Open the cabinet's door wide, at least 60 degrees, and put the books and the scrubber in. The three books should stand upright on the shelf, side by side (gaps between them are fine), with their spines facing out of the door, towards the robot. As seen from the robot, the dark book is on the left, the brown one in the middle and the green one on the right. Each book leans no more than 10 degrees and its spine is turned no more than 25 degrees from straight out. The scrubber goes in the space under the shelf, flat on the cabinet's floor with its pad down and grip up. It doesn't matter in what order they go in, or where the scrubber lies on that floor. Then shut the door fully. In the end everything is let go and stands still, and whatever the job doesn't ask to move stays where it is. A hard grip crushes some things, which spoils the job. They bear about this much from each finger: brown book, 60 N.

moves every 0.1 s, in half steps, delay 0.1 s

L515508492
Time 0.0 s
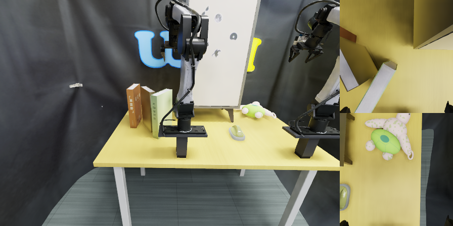C524 R687524485498587549600503499092 L512525485500588547600500500092

L527518485502500501500
L554534470506498502500
L573540456512496503500
L586554447514494502500
L588566448515492500500
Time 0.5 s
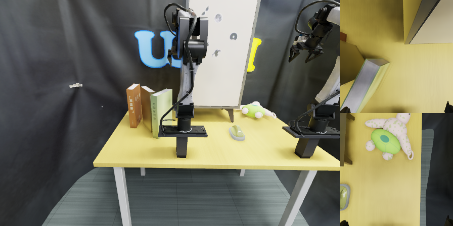C524 R687524485498587549600503499092 L526534479502587550600501493092

L589578457513488499500
L588584467513486499500
L592590476515484500500
L593592481516482501500
L595592479519480499500
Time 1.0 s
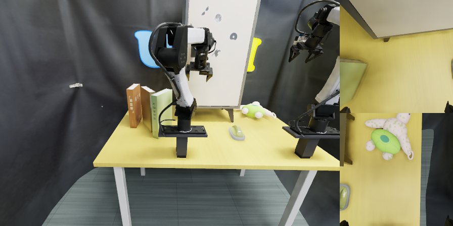C524 R687524485498587549600503499092 L553555469506582556599503485092

L595594479521480500500
L594594475525480499500
L593596472527482499500
L592594468530484498500
L592590468533484495500
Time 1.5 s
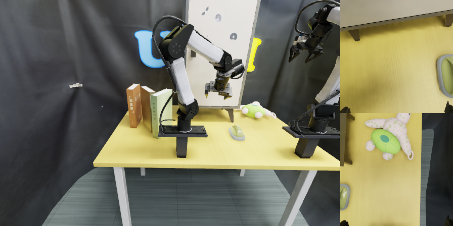C524 R687524485498587549600503499092 L576576462505576565599507485092

L590592463533488493500
L590594461536490491500
L589594459537494488500
L597588459538496484500
L600570464537498479500
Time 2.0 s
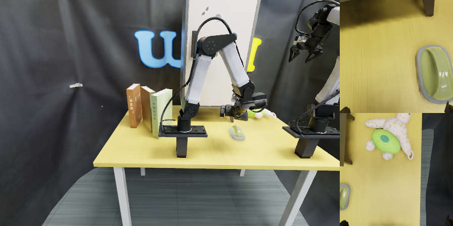C524 R687524485498587549600503499092 L597604450506562578598510484092

L592560468533498478500
L573542479529498479500
L559528483524500480500
L540506493517498484500
L526492497512498489500
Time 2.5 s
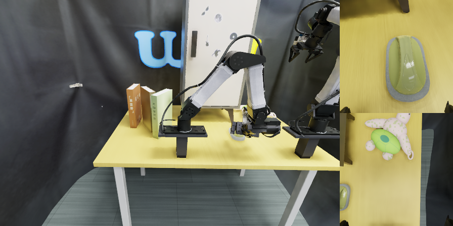C524 R687524485498587549600503499092 L607614446511551585599505484092

L518486501509498490500
L516488501507500491500
L515490500505500495500
L513492499505500495500
L513492499505500495500
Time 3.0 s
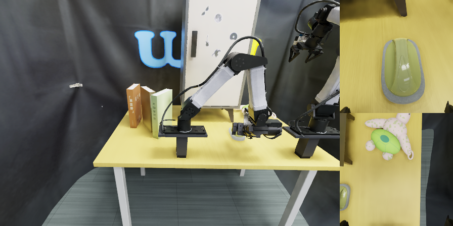C524 R687524485498587549600503499092 L608613446512549586599503485092

L506496500
hold
hold
hold
hold
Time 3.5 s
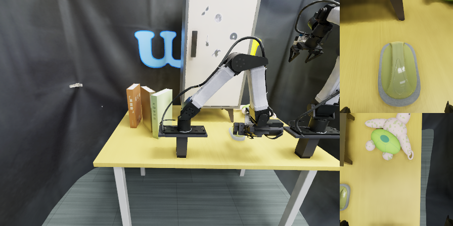C524 R687524485498587549600503499092 L609613446513547587599501485092

L502516507502500501500
L504530514506498500500
L504554530512498501500
L504568545516496501500
L499562554517496507500
L493550560513494512500
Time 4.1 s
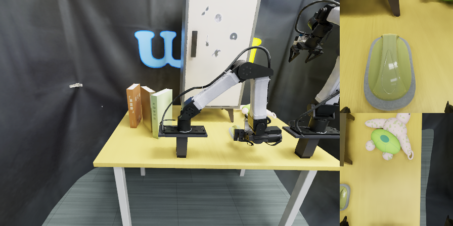C524 R687524485498587549600503499092 L612625451514540590599497486092

L495528553511496512500
L498516543507498510500
L494510536505500512500
L495508534505500512500
L490506526503500511500
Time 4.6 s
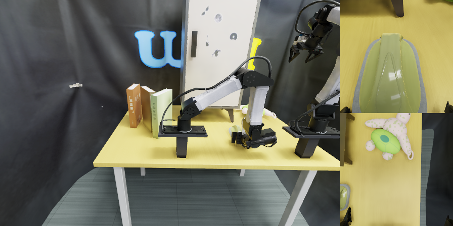C524 R687524485498587549600503499092 L613629457513537592599497487092

L488506520501500511500
L490502514502500509500
L488502513500498508500
L486502513500498508500
L488504513500498506500
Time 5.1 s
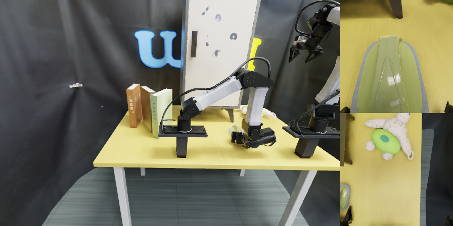C524 R687524485498587549600503499092 L613629458512536592599499487092

L489504509500498506500
L490504505
L493502502
L494502500
L494502500
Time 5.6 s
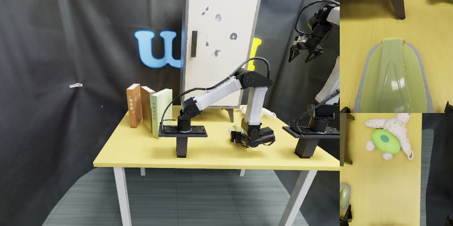C524 R687524485498587549600503499092 L613629459511537592599501488092

L496502501
L496502501
L496502501
L496502499
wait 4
R500500500500500500463 L500500500500500500460
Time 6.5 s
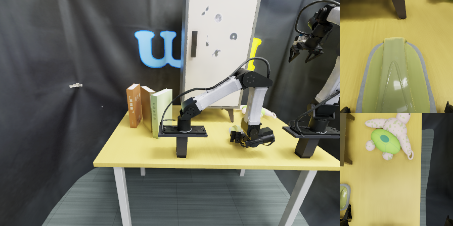C524 R687524485498587549600503499092 L612629459511537592599501488092

R500500500500500500463 L500500500500500500460
R500500500500500500483 L500500500500500500460
L500500500500500500460
L500500500500500500460
L500500500500500500460
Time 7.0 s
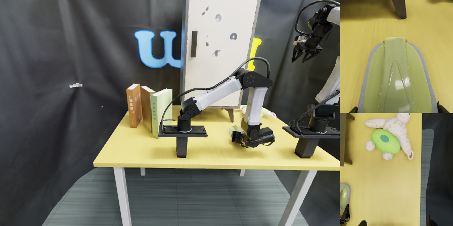C524 R687524485498587549600503499056 L612629459511536592599502488073

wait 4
L500480500
L500462500
L491426504496502499490
L490390505494502492490
L473358513488502490490
L453348518484502491490
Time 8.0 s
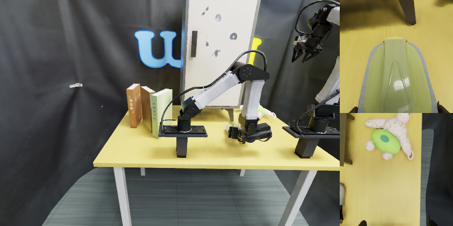C524 R687524485498587549600503499056 L605617460509539592599506488073

R481496501504498501500 L426358520479504494490
R463494504506496500500 L415370520477506493490
R426486506515492500500 L412384518476508495490
R398474506525492501500 L412394518478512496490
R370466503532492503500 L413402515481514493490
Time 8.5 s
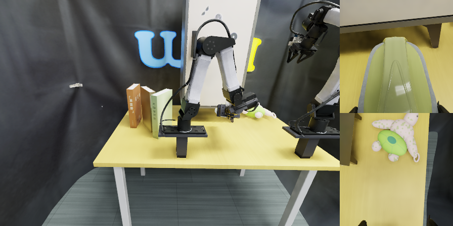C524 R676524487494585553600503508056 L583590465507550586599504489073

R356466501534494504500 L413410513483516493490
R352470500534496505500 L414416511485518494490
R356474501535500508500 L414420511490520493490
R361476500537504509500 L411420506493520494490
R364474496539506509500 L410420501495522495490
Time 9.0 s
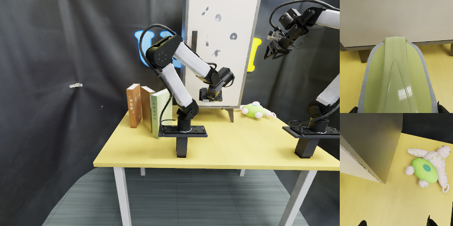C524 R639519487480569570597502525056 L557572469509557582599499490073

R364476495540508507500 L420420498502522494490
R364482496538508505500 L434412500507524491490
R363488492538510505500 L452406501512526493490
R363486490540510505500 L464400502517526492490
R363486484542510506500 L474404503520526495490
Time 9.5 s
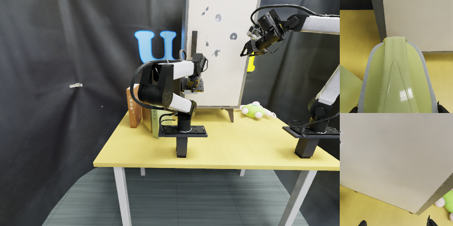C524 R600515484470543585595502532056 L532560470504557582600497496073

R364488480543510504500 L477404506522526496490
R364490474541512503500 L479402507525526499490
R365488472539512501500 L481398509529526500490
R363478471541512501500 L480398511530526502490
R360462473540510505500 L477402514530526504490
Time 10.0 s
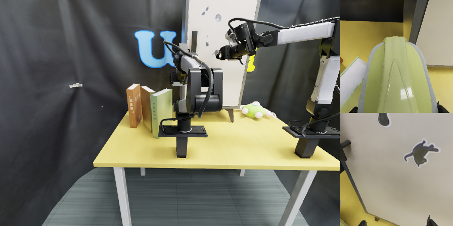C524 R565517478468517593595503532056 L517549472500551586600497502073

R379464488537510502500 L480406513530528504490
R391474504532510499500 L484406512532530505490
R431480524521510493500 L497414512529530506490
R459482534513506491500 L507420510529530508490
R485472525509504496500 L519432507524526509490
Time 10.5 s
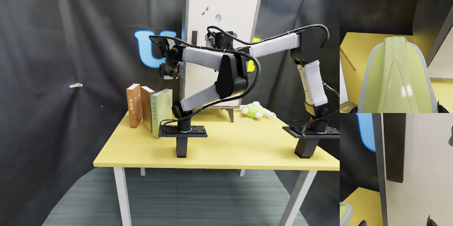C524 R546518479470503595595498530056 L508542473502545589600496500073

R495464517508502502500 L524442505521522508490
R499468512505502504500 L526448503519520507490
R497474510 L522452502517516507490
R498476508 L520454502515514506490
R498476508 L518454503515512506490
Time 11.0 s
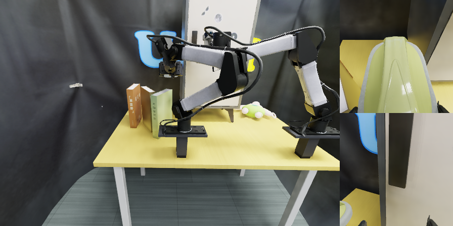C524 R546516481471501596596497529056 L509538474507541591600498493073

R498482506 L514462502513510506490
R499490504 L510478501507506504490
R499498504 L506486500505502504490
R499500502 L502492499
L502494501
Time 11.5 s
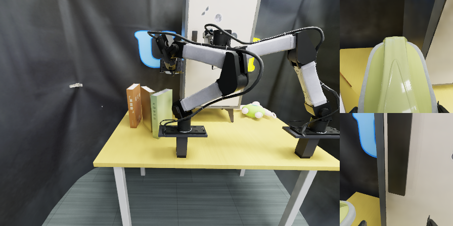C524 R546514482471500596596498529056 L511535474509537592600500490073

hold
hold
hold
hold
hold
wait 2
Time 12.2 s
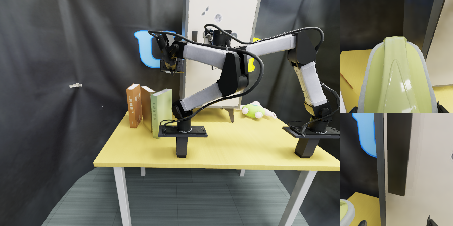C524 R546514482471500596596498528056 L511534474509537593600501490073

R496500515
R493500531
R487502559
R478510579
R472512575
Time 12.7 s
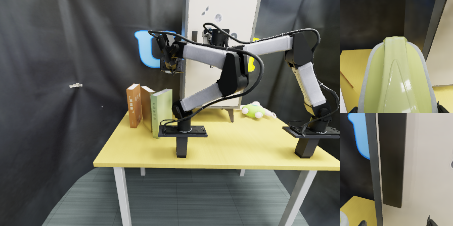C524 R545512491474499597597500526056 L511535474508537593600500491073

R471514565499494498500
R473510544499492498500
R474506534498492499500
R481504517498494499500
R486506506
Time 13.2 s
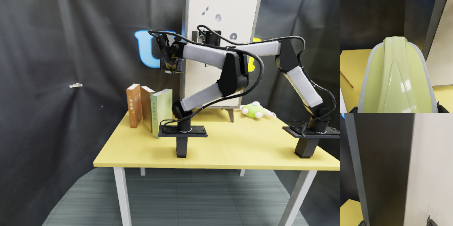C524 R542513502474500597597498526056 L511535474508537593600500491073

R490508499
R490510497
R492512498
R492512498
R492510498
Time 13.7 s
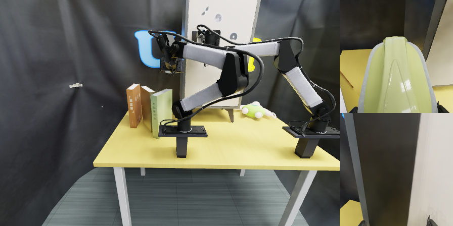C524 R541513502473500596596498527056 L511535474508537593600500491073

R494510498
R496506499
hold
hold
hold
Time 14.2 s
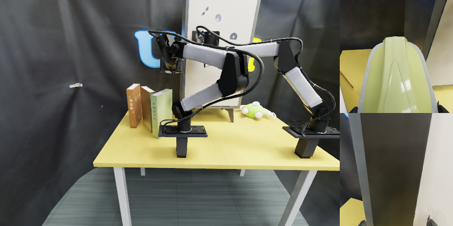C524 R541514502472501596596498528056 L511535474508537593600500491073

R501498498502500501460
R501498498502500501460
R502500499500502500466
R506500500501504496470
R508500500501504496470
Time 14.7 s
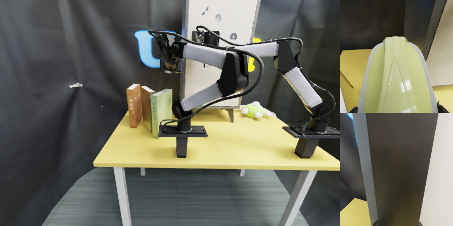C524 R539514502470501595595500530030 L511535474508537593600500491073

R508500502501504496470
R508500502
R506500502
R508500488501498496490
R509500476501494496490
R512502449501486496490
R517502426499478496490
R529502392500470494490
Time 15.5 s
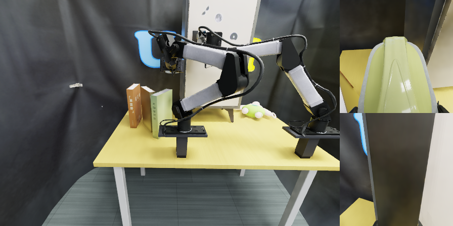C524 R540514496462499593593501538030 L511535474508537593600500491073

R538502367498464493490
R554502355498460493490
R565502352499462496490
R579502354499462496490 L513510499498502499490
R588502359501464496490 L527518499498504499490
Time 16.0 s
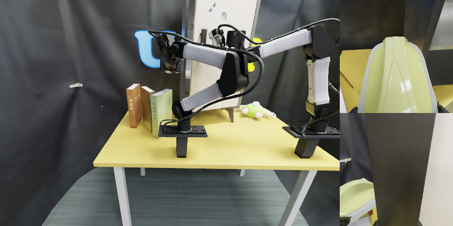C524 R551514465433500574574501567031 L512534474510536593599502489073

R600500368501466496490 L546540499496506499490
R607500374501466496490 L557566498491504495490
R618500386501466498490 L561584497485502494490
R624500392501466498490 L555588495485498494490
R631498404502464499490 L544590498485492494490
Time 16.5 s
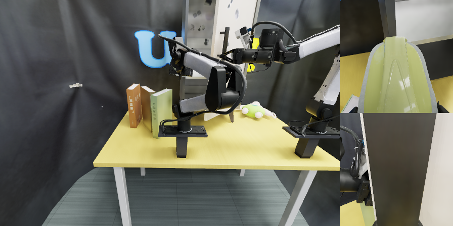C524 R571515443417501556556501583031 L529541473524536590596503473073

R635498414502464501490 L535588500485488494490
R637498427502464501490 L531586507487486496490
R641496436501464502490 L528584510488484497490
R635496451503466503490 L530588519490480499490
R627496461503468505490 L532590526490478499490
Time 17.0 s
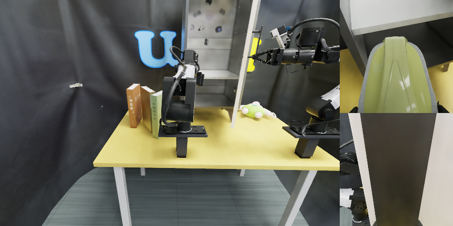C524 R603515428406503533533500594031 L546554474535535587593499463073

R596496471503472505490 L533592530489474503490
R571494477501476504490 L529598529486470506490
R538490482500482506490 L524590524490470507490
R519488483501486504490 L519582522493468509490
R508490486501490504490 L516574517497470510490
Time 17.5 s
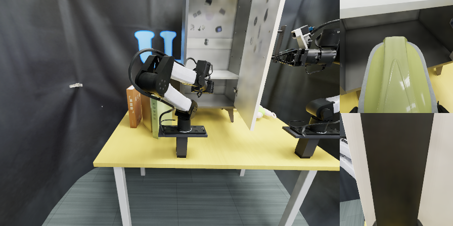C524 R615515426403502525525501597031 L561565479531536588595496468073

R506490485501490504490 L515570513499472510490
R508490488501492504490 L502562507499474510490
R508490488501492504490 L493552504499476510490
R506490487501492504490 L479538500498480508490
R503490488501494504490 L473526501498484506490
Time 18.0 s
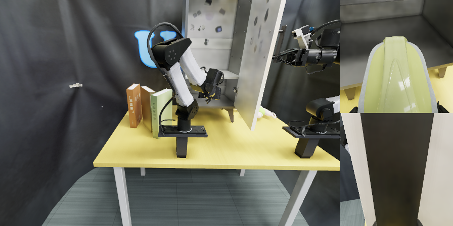C524 R615515426403502525525501597031 L567573481524537590597499474073

R503490488501494504490 L473520499498486506490
R503490488501494504490 L476520497498490506490
R503490490501494504490 L478520498498490508490
R505490491501494504490 L478520498498492508490
R503490488501494504490 L482518497498494506490
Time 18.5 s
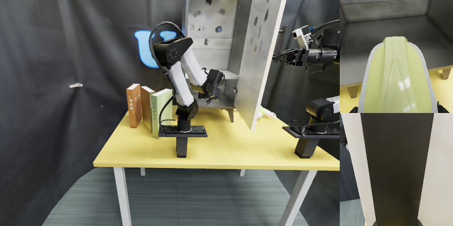C524 R615515426403502525525501597031 L565573481521537591598500478073

R503492488501494504490 L486514498498496506490
R503492490501494504490 L492508500
R503492490501494504490 L496504499
R501492490499494502490
R501492490499494504490
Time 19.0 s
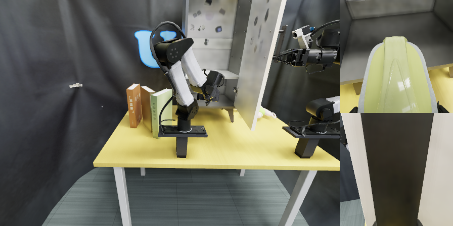C524 R616515426403502525525500597031 L564575481518538591598502480073

R503490490501494504490
R501490490501494504490
R501492490499494502490 L502506507
R501492490499494504490 L502512513500498500490
R501490490501494504490 L503524526
R501490490499494504490 L502534536498496499490
R501492490499494504490 L502550557497496503490
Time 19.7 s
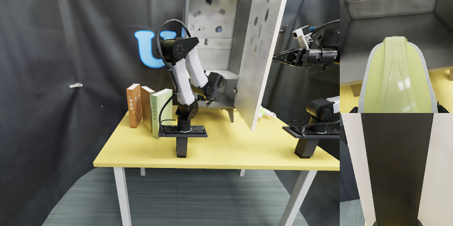C524 R616515426403502525525500597031 L564578484516536592599500483073

R501490490499494504490 L507558571497498503490
R501492490499494504490 L513560599496498505490
R501490490499494504490 L524548627499500502490
R501490490499494504490 L530530635
R501492490499494504490 L528520627502506501490
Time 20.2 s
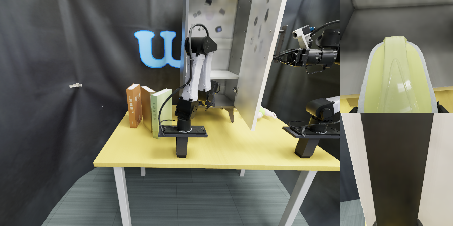C524 R616515426403502525525500597031 L564592504508539592600501491073

R501490490499494504490 L526508612502510499490
R501492490499494504490 L525500603504510499490
R501492490499494504490 L519500578502510499490
R501492490 L516500561502510501490
R501492490 L513504541502508501490
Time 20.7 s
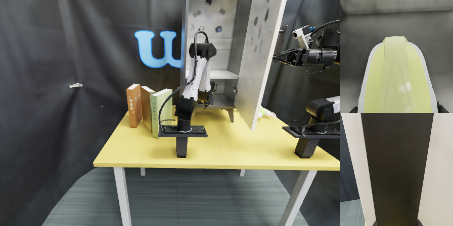C524 R616515426403502525525500597031 L566595521508539592600501491073

R501492490 L512510530502508501490
R501492490 L510508522502506501490
R501492490 L507504519502506501490
R501492490 L506502514
R501492490 L506502514
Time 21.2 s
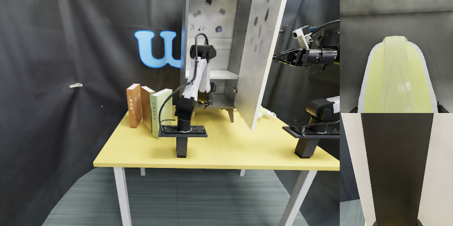C524 R616515426403502525525500597031 L566596523509538592599501490073

R501492490 L506502514
R501492490 L506502514
R501492490 L505500510
R501492490 L505500505
R501492490 L503500503
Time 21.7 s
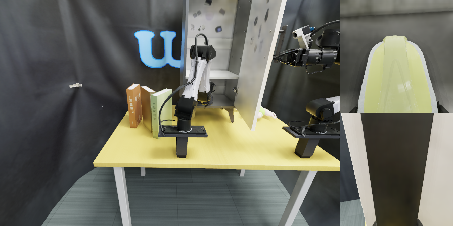C524 R616515426403502525525500597031 L567596524510538592599501488073

R501492490 L503500503
R501492490
R500492492
R501492490
R501492490499494502490
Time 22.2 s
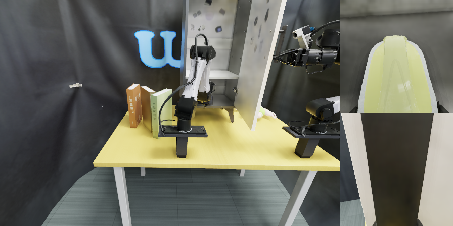C524 R616515426403502525525500597031 L567596524511538592599501487073

R500492492
R500492492
R501490490 L500500500500500500519
R501490490 L500500500500500500519
R500490492 L500498500500498500516
R500490492
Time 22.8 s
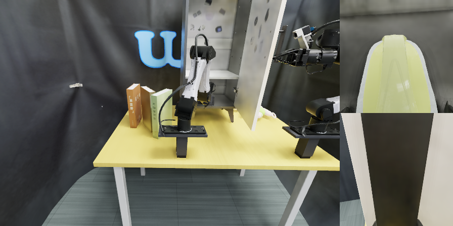C524 R616515426403502525525500597031 L567597524512539591599501487090

R500490492 L498496501
R500490492 L499494502
R500490492 L500496500
R500492492 L500496500
R500492492 L497494482
R500492492 L496494463
R500492492 L488492432
R500492492 L488484409
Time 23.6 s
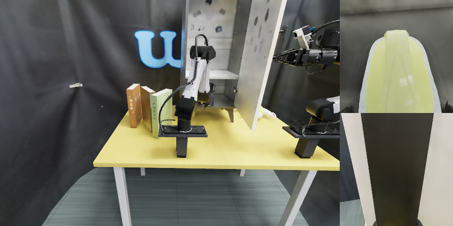C524 R616515426403502525525500597031 L566598520511540591599502487090

R500492492 L485468400502500499500
R500492492 L478460402501500498500
R500492492 L469446420498502501500
R500492492 L462440437493504504500
R500492492 L461432454493506502500
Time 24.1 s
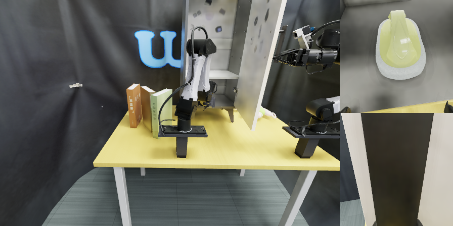C524 R616515426403502525525500597031 L561589502511545589599505485090

R500492492 L463430462493510502500
R500492492 L459436468491512504500
R500492492 L461440470491516504500
R500492492 L465436476493518502500
R500492492 L470428481495520503500
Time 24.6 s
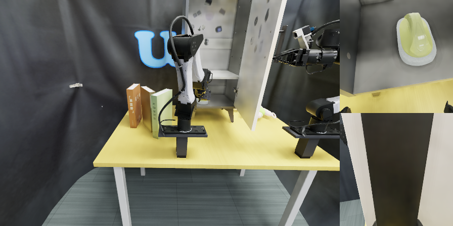C524 R616515426403502525525500597031 L550579495511555582598507482090

R500492492 L469416483498520501500
R500492492 L468410482499522502500
R500492492 L459404478499522502500
R500492492 L452402472497524503500
R500492492 L440400464497526503500
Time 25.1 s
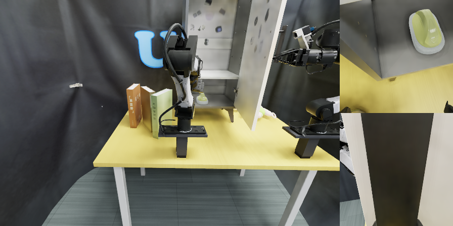C524 R616515426403502525525500597031 L538566489512564576597508478090

R500492492 L433400458499528504500
R500492492 L429416451499530504500
R500492492 L427430448501532504500
R500492492 L429448449503530503500
R500492492 L431454451507532504500
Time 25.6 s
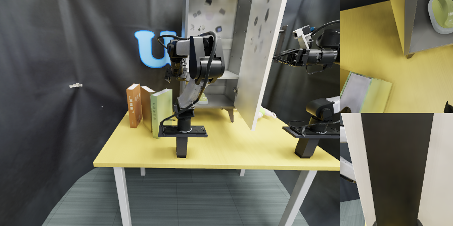C524 R616515426403502525525500597031 L513552474512573567597504478090

R500492492 L430470453509530505500
R500492492 L424476453513530506500
R500492492 L423484451517530507500
R500492492 L419490450521528508500
R500492492 L425502449523528509500
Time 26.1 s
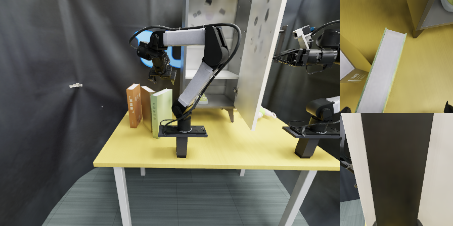C524 R616515426403502525525500597031 L495553459521576562597494476090

R500492492 L433512450522526510500
R500492492 L451516461521524512500
R500492492 L465516471519520514500
R500492492 L482506489518516511500
R500492492 L494498500514512510500
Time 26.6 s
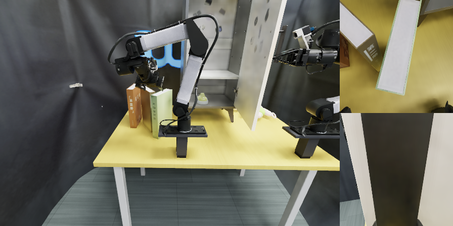C524 R616515426403502525525500597031 L486558451526573563594495467090

R500492492 L500492506510508507500
R500492492 L500490506510504503500
R500492492 L500490506510502501500
R500492492 L500492506508500500500
R500492492 L498492508508500502500
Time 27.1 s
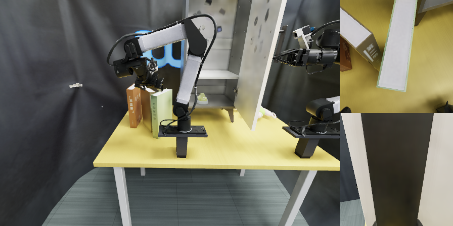C524 R616515426403502525525500597031 L486558451526572565593498464090

R500492492 L498494506
R500492492 L499496504
R500492492
R500492492
R500492492
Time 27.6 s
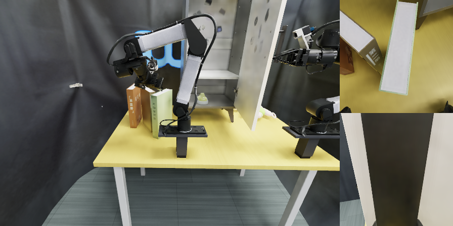C524 R616515426403502525525500597031 L486557452526570566593499464090

R500492492
R500492492 L502514507507498496490
R500492492 L506526516516496494490
R500492492 L515556535533494487495
R500492492 L525578551548494478500
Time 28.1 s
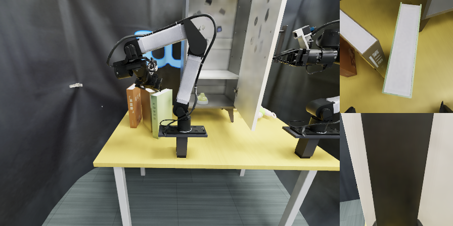C524 R616515426403502525525500597031 L485560454524566572594503466081

R500492492 L533586559558494473500
R500492492 L536578562563492470500
R500492492 L534556555553494474500
R500492492 L534536547544496475500
R500492492 L530518534533496480500
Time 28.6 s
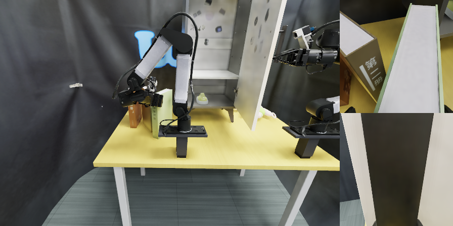C524 R616515426403502525525500597031 L487578464525534591596505471081

R500492492 L531514523524498480500
R500492492 L527506514514500481500
R500492492 L524506509507500483500
R500492492 L523504507503502488500
R500492492 L524506505499502487500
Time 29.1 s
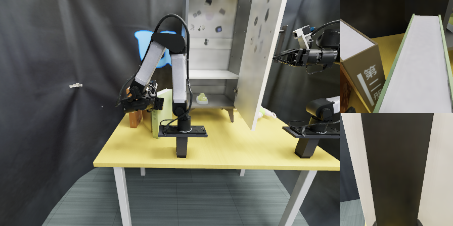C524 R616515426403502525525500597031 L488578466525525594596504473081

R500492492 L524508503499502487500
R500492492 L524508503499502489500
R500492492 L518506501498502491500
R500492492 L510504501
R500492492 L504502501
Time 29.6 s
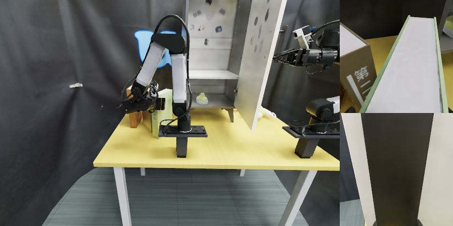C524 R616515426403502525525500597031 L490579467527524593596500473081

R500492492 L502502501
R500492492 L502502499
R500492492
R500492492
R500492492
R500492492
R500492492 L500500500499500502492
R500492492 L500500500499500502492
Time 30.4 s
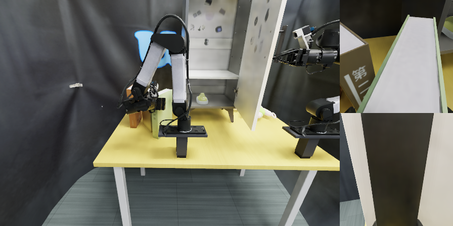C524 R616515426403502525525500597031 L491579467527524593596498473077

R500492492 L500500500499500502483
R500492492 L500500500499500502483
R500492492 L500500500499500502483
R500492492 L500500500499500502483
R500492492 L498498499499500502483
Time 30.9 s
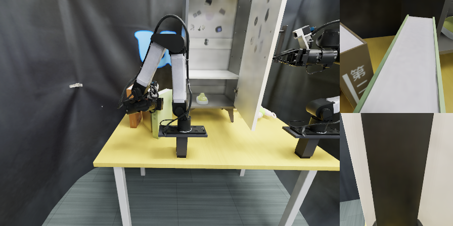C524 R616515426403502525525500597031 L491579467527524593596498473047

R500492492 L498498499499500502483
R500492492 L498498499499500502483
R500492492 L498498499499500502492
R500492492 L498498499499500502492
R500492492 L498500499501500502492
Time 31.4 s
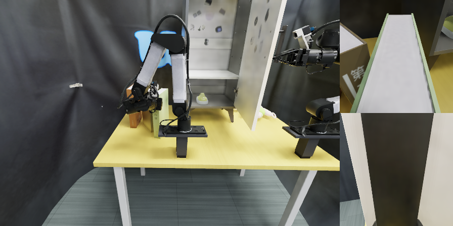C524 R616515426403502525525500597031 L491579467527524593596499472040

R500492492
R500492492
R500492492
R500492492
R500492492
R500492492 L499486502
R500492492 L499474502
R500492492 L509450498
R500492492 L515426498502498501490
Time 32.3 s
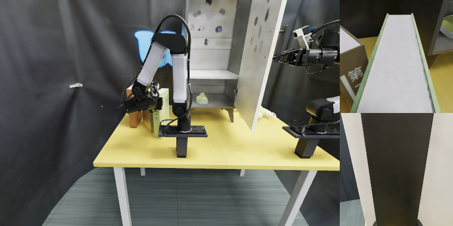C524 R616515426403502525525500597031 L494576466528526592596496472040

R500492492 L531404501503498505490
R500492492 L546390505504498507490
R500492492 L568380511503502503490
R500492492 L583374515502504494490
R500492492 L587372515498506487490
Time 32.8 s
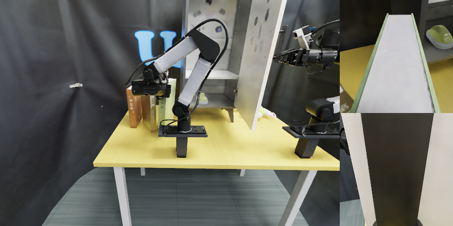C524 R616515426403502525525500597031 L506558466528529592594509468040

R500492492 L588366513495504482490
R500492492 L587372508494504477490
R500492492 L584378505491504474490
R500492492 L577386505489502474490
R500492492 L571388506488500478490
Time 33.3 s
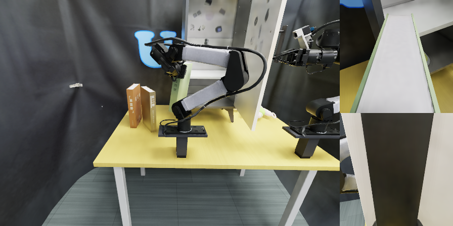C524 R616515426403502525525500597031 L527532468539529587589512456040

R500492492 L562396507488494478490
R500492492 L553402511487490480490
R500492492 L542410514490484483490
R500492492 L532412518494480486490
R500492492 L524418526494476486490
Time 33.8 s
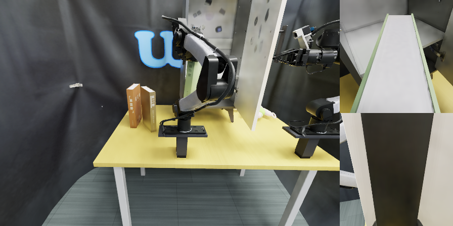C524 R616515426403502525525500597031 L544515468550531581584504446040

R500492492 L518420530497472489490
R500492492 L520418533499470489490
R500492492 L520416531503468490490
R500492492 L524414532505466489490
R500492492 L527414530507464490490
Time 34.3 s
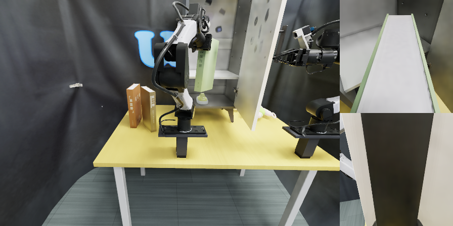C524 R616515426403502525525500597031 L556506470551534579584501445040

R500492492 L531414530510462488490
R500492492 L532414528510460488490
R500492492 L537418529512456487490
R500492492 L542420529512454487490
R500492492 L548430528514450487490
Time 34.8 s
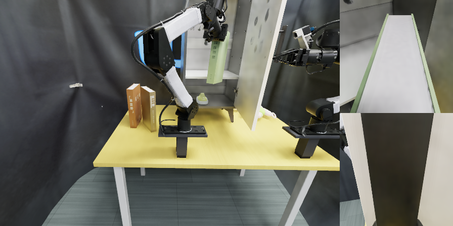C524 R616515426403502525525500597031 L575495473544533584588504453040

R500492492 L552434529515448485490
R500492492 L538446527515452485490
R500492492 L520448524515456484490
R500492492 L491446518516464482490
R500492492 L478446512514472481490
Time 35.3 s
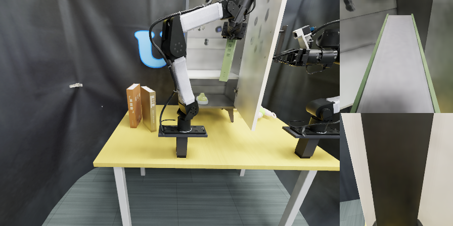C524 R616515426403502525525500597031 L588494477529530591594507467040

R500492492 L473452507511478484490
R500492492 L478454504509482484490
R500492492 L480460503508486486490
R500492492 L482468503508486488490
R500492492 L484474504507488491490
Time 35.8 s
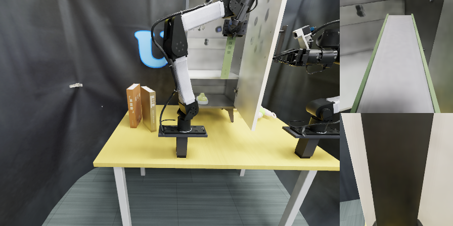C524 R616515426403502525525500597031 L586490478525527593596504473040

R500492492 L489480503504492493490
R500492492 L493486502504496495490
R500492492 L500496500
R500492492
R500492492
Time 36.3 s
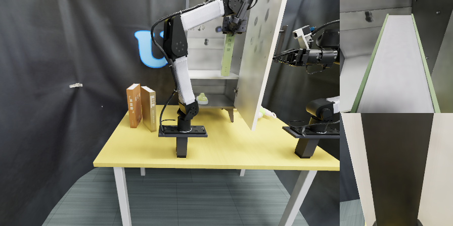C524 R616515426403502525525500597031 L584488478523524595597502476040

R500492492
R500492492
R500492492
R500492492 L500504500
R500492492 L500504500
R500492492 L500504500
R500492492 L500504500
R500492492 L507506519500494500490
R500492492 L512508537502488501490
R500492492 L526516576501482502490
R500492492 L529522610501478504490
R500492492 L528518637500480506490
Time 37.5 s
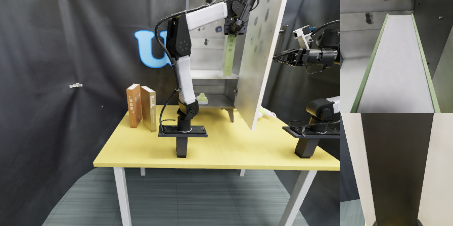C524 R616515426403502525525500597031 L589490488515522596599500484040

R500492492 L526508643501488504490
R500492492 L522498641
R500492492 L521494639
R500492492 L519494622499506502490
R500492492 L519492607499508502490
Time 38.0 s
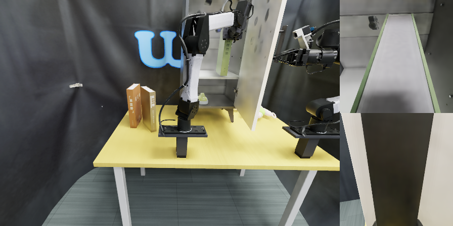C524 R616515426403502525525500597031 L593494519507523597600501493040

R500492492 L517496573502508501490
R500492492 L511500549502508501490
R500492492 L505506526502506501490
R500492492 L501508519
R500492492 L498510514
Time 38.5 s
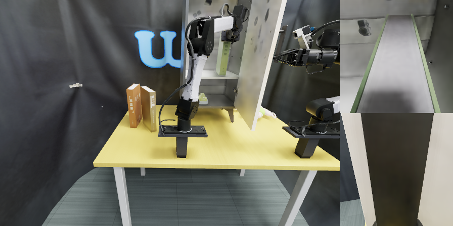C524 R616515426403502525525500597031 L596494526510521597600500490040

R500492492 L495518511496502505490
R500492492 L493514510
R500492492 L493510510
R500492492 L493510510
R500492492 L493510510
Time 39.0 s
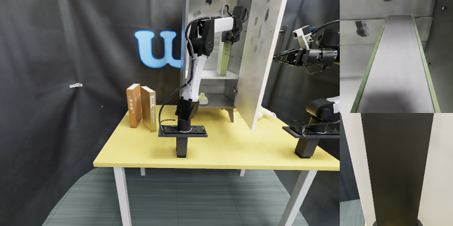C524 R616515426403502525525500597031 L596495526510522597599500489040

R500492492 L493510509
R500492492 L496508505
R500492492 L501506502
R500492492
R500492492
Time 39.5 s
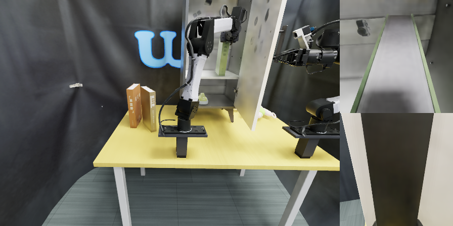C524 R616515426403502525525500597031 L595496527510523597599501489040

R500492492
R500492492
R500492492 L500502500500500500518
R500492492 L500502500500500500518
R500492492 L500502500500500500512
R500492492
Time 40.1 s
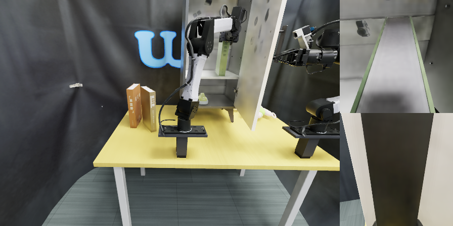C524 R616515426403502525525500597031 L595496527510522597599501489056

R500492492
R500492492
R500492492
R500492492
R500492492 L499502483
R500492492 L496500463
R500492492 L493490431
R500492492 L488470405
R500492492 L480462386504498493500
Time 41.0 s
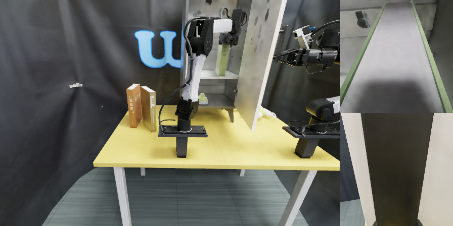C524 R616515426403502525525500597031 L594498519511524596599504488056

R500492492 L468470385502496494500
R500492492 L425502406498492493500
R500492492 L388528425493488494500
R500492492 L362548444491486493500
R500492492 L349554459492484491500
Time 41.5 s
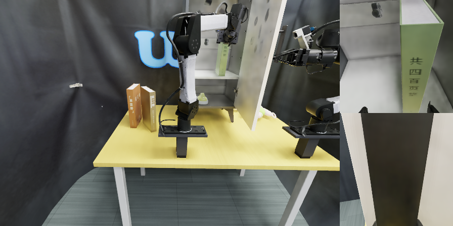C524 R616515426403502525525500597031 L579501502508527596599504490056

R500492492 L352564466490484491500
R500492492 L362570467490488491500
R500492492 L370574467490490491500
R500492492 L374576466492490491500
R500492492 L381578464491490493500
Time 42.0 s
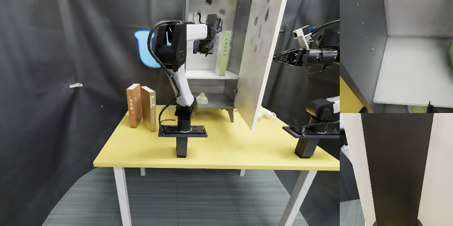C524 R616515426403502525525500597031 L543516495493532594600500508056

R500492492 L384582463491492495500
R500492492 L389586460492490498500
R500492492 L393586459492490498500
R500492492 L398588456492490498500
R500492492 L401590455494488498500
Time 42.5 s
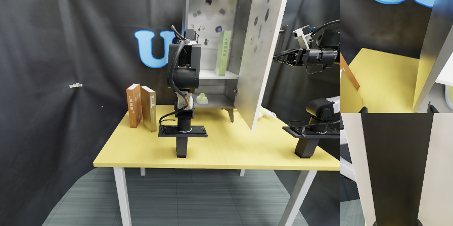C524 R616515426403502525525500597031 L509535484472536589595498531056

R500492492 L407594453494488500500
R500492492 L410592451494488500500
R500492492 L421582455494492500500
R500492492 L435574459496496501500
R500492492 L462554473498502499500
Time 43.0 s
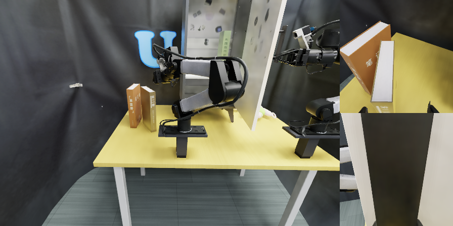C524 R616515426403502525525500597031 L487553472454540580587500550056

R500492492 L478540483500506500500
R500492492 L497518497500510500500
R500492492 L507508504500510500500
R500492492 L512502508500510500500
R500492492 L509502507501506498500
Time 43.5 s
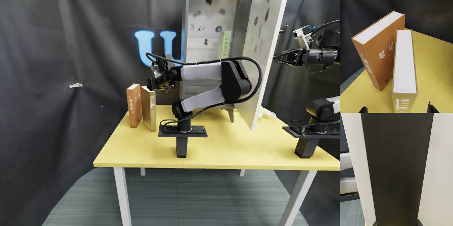C524 R616515426403502525525500597031 L483558470454540579587501550056

R500492492 L507502504501506498500
R500492492 L507502504
R500492492 L505502504
R500492492 L503502503
R500492492
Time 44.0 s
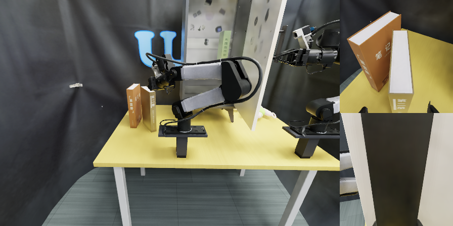C524 R616515426403502525525500597031 L484558470456540581588500548056

R500492492
R500492492
R500492492
R500492492
R500492492
R500492492 L498512506500500500512
R500492492 L494522513500500500512
R500492492 L491542523499500498506
R500492492 L489556530
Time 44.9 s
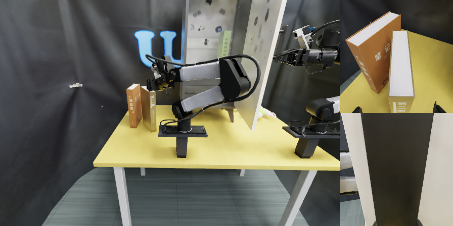C524 R616515426403502525525500597031 L483560473457538582589501546068

R500492492 L484566533
R500492492 L482570534495496495500
R500492492 L479566536495496495500
R500492492 L477560537495494495500
R500492492 L477550535497494495500
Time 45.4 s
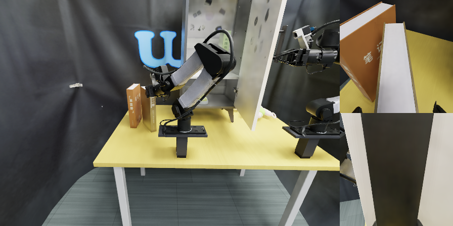C524 R616515426403502525525500597031 L479574483459539583590501544068

R500492492 L479542531497494495500
R500492492 L483530524499494496500
R500492492 L486522521499494498500
R500492492 L488506513
R500492492 L489494509
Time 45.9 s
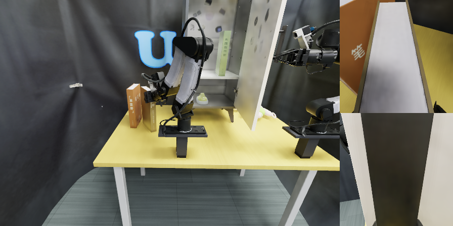C524 R616515426403502525525500597031 L477582487460543581590500544068

R500492492 L490484507504494501500
R500492492 L491482508504496501500
R500492492 L491482510506496502500
R500492492 L491482510506496502500
R500492492 L491484508504496501500
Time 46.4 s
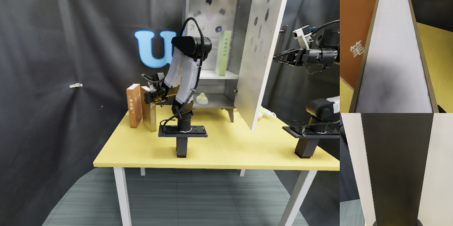C524 R616515426403502525525500597031 L477582487460543581589500545068

R500492492 L491484508
R500492492 L492486506
R500492492 L497492503
R500492492
R500492492
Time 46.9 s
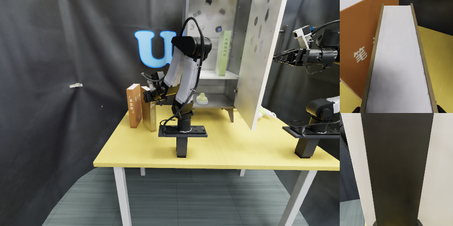C524 R616515426403502525525500597031 L476580488458542581589500546068

R500492492
R500492492
R500492492
R500492492
R500492492
R500492492 L500500500500500500492
R500492492 L500500500500500500492
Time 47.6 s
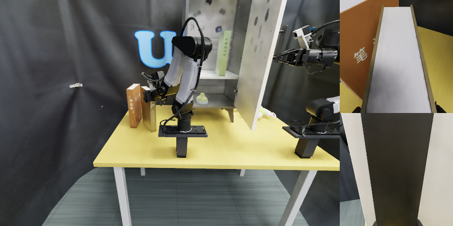C524 R616515426403502525525500597031 L476580488458542581589500546063

R500492492 L500500500500500500483
R500492492 L500500500500500500483
R500492492 L500500500500500500483
R500492492 L500500500500500500483
R500492492 L500500500500500500483
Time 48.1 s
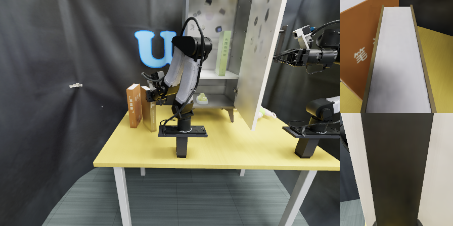C524 R616515426403502525525500597031 L476580488458542581589500546037

R500492492 L500500500500500500483
R500492492 L500500500500500500492
R500492492 L500500500500500500492
R500492492 L500500500500500500492
R500492492
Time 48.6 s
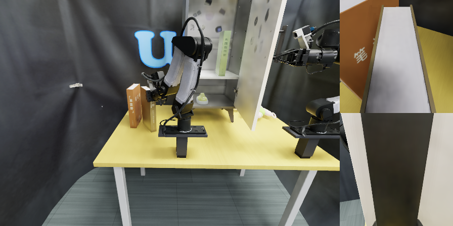C524 R616515426403502525525500597031 L476580488458542581589500546037

R500492492
R500492492
R500492492
R500492492
R500492492 L500492500
R500492492 L500482500
R500492492 L504460501501502502490
R500492492 L507438504505502504490
R500492492 L527408508509506507490
R500492492 L544382513512508508490
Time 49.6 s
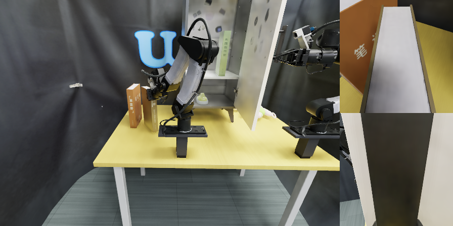C524 R616515426403502525525500597031 L479576486461547579589499545037

R500492492 L562362509514510508490
R500492492 L567358505514510508490
R500492492 L575356492512510508490
R500492492 L580356483512510508490
R500492492 L580352473513512506490
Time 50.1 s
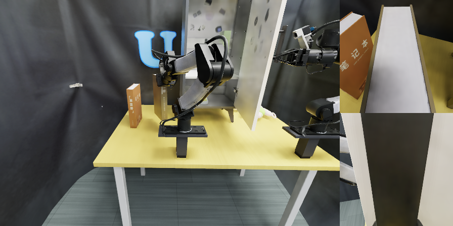C524 R616515426403502525525500597031 L501550484473547584595500530037

R500492492 L578352466513512506490
R500492492 L576354459512512503490
R500492492 L575354457514514502490
R500492492 L568356457513514499490
R500492492 L566360457511514497490
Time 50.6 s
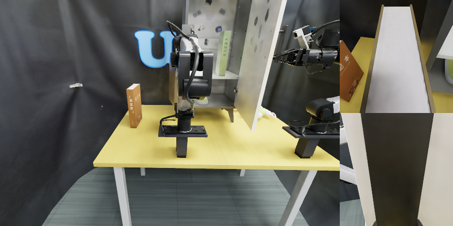C524 R616515426403502525525500597031 L520526474489545589599502511037

R500492492 L564366472511514497490
R500492492 L563374489509512496490
R500492492 L565382512507504498490
R500492492 L571386529507500498490
R500492492 L571398551507488496490
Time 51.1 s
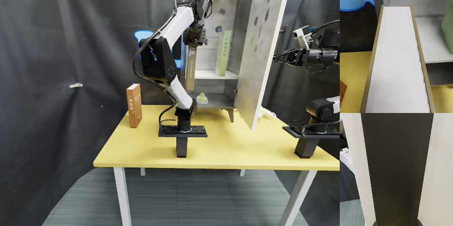C524 R616515426403502525525500597031 L541498470509543590599501489037

R500492492 L567412563509482498490
R500492492 L549434560509480498490
R500492492 L536452550508482500490
R500492492 L512474530506486502490
R500492492 L496478513507488498490
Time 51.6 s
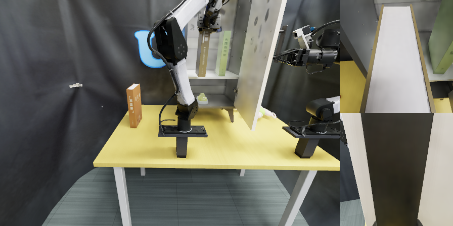C524 R616515426403502525525500597031 L553489480504543590600502494037

R500492492 L488484505507490498490
R500492492 L490488505504492499490
R500492492 L494492507504494501490
R500492492 L494492507504494501490
R500492492 L496496507504494501490
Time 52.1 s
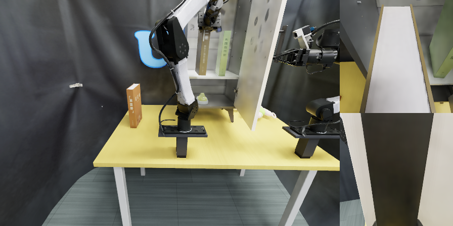C524 R616515426403502525525500597031 L551487480503542591600502496037

R500492492 L498496506
R500492492 L499496504
R500492492
R500492492
R500492492
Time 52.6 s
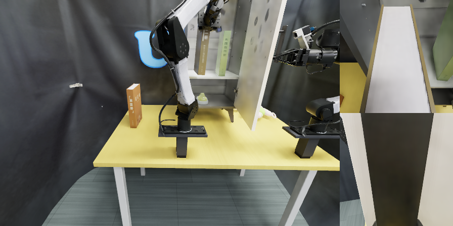C524 R616515426403502525525500597031 L551487480500541591600502499037

R500492492
R500492492
R500492492 L501506517
R500492492 L502512536
R500492492 L502526573
R500492492 L504546601491506510490
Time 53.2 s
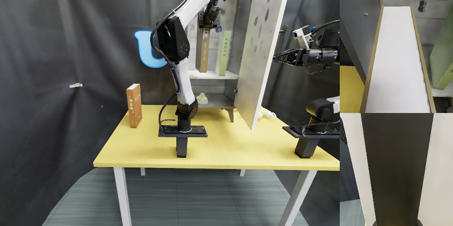C524 R616515426403502525525500597031 L550484488499535594600495503037

R500492492 L512554626486510513490
R500492492 L519558638484516514490
R500492492 L521550639486518513490
R500492492 L520530633490518507490
R500492492 L515508608497518503490
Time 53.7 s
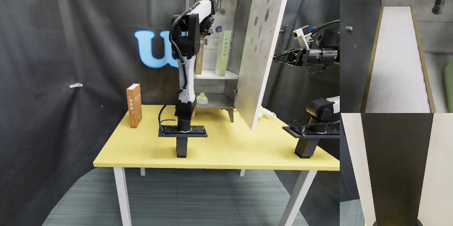C524 R616515426403502525525500597031 L551493515496542591600501504037

R500492492 L512494591500516500490
R500492492 L508500559500514500490
R500492492 L506506537500512500490
R500492492 L504516516499510502490
R500492492 L502518509499508502490
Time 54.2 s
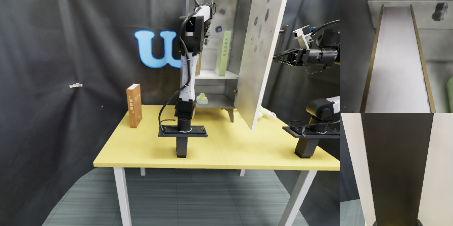C524 R616515426403502525525500597031 L552493529499540592600500501037

R500492492 L499524504497508503490
R500492492 L499524498495508503490
R500492492 L497514495497506503490
R500492492 L495506495498506501490
R500492492 L493506494498506501490
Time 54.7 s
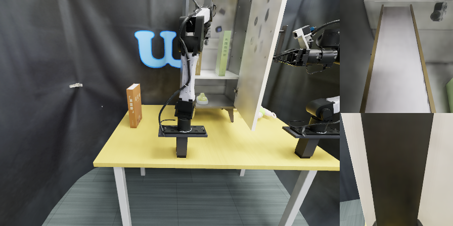C524 R616515426403502525525500597031 L553496530500541591600500500037

R500492492 L496506493498506501490
R500492492 L496504493
R500492492 L498498493
R500492492 L497498495
R500492492 L499500496
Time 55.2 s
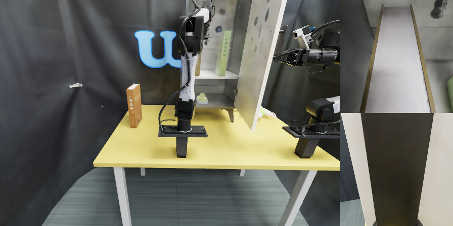C524 R616515426403502525525500597031 L552497529501541591600501498037

R500492492
R500492492
R500492492
R500492492
R500492492 L500500500500500500517
R500492492 L500500500500500500517
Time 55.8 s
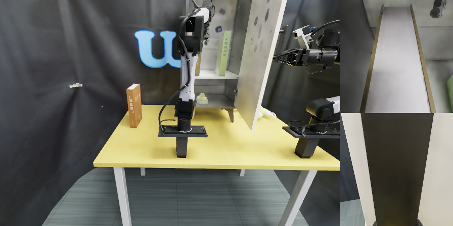C524 R616515426403502525525500597031 L552497529501541591600501498042

R500492492 L500500500500500500512
R500492492 L501508504
R500492492 L502512507
R500492492 L502514507
R500492492 L502514507
R500492492 L502514507
R500492492 L503512490
R500492492 L502510471
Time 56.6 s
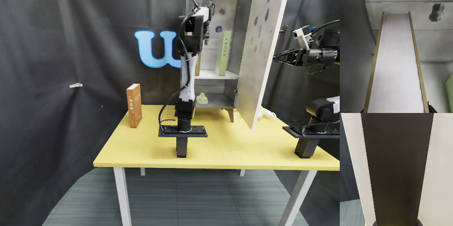C524 R616515426403502525525500597031 L552497528501541591600501498053

R500492492 L501502440
R500492492 L498482412
R500492492 L498470389
R500492492 L497472387
R500492492 L476500387502500494500
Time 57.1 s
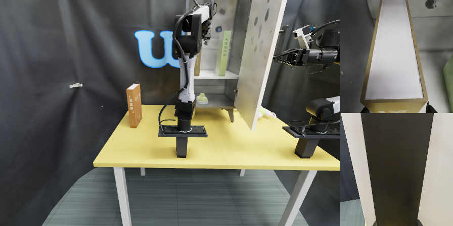C524 R616515426403502525525500597031 L551495511503541591600502495053

R500492492 L455524389500502494500
R500492492 L421546411499502496500
R500492492 L402554437500504494500
R500492492 L391564467501504496500
R500492492 L401572482500510500500
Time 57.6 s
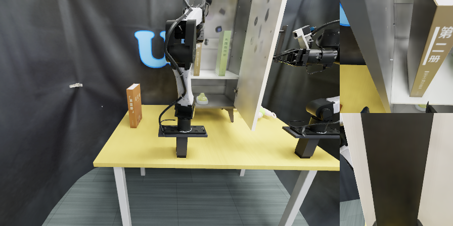C524 R616515426403502525525500597031 L528505496497539592600499504053

R500492492 L409576491500516500500
R500492492 L414576494502520501500
R500492492 L417576493506522502500
R500492492 L417576491508524500500
R500492492 L414578488510524501500
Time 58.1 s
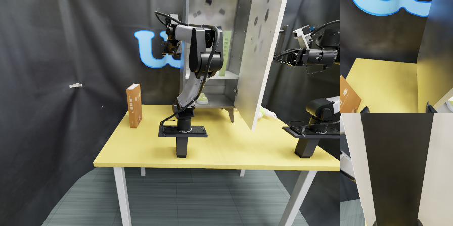C524 R616515426403502525525500597031 L501520495492537593600499509053

R500492492 L413578485513526499500
R500492492 L411582483513526498500
R500492492 L410586479513526498500
R500492492 L412586475514526496500
R500492492 L413582469518524497500
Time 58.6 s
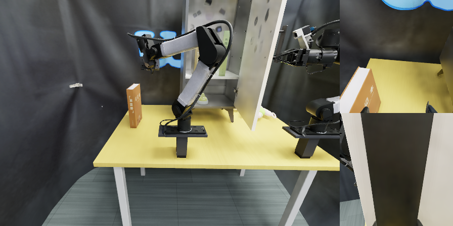C524 R616515426403502525525500597031 L473537490493529595600498508053

R500492492 L412576465521522500500
R500492492 L413582461521522498500
R500492492 L426576462520520497500
R500492492 L437566465518518497500
R500492492 L457540475516516501500
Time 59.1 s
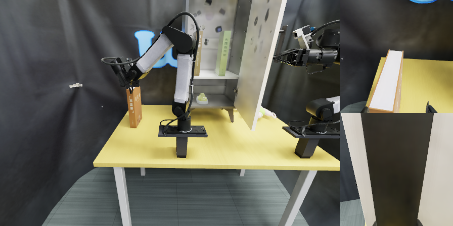C524 R616515426403502525525500597031 L450556482497518598600497504053

R500492492 L465518484516514502500
R500492492 L481494495511512505500
R500492492 L492486500508510502500
R500492492 L499482504505510504500
R500492492 L498484501504508501500
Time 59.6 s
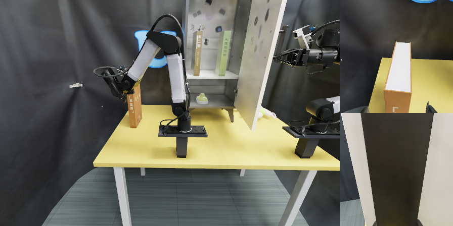C524 R616515426403502525525500597031 L446560479500514599600498500053

R500492492 L495486503504506501500
R500492492 L495488503503504503500
R500492492 L498492501
R500492492 L498494501
R500492492 L498496501
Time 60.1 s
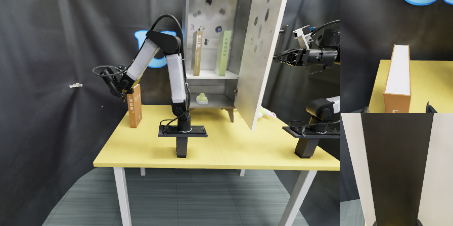C524 R616515426403502525525500597031 L446558480502512599600499498053

R500492492
R500492492
R500492492
R500492492
R500492492 L501512511500502500520
R500492492 L501524519500504500520
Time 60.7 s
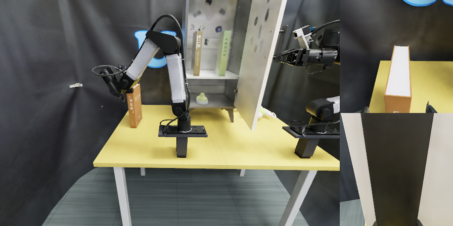C524 R616515426403502525525500597031 L445558480503512599600500497064

R500492492 L503548540499508496509
R500492492 L507564556500510494500
R500492492 L514574583498510491500
R500492492 L515578594495508488500
R500492492 L514570591494502486500
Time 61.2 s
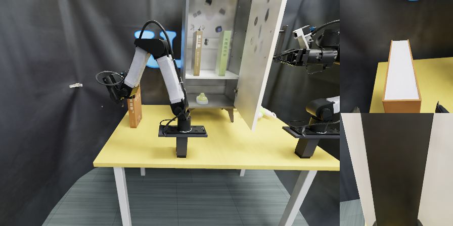C524 R616515426403502525525500597031 L446570491510510599599504489073

R500492492 L506556581495496488500
R500492492 L501540563495494490500
R500492492 L500532552495492490500
R500492492 L499518533496492493500
R500492492 L498510520497494495500
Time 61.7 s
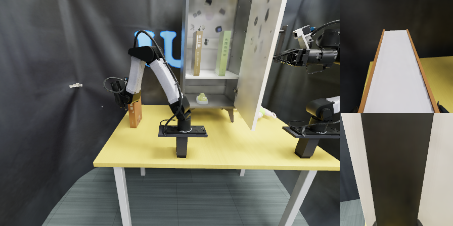C524 R616515426403502525525500597031 L447578502512511599599501488073

R500492492 L499506512497494495500
R500492492 L499506510497496497500
R500492492 L501506511
R500492492 L503506511
R500492492 L504506509
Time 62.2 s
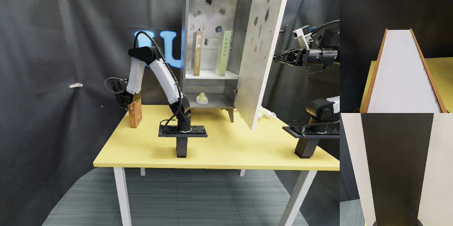C524 R616515426403502525525500597031 L447578503510511599599500490073

R500492492 L503504505
R500492492
R500492492
R500492492
R500492492
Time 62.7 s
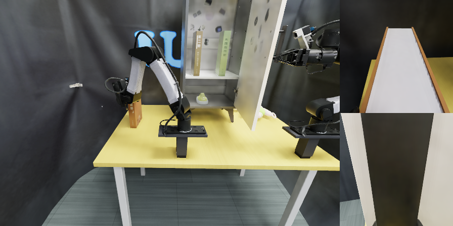C524 R616515426403502525525500597031 L447579504509512599600499491071

R500492492
R500492492 L502500499501500498492
R500492492 L502500499501500498492
R500492492 L502500499500500500483
R500492492 L502500499502500501483
R500492492 L502500499502500501483
R500492492 L502502499500500500483
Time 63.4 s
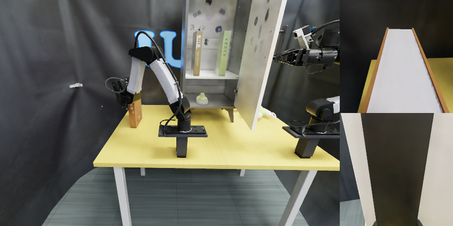C524 R616515426403502525525500597031 L447578504509512599600499491045

R500492492 L502506499499500498483
R500492492 L502506499498502499483
R500492492 L502506499498500499492
R500492492 L502506499498500499492
R500492492 L502506499499500498492
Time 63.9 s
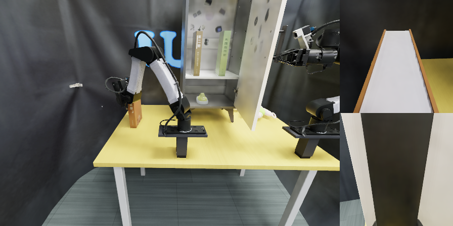C524 R616515426403502525525500597031 L447578504509512599600499491041

R500492492 L502506499
R500492492 L502504499
R500492492 L502504499
R500492492
R500492492
R500492492 L502488499
R500492492 L502472499
R500492492 L511440497
R500492492 L520408495503498503490
R500492492 L548374491505494505490
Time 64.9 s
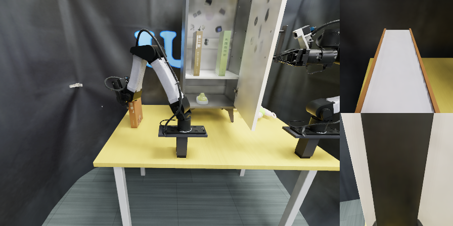C524 R616515426403502525525500597031 L449577503509516598599492492041

R500492492 L567340490506492514490
R500492492 L585324485508490517490
R500492492 L593330481509486519490
R500492492 L599348474508482517490
R500492492 L600360470507480512490
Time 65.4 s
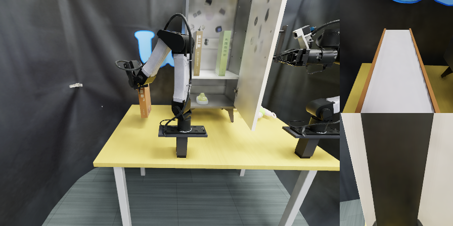C524 R616515426403502525525500597031 L473551498504520598600493498040

R500492492 L599364466509478513490
R500492492 L598364463513478514490
R500492492 L598370455515478515490
R500492492 L597374451514476510490
R500492492 L593374443516478511490
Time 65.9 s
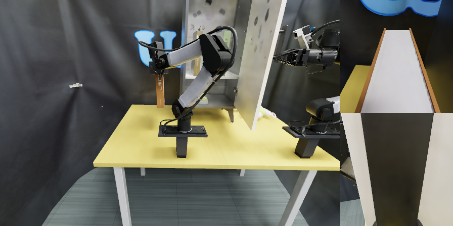C524 R616515426403502525525500597031 L497536490499523597600496503040

R500492492 L586358439520478510490
R500492492 L571340435528478512490
R500492492 L563338431530480511490
R500492492 L546348432531484507490
R500492492 L532364438527486501490
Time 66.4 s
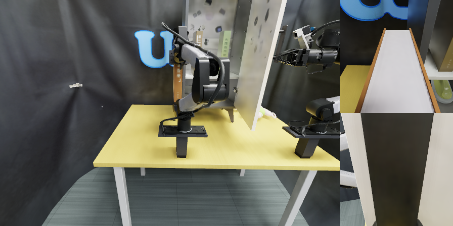C524 R616515426403502525525500597031 L522521479503524597600501497040

R500492492 L522370452528486498490
R500492492 L524370461529490494490
R500492492 L526376474526490489490
R500492492 L527386485520490487490
R500492492 L543388496517488484490
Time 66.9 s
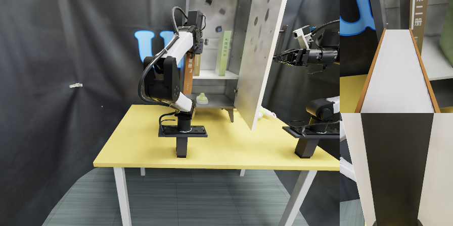C524 R616515426403502525525500597031 L538507473514521597599505485040

R500492492 L556386501518486482490
R500492492 L574384509518482480490
R500492492 L582388513516476480490
R500492492 L578398524517468478490
R500492492 L569406534517464478490
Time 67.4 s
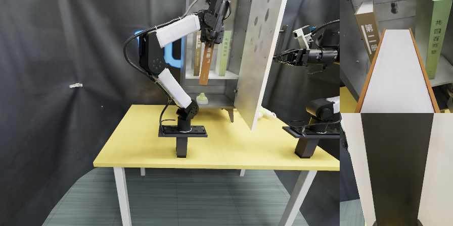C524 R616515426403502525525500597031 L564496475517520597598510481040

R500492492 L538418536517466478490
R500492492 L518426532517470478490
R500492492 L487426517515476475490
R500492492 L472428504516482473490
R500492492 L467434499513486475490
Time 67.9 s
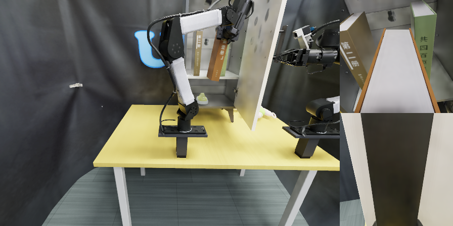C524 R616515426403502525525500597031 L576493482505518598599513493040

R500492492 L467440499513488475490
R500492492 L470442498513490477490
R500492492 L470442498511490476490
R500492492 L470452496509492482490
R500492492 L476466495506494485490
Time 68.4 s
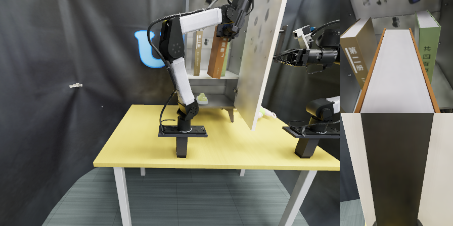C524 R616515426403502525525500597031 L574488482503514599600506496040

R500492492 L486482498504496493490
R500492492 L498494501
R500492492 L504502501
R500492492 L504502501
R500492492 L504504501
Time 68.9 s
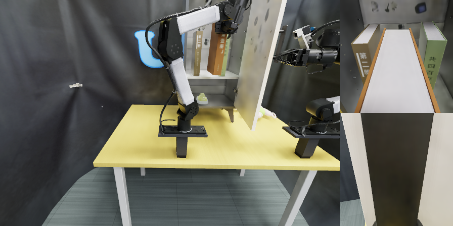C524 R616515426403502525525500597031 L572485481501511599600502499040

R500492492 L504504501
R500492492 L504504501
R500492492 L504504501
R500492492 L504504501
R500492492 L504504501
R500492492 L504504501
R500492492 L505508520
R500492492 L504512538
R500492492 L505522576499502504490
R500492492 L510534603497504510490
R500492492 L520546628494510515490
R500492492 L526552641491514518490
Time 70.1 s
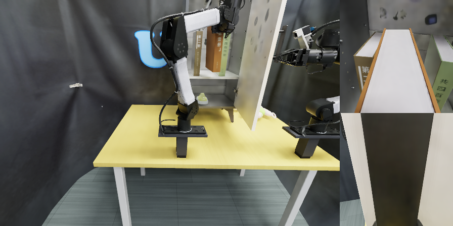C524 R616515426403502525525500597031 L569485501494508599600496506040

R500492492 L530544642491516516490
R500492492 L528526635495518511490
R500492492 L524500613499518504490
R500492492 L517488592502516501490
R500492492 L515490563504514501490
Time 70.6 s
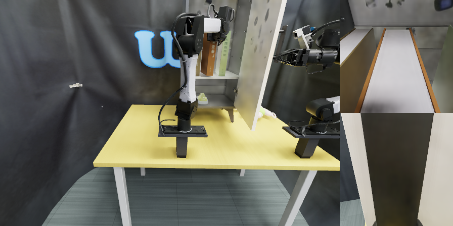C524 R616515426403502525525500597031 L571493525496513599600501504040

R500492492 L515498542504512501490
R500492492 L511506520501510502490
R500492492 L507510510502508501490
R500492492 L505506504501506502490
R500492492 L503512503499506504490
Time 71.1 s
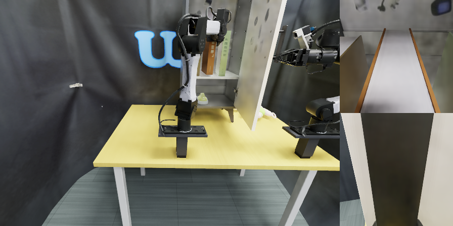C524 R616515426403502525525500597031 L572492531499510599600499501040

R500492492 L501518502496504505490
R500492492 L501518502496504505490
R500492492 L501518502496504505490
R500492492 L501518502496504505490
R500492492 L502514501497504503490
R500492492 L500506500
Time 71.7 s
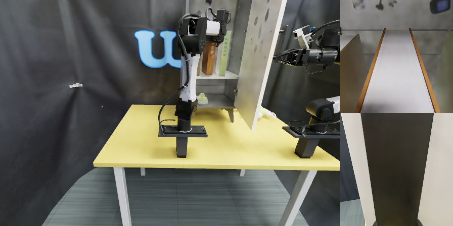C524 R616515426403502525525500597031 L573495531501512599600501499040

R500492492
R500492492 L499496498
R500492492 L499496498
R500492492 L497496497
R500492492 L497496497
R500492492 L499496498
R500492492 L499496498
R500492492 L497496497
R500492492 L497496497
R500492492 L499496498500500500519
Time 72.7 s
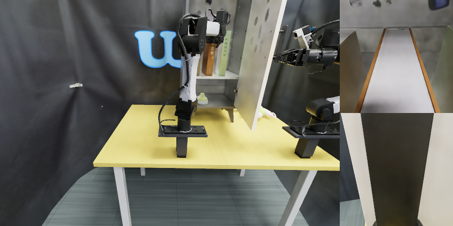C524 R616515426403502525525500597031 L573495531501512599600501498040

R500492492 L499496498500500500519
R500492492 L498498499500500500513
R500492492 L501504502
R500492492 L503510505
R500492492 L505510505
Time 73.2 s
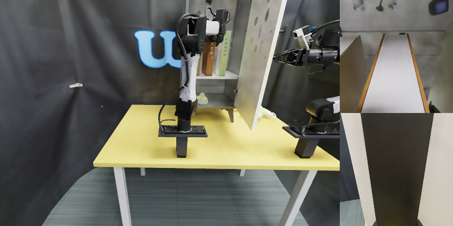C524 R616515426403502525525500597031 L572493530501511599600500498058

R500492492 L505510505
R500492492 L505510505
R500492492 L504508487
R500492492 L504506466
R500492492 L502504434
R500492492 L500498406
R500492492 L496486389
R500492492 L489486387
R500492492 L448496392494502500500
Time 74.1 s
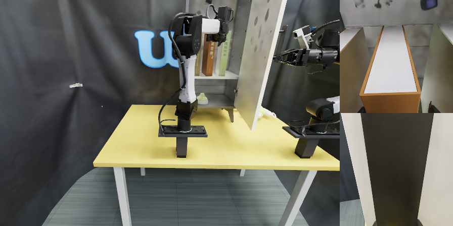C524 R616515426403502525525500597031 L572492514504511599600502495058

R500492492 L409508395485508500500
R500492492 L382508410484514498500
R500492492 L376506425486520492500
R500492492 L395518439483522495500
R500492492 L422532446480528498500
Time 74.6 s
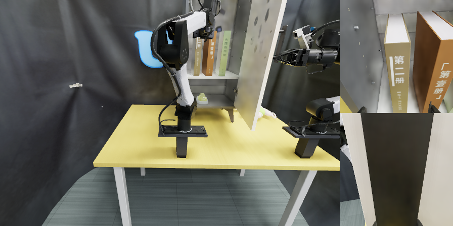C524 R616515426403502525525500597031 L544492495504521598600502495058

R500492492 L441538450481530501500
R500492492 L450536448483530501500
R500492492 L460534445485530500500
R500492492 L465530446487528501500
R500492492 L472526446492526500500
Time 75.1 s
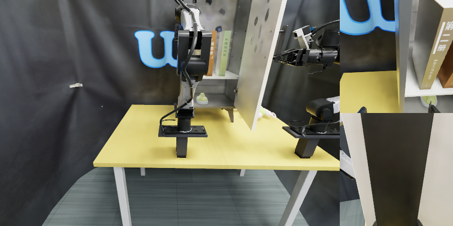C524 R616515426403502525525500597031 L521499482506534594600501493058

R500492492 L475526449494526500500
R500492492 L483518451498524499500
R500492492 L490512455502524501500
R500492492 L502502470508524502500
R500492492 L508492479511522505500
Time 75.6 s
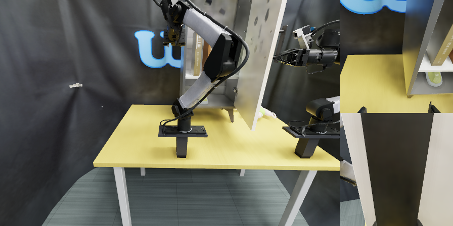C524 R616515426403502525525500597031 L512505472507540591600498494058

R500492492 L515490492509520505500
R500492492 L517490499508516502500
R500492492 L514490502506512502500
R500492492 L510494503502508499500
R500492492 L506494502502506499500
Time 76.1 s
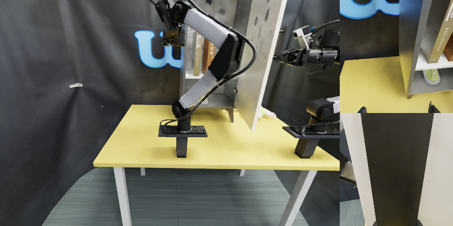C524 R616515426403502525525500597031 L513504471512537592599501487058

R500492492 L506496502
R500492492 L504496501
R500492492 L504496501
R500492492
R500492492
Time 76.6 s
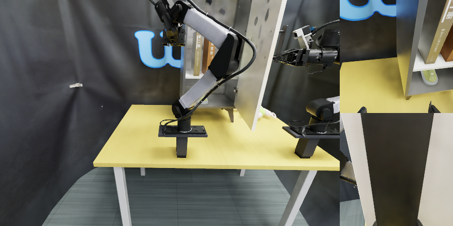C524 R616515426403502525525500597031 L514504471514537592599500485058

R500492492
R500492492
R500492492
R485492494501500504490
R473492494501502504490
R433492502499510502490
R402492509501518502490
R375494523501526502490
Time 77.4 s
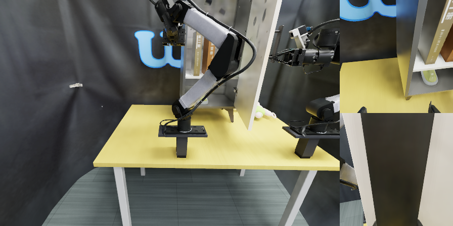C524 R607515427404502529529500596031 L514504471514537592599500485058

R368492533501532502490
R368492548500534500490
R369492558500536500490
R374498570501536498490
R378498579501536498490
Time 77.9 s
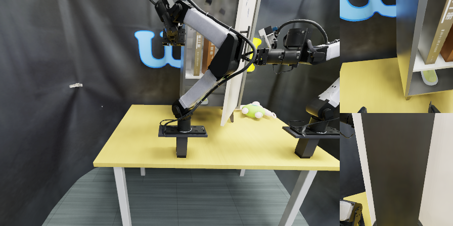C524 R578514438414501552552501586031 L514504471514537592599500485058

R386498592501536498490
R392498602502538499490
R401500613502540499490
R410500620502542499490
R422500628502542499490
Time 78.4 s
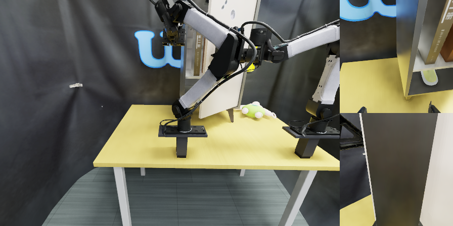C524 R555514459431501572572501569031 L514504471514537592599500485058

R431500634503544497490
R443502640503544497490
R453502645503546497490
R469502639501546496490
R481502634501544496490
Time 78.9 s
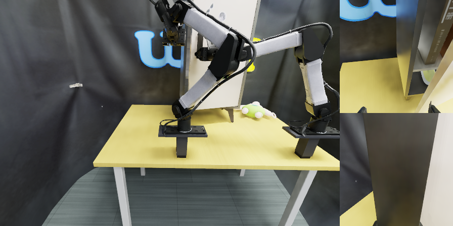C524 R541514490458501591591501542031 L514504471514537592599500485058

R494504602501536496490
R501504575503528497490
R509504550502522494490
R512504539502518494490
R514504525502514494490
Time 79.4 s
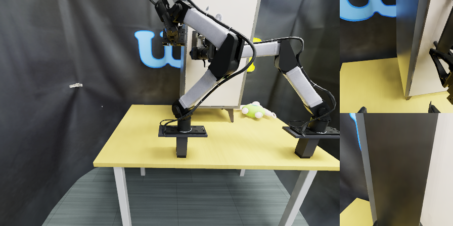C524 R539514502469501595595501531030 L514504471514537592599500485058

R514504516502512494490
R512506516502512494490
R513506514502512494490
R513504514502512494490
R515504515502512494490
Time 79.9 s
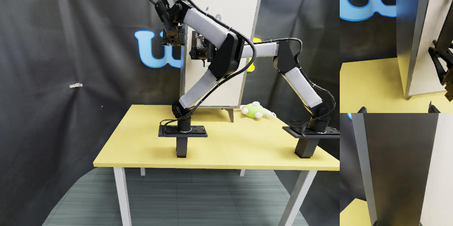C524 R539514502470501595595501530030 L514504471514537592599500485058

R513504514502512494490
R513506514502512494490
R513504514502512494490
R513504514504512495490
R513504514504510495490
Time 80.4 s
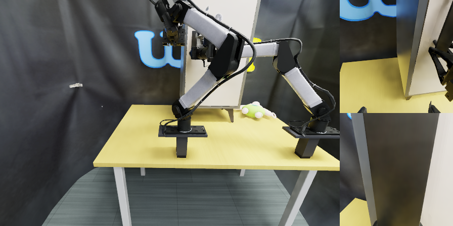C524 R539514502470501595595501530030 L514504471514537592599500485058

R515506515504510495490
R513506514502510494490
R513506514502510494523
R513506514504510495523
R515506515502512494519
R520532518496518491500
R520534518496518493500
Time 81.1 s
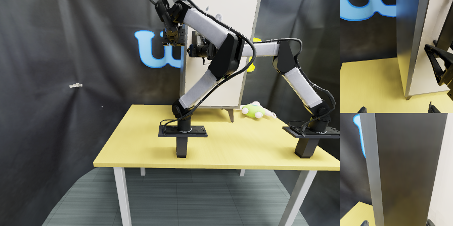C524 R538510502467499594594500533052 L514504471514537592599500485058

R516530515497516495500
R515530513497514495500
R511528512497512495500
R512524493497508497500
R513518475
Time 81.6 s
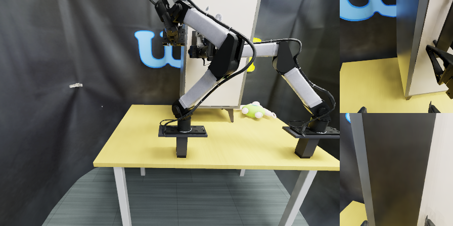C524 R540514503473500596596498527052 L514504471514537592599500485058

R522514446
R534488418
R554454391504498509500
R573436383504498514500
R574442407503500511500
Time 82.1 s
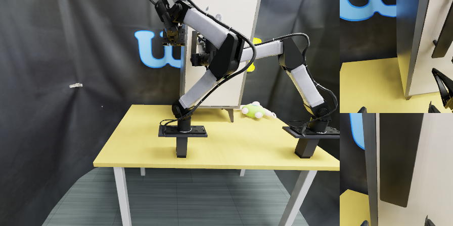C524 R545520490473502596596495527052 L514504471514537592599500485058

R565456431502500507500
R543472460
R524482476
R516482482
R513478483
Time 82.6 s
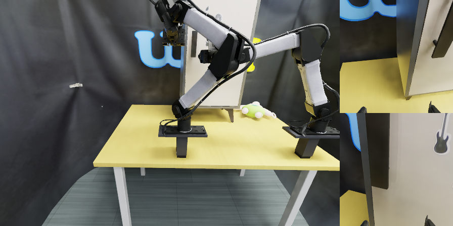C524 R552517483475501597597496525052 L514504471514537592599500485058

R511476482
R511474482500496506500
R510476486500496506500
R507482491
R501494496
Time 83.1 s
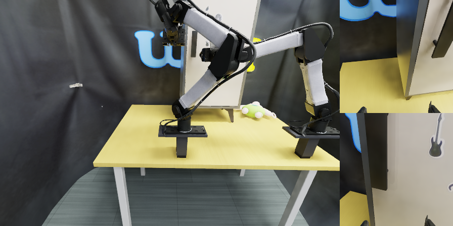C524 R554513481474500597597498526052 L514504471514537592599500485058

R497504497
R496506499
R496506499
R498504499
R498504501
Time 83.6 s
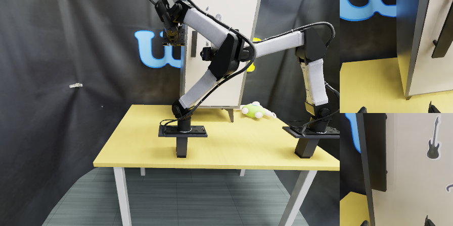C524 R554514481474500597597498526052 L514504471514537592599500485058

hold
hold
hold
hold
hold
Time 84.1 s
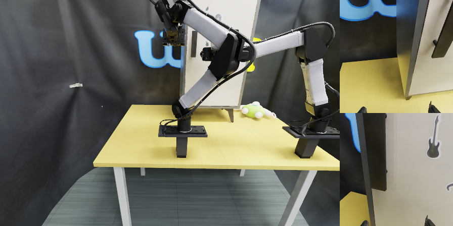C524 R554514481474500597597498526052 L514504471514537592599500485058

hold
hold
hold
hold
hold
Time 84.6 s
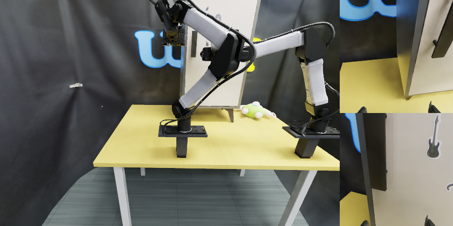C524 R554514481474500597597498526052 L514504471514537592599500485058

hold
hold
hold
hold
hold
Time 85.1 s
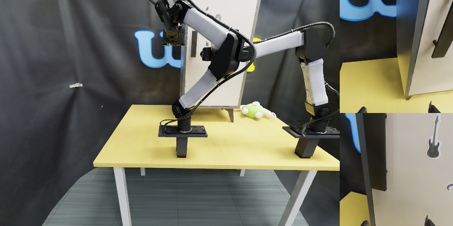C524 R554514481474500597597498526052 L514504471514537592599500485058

done
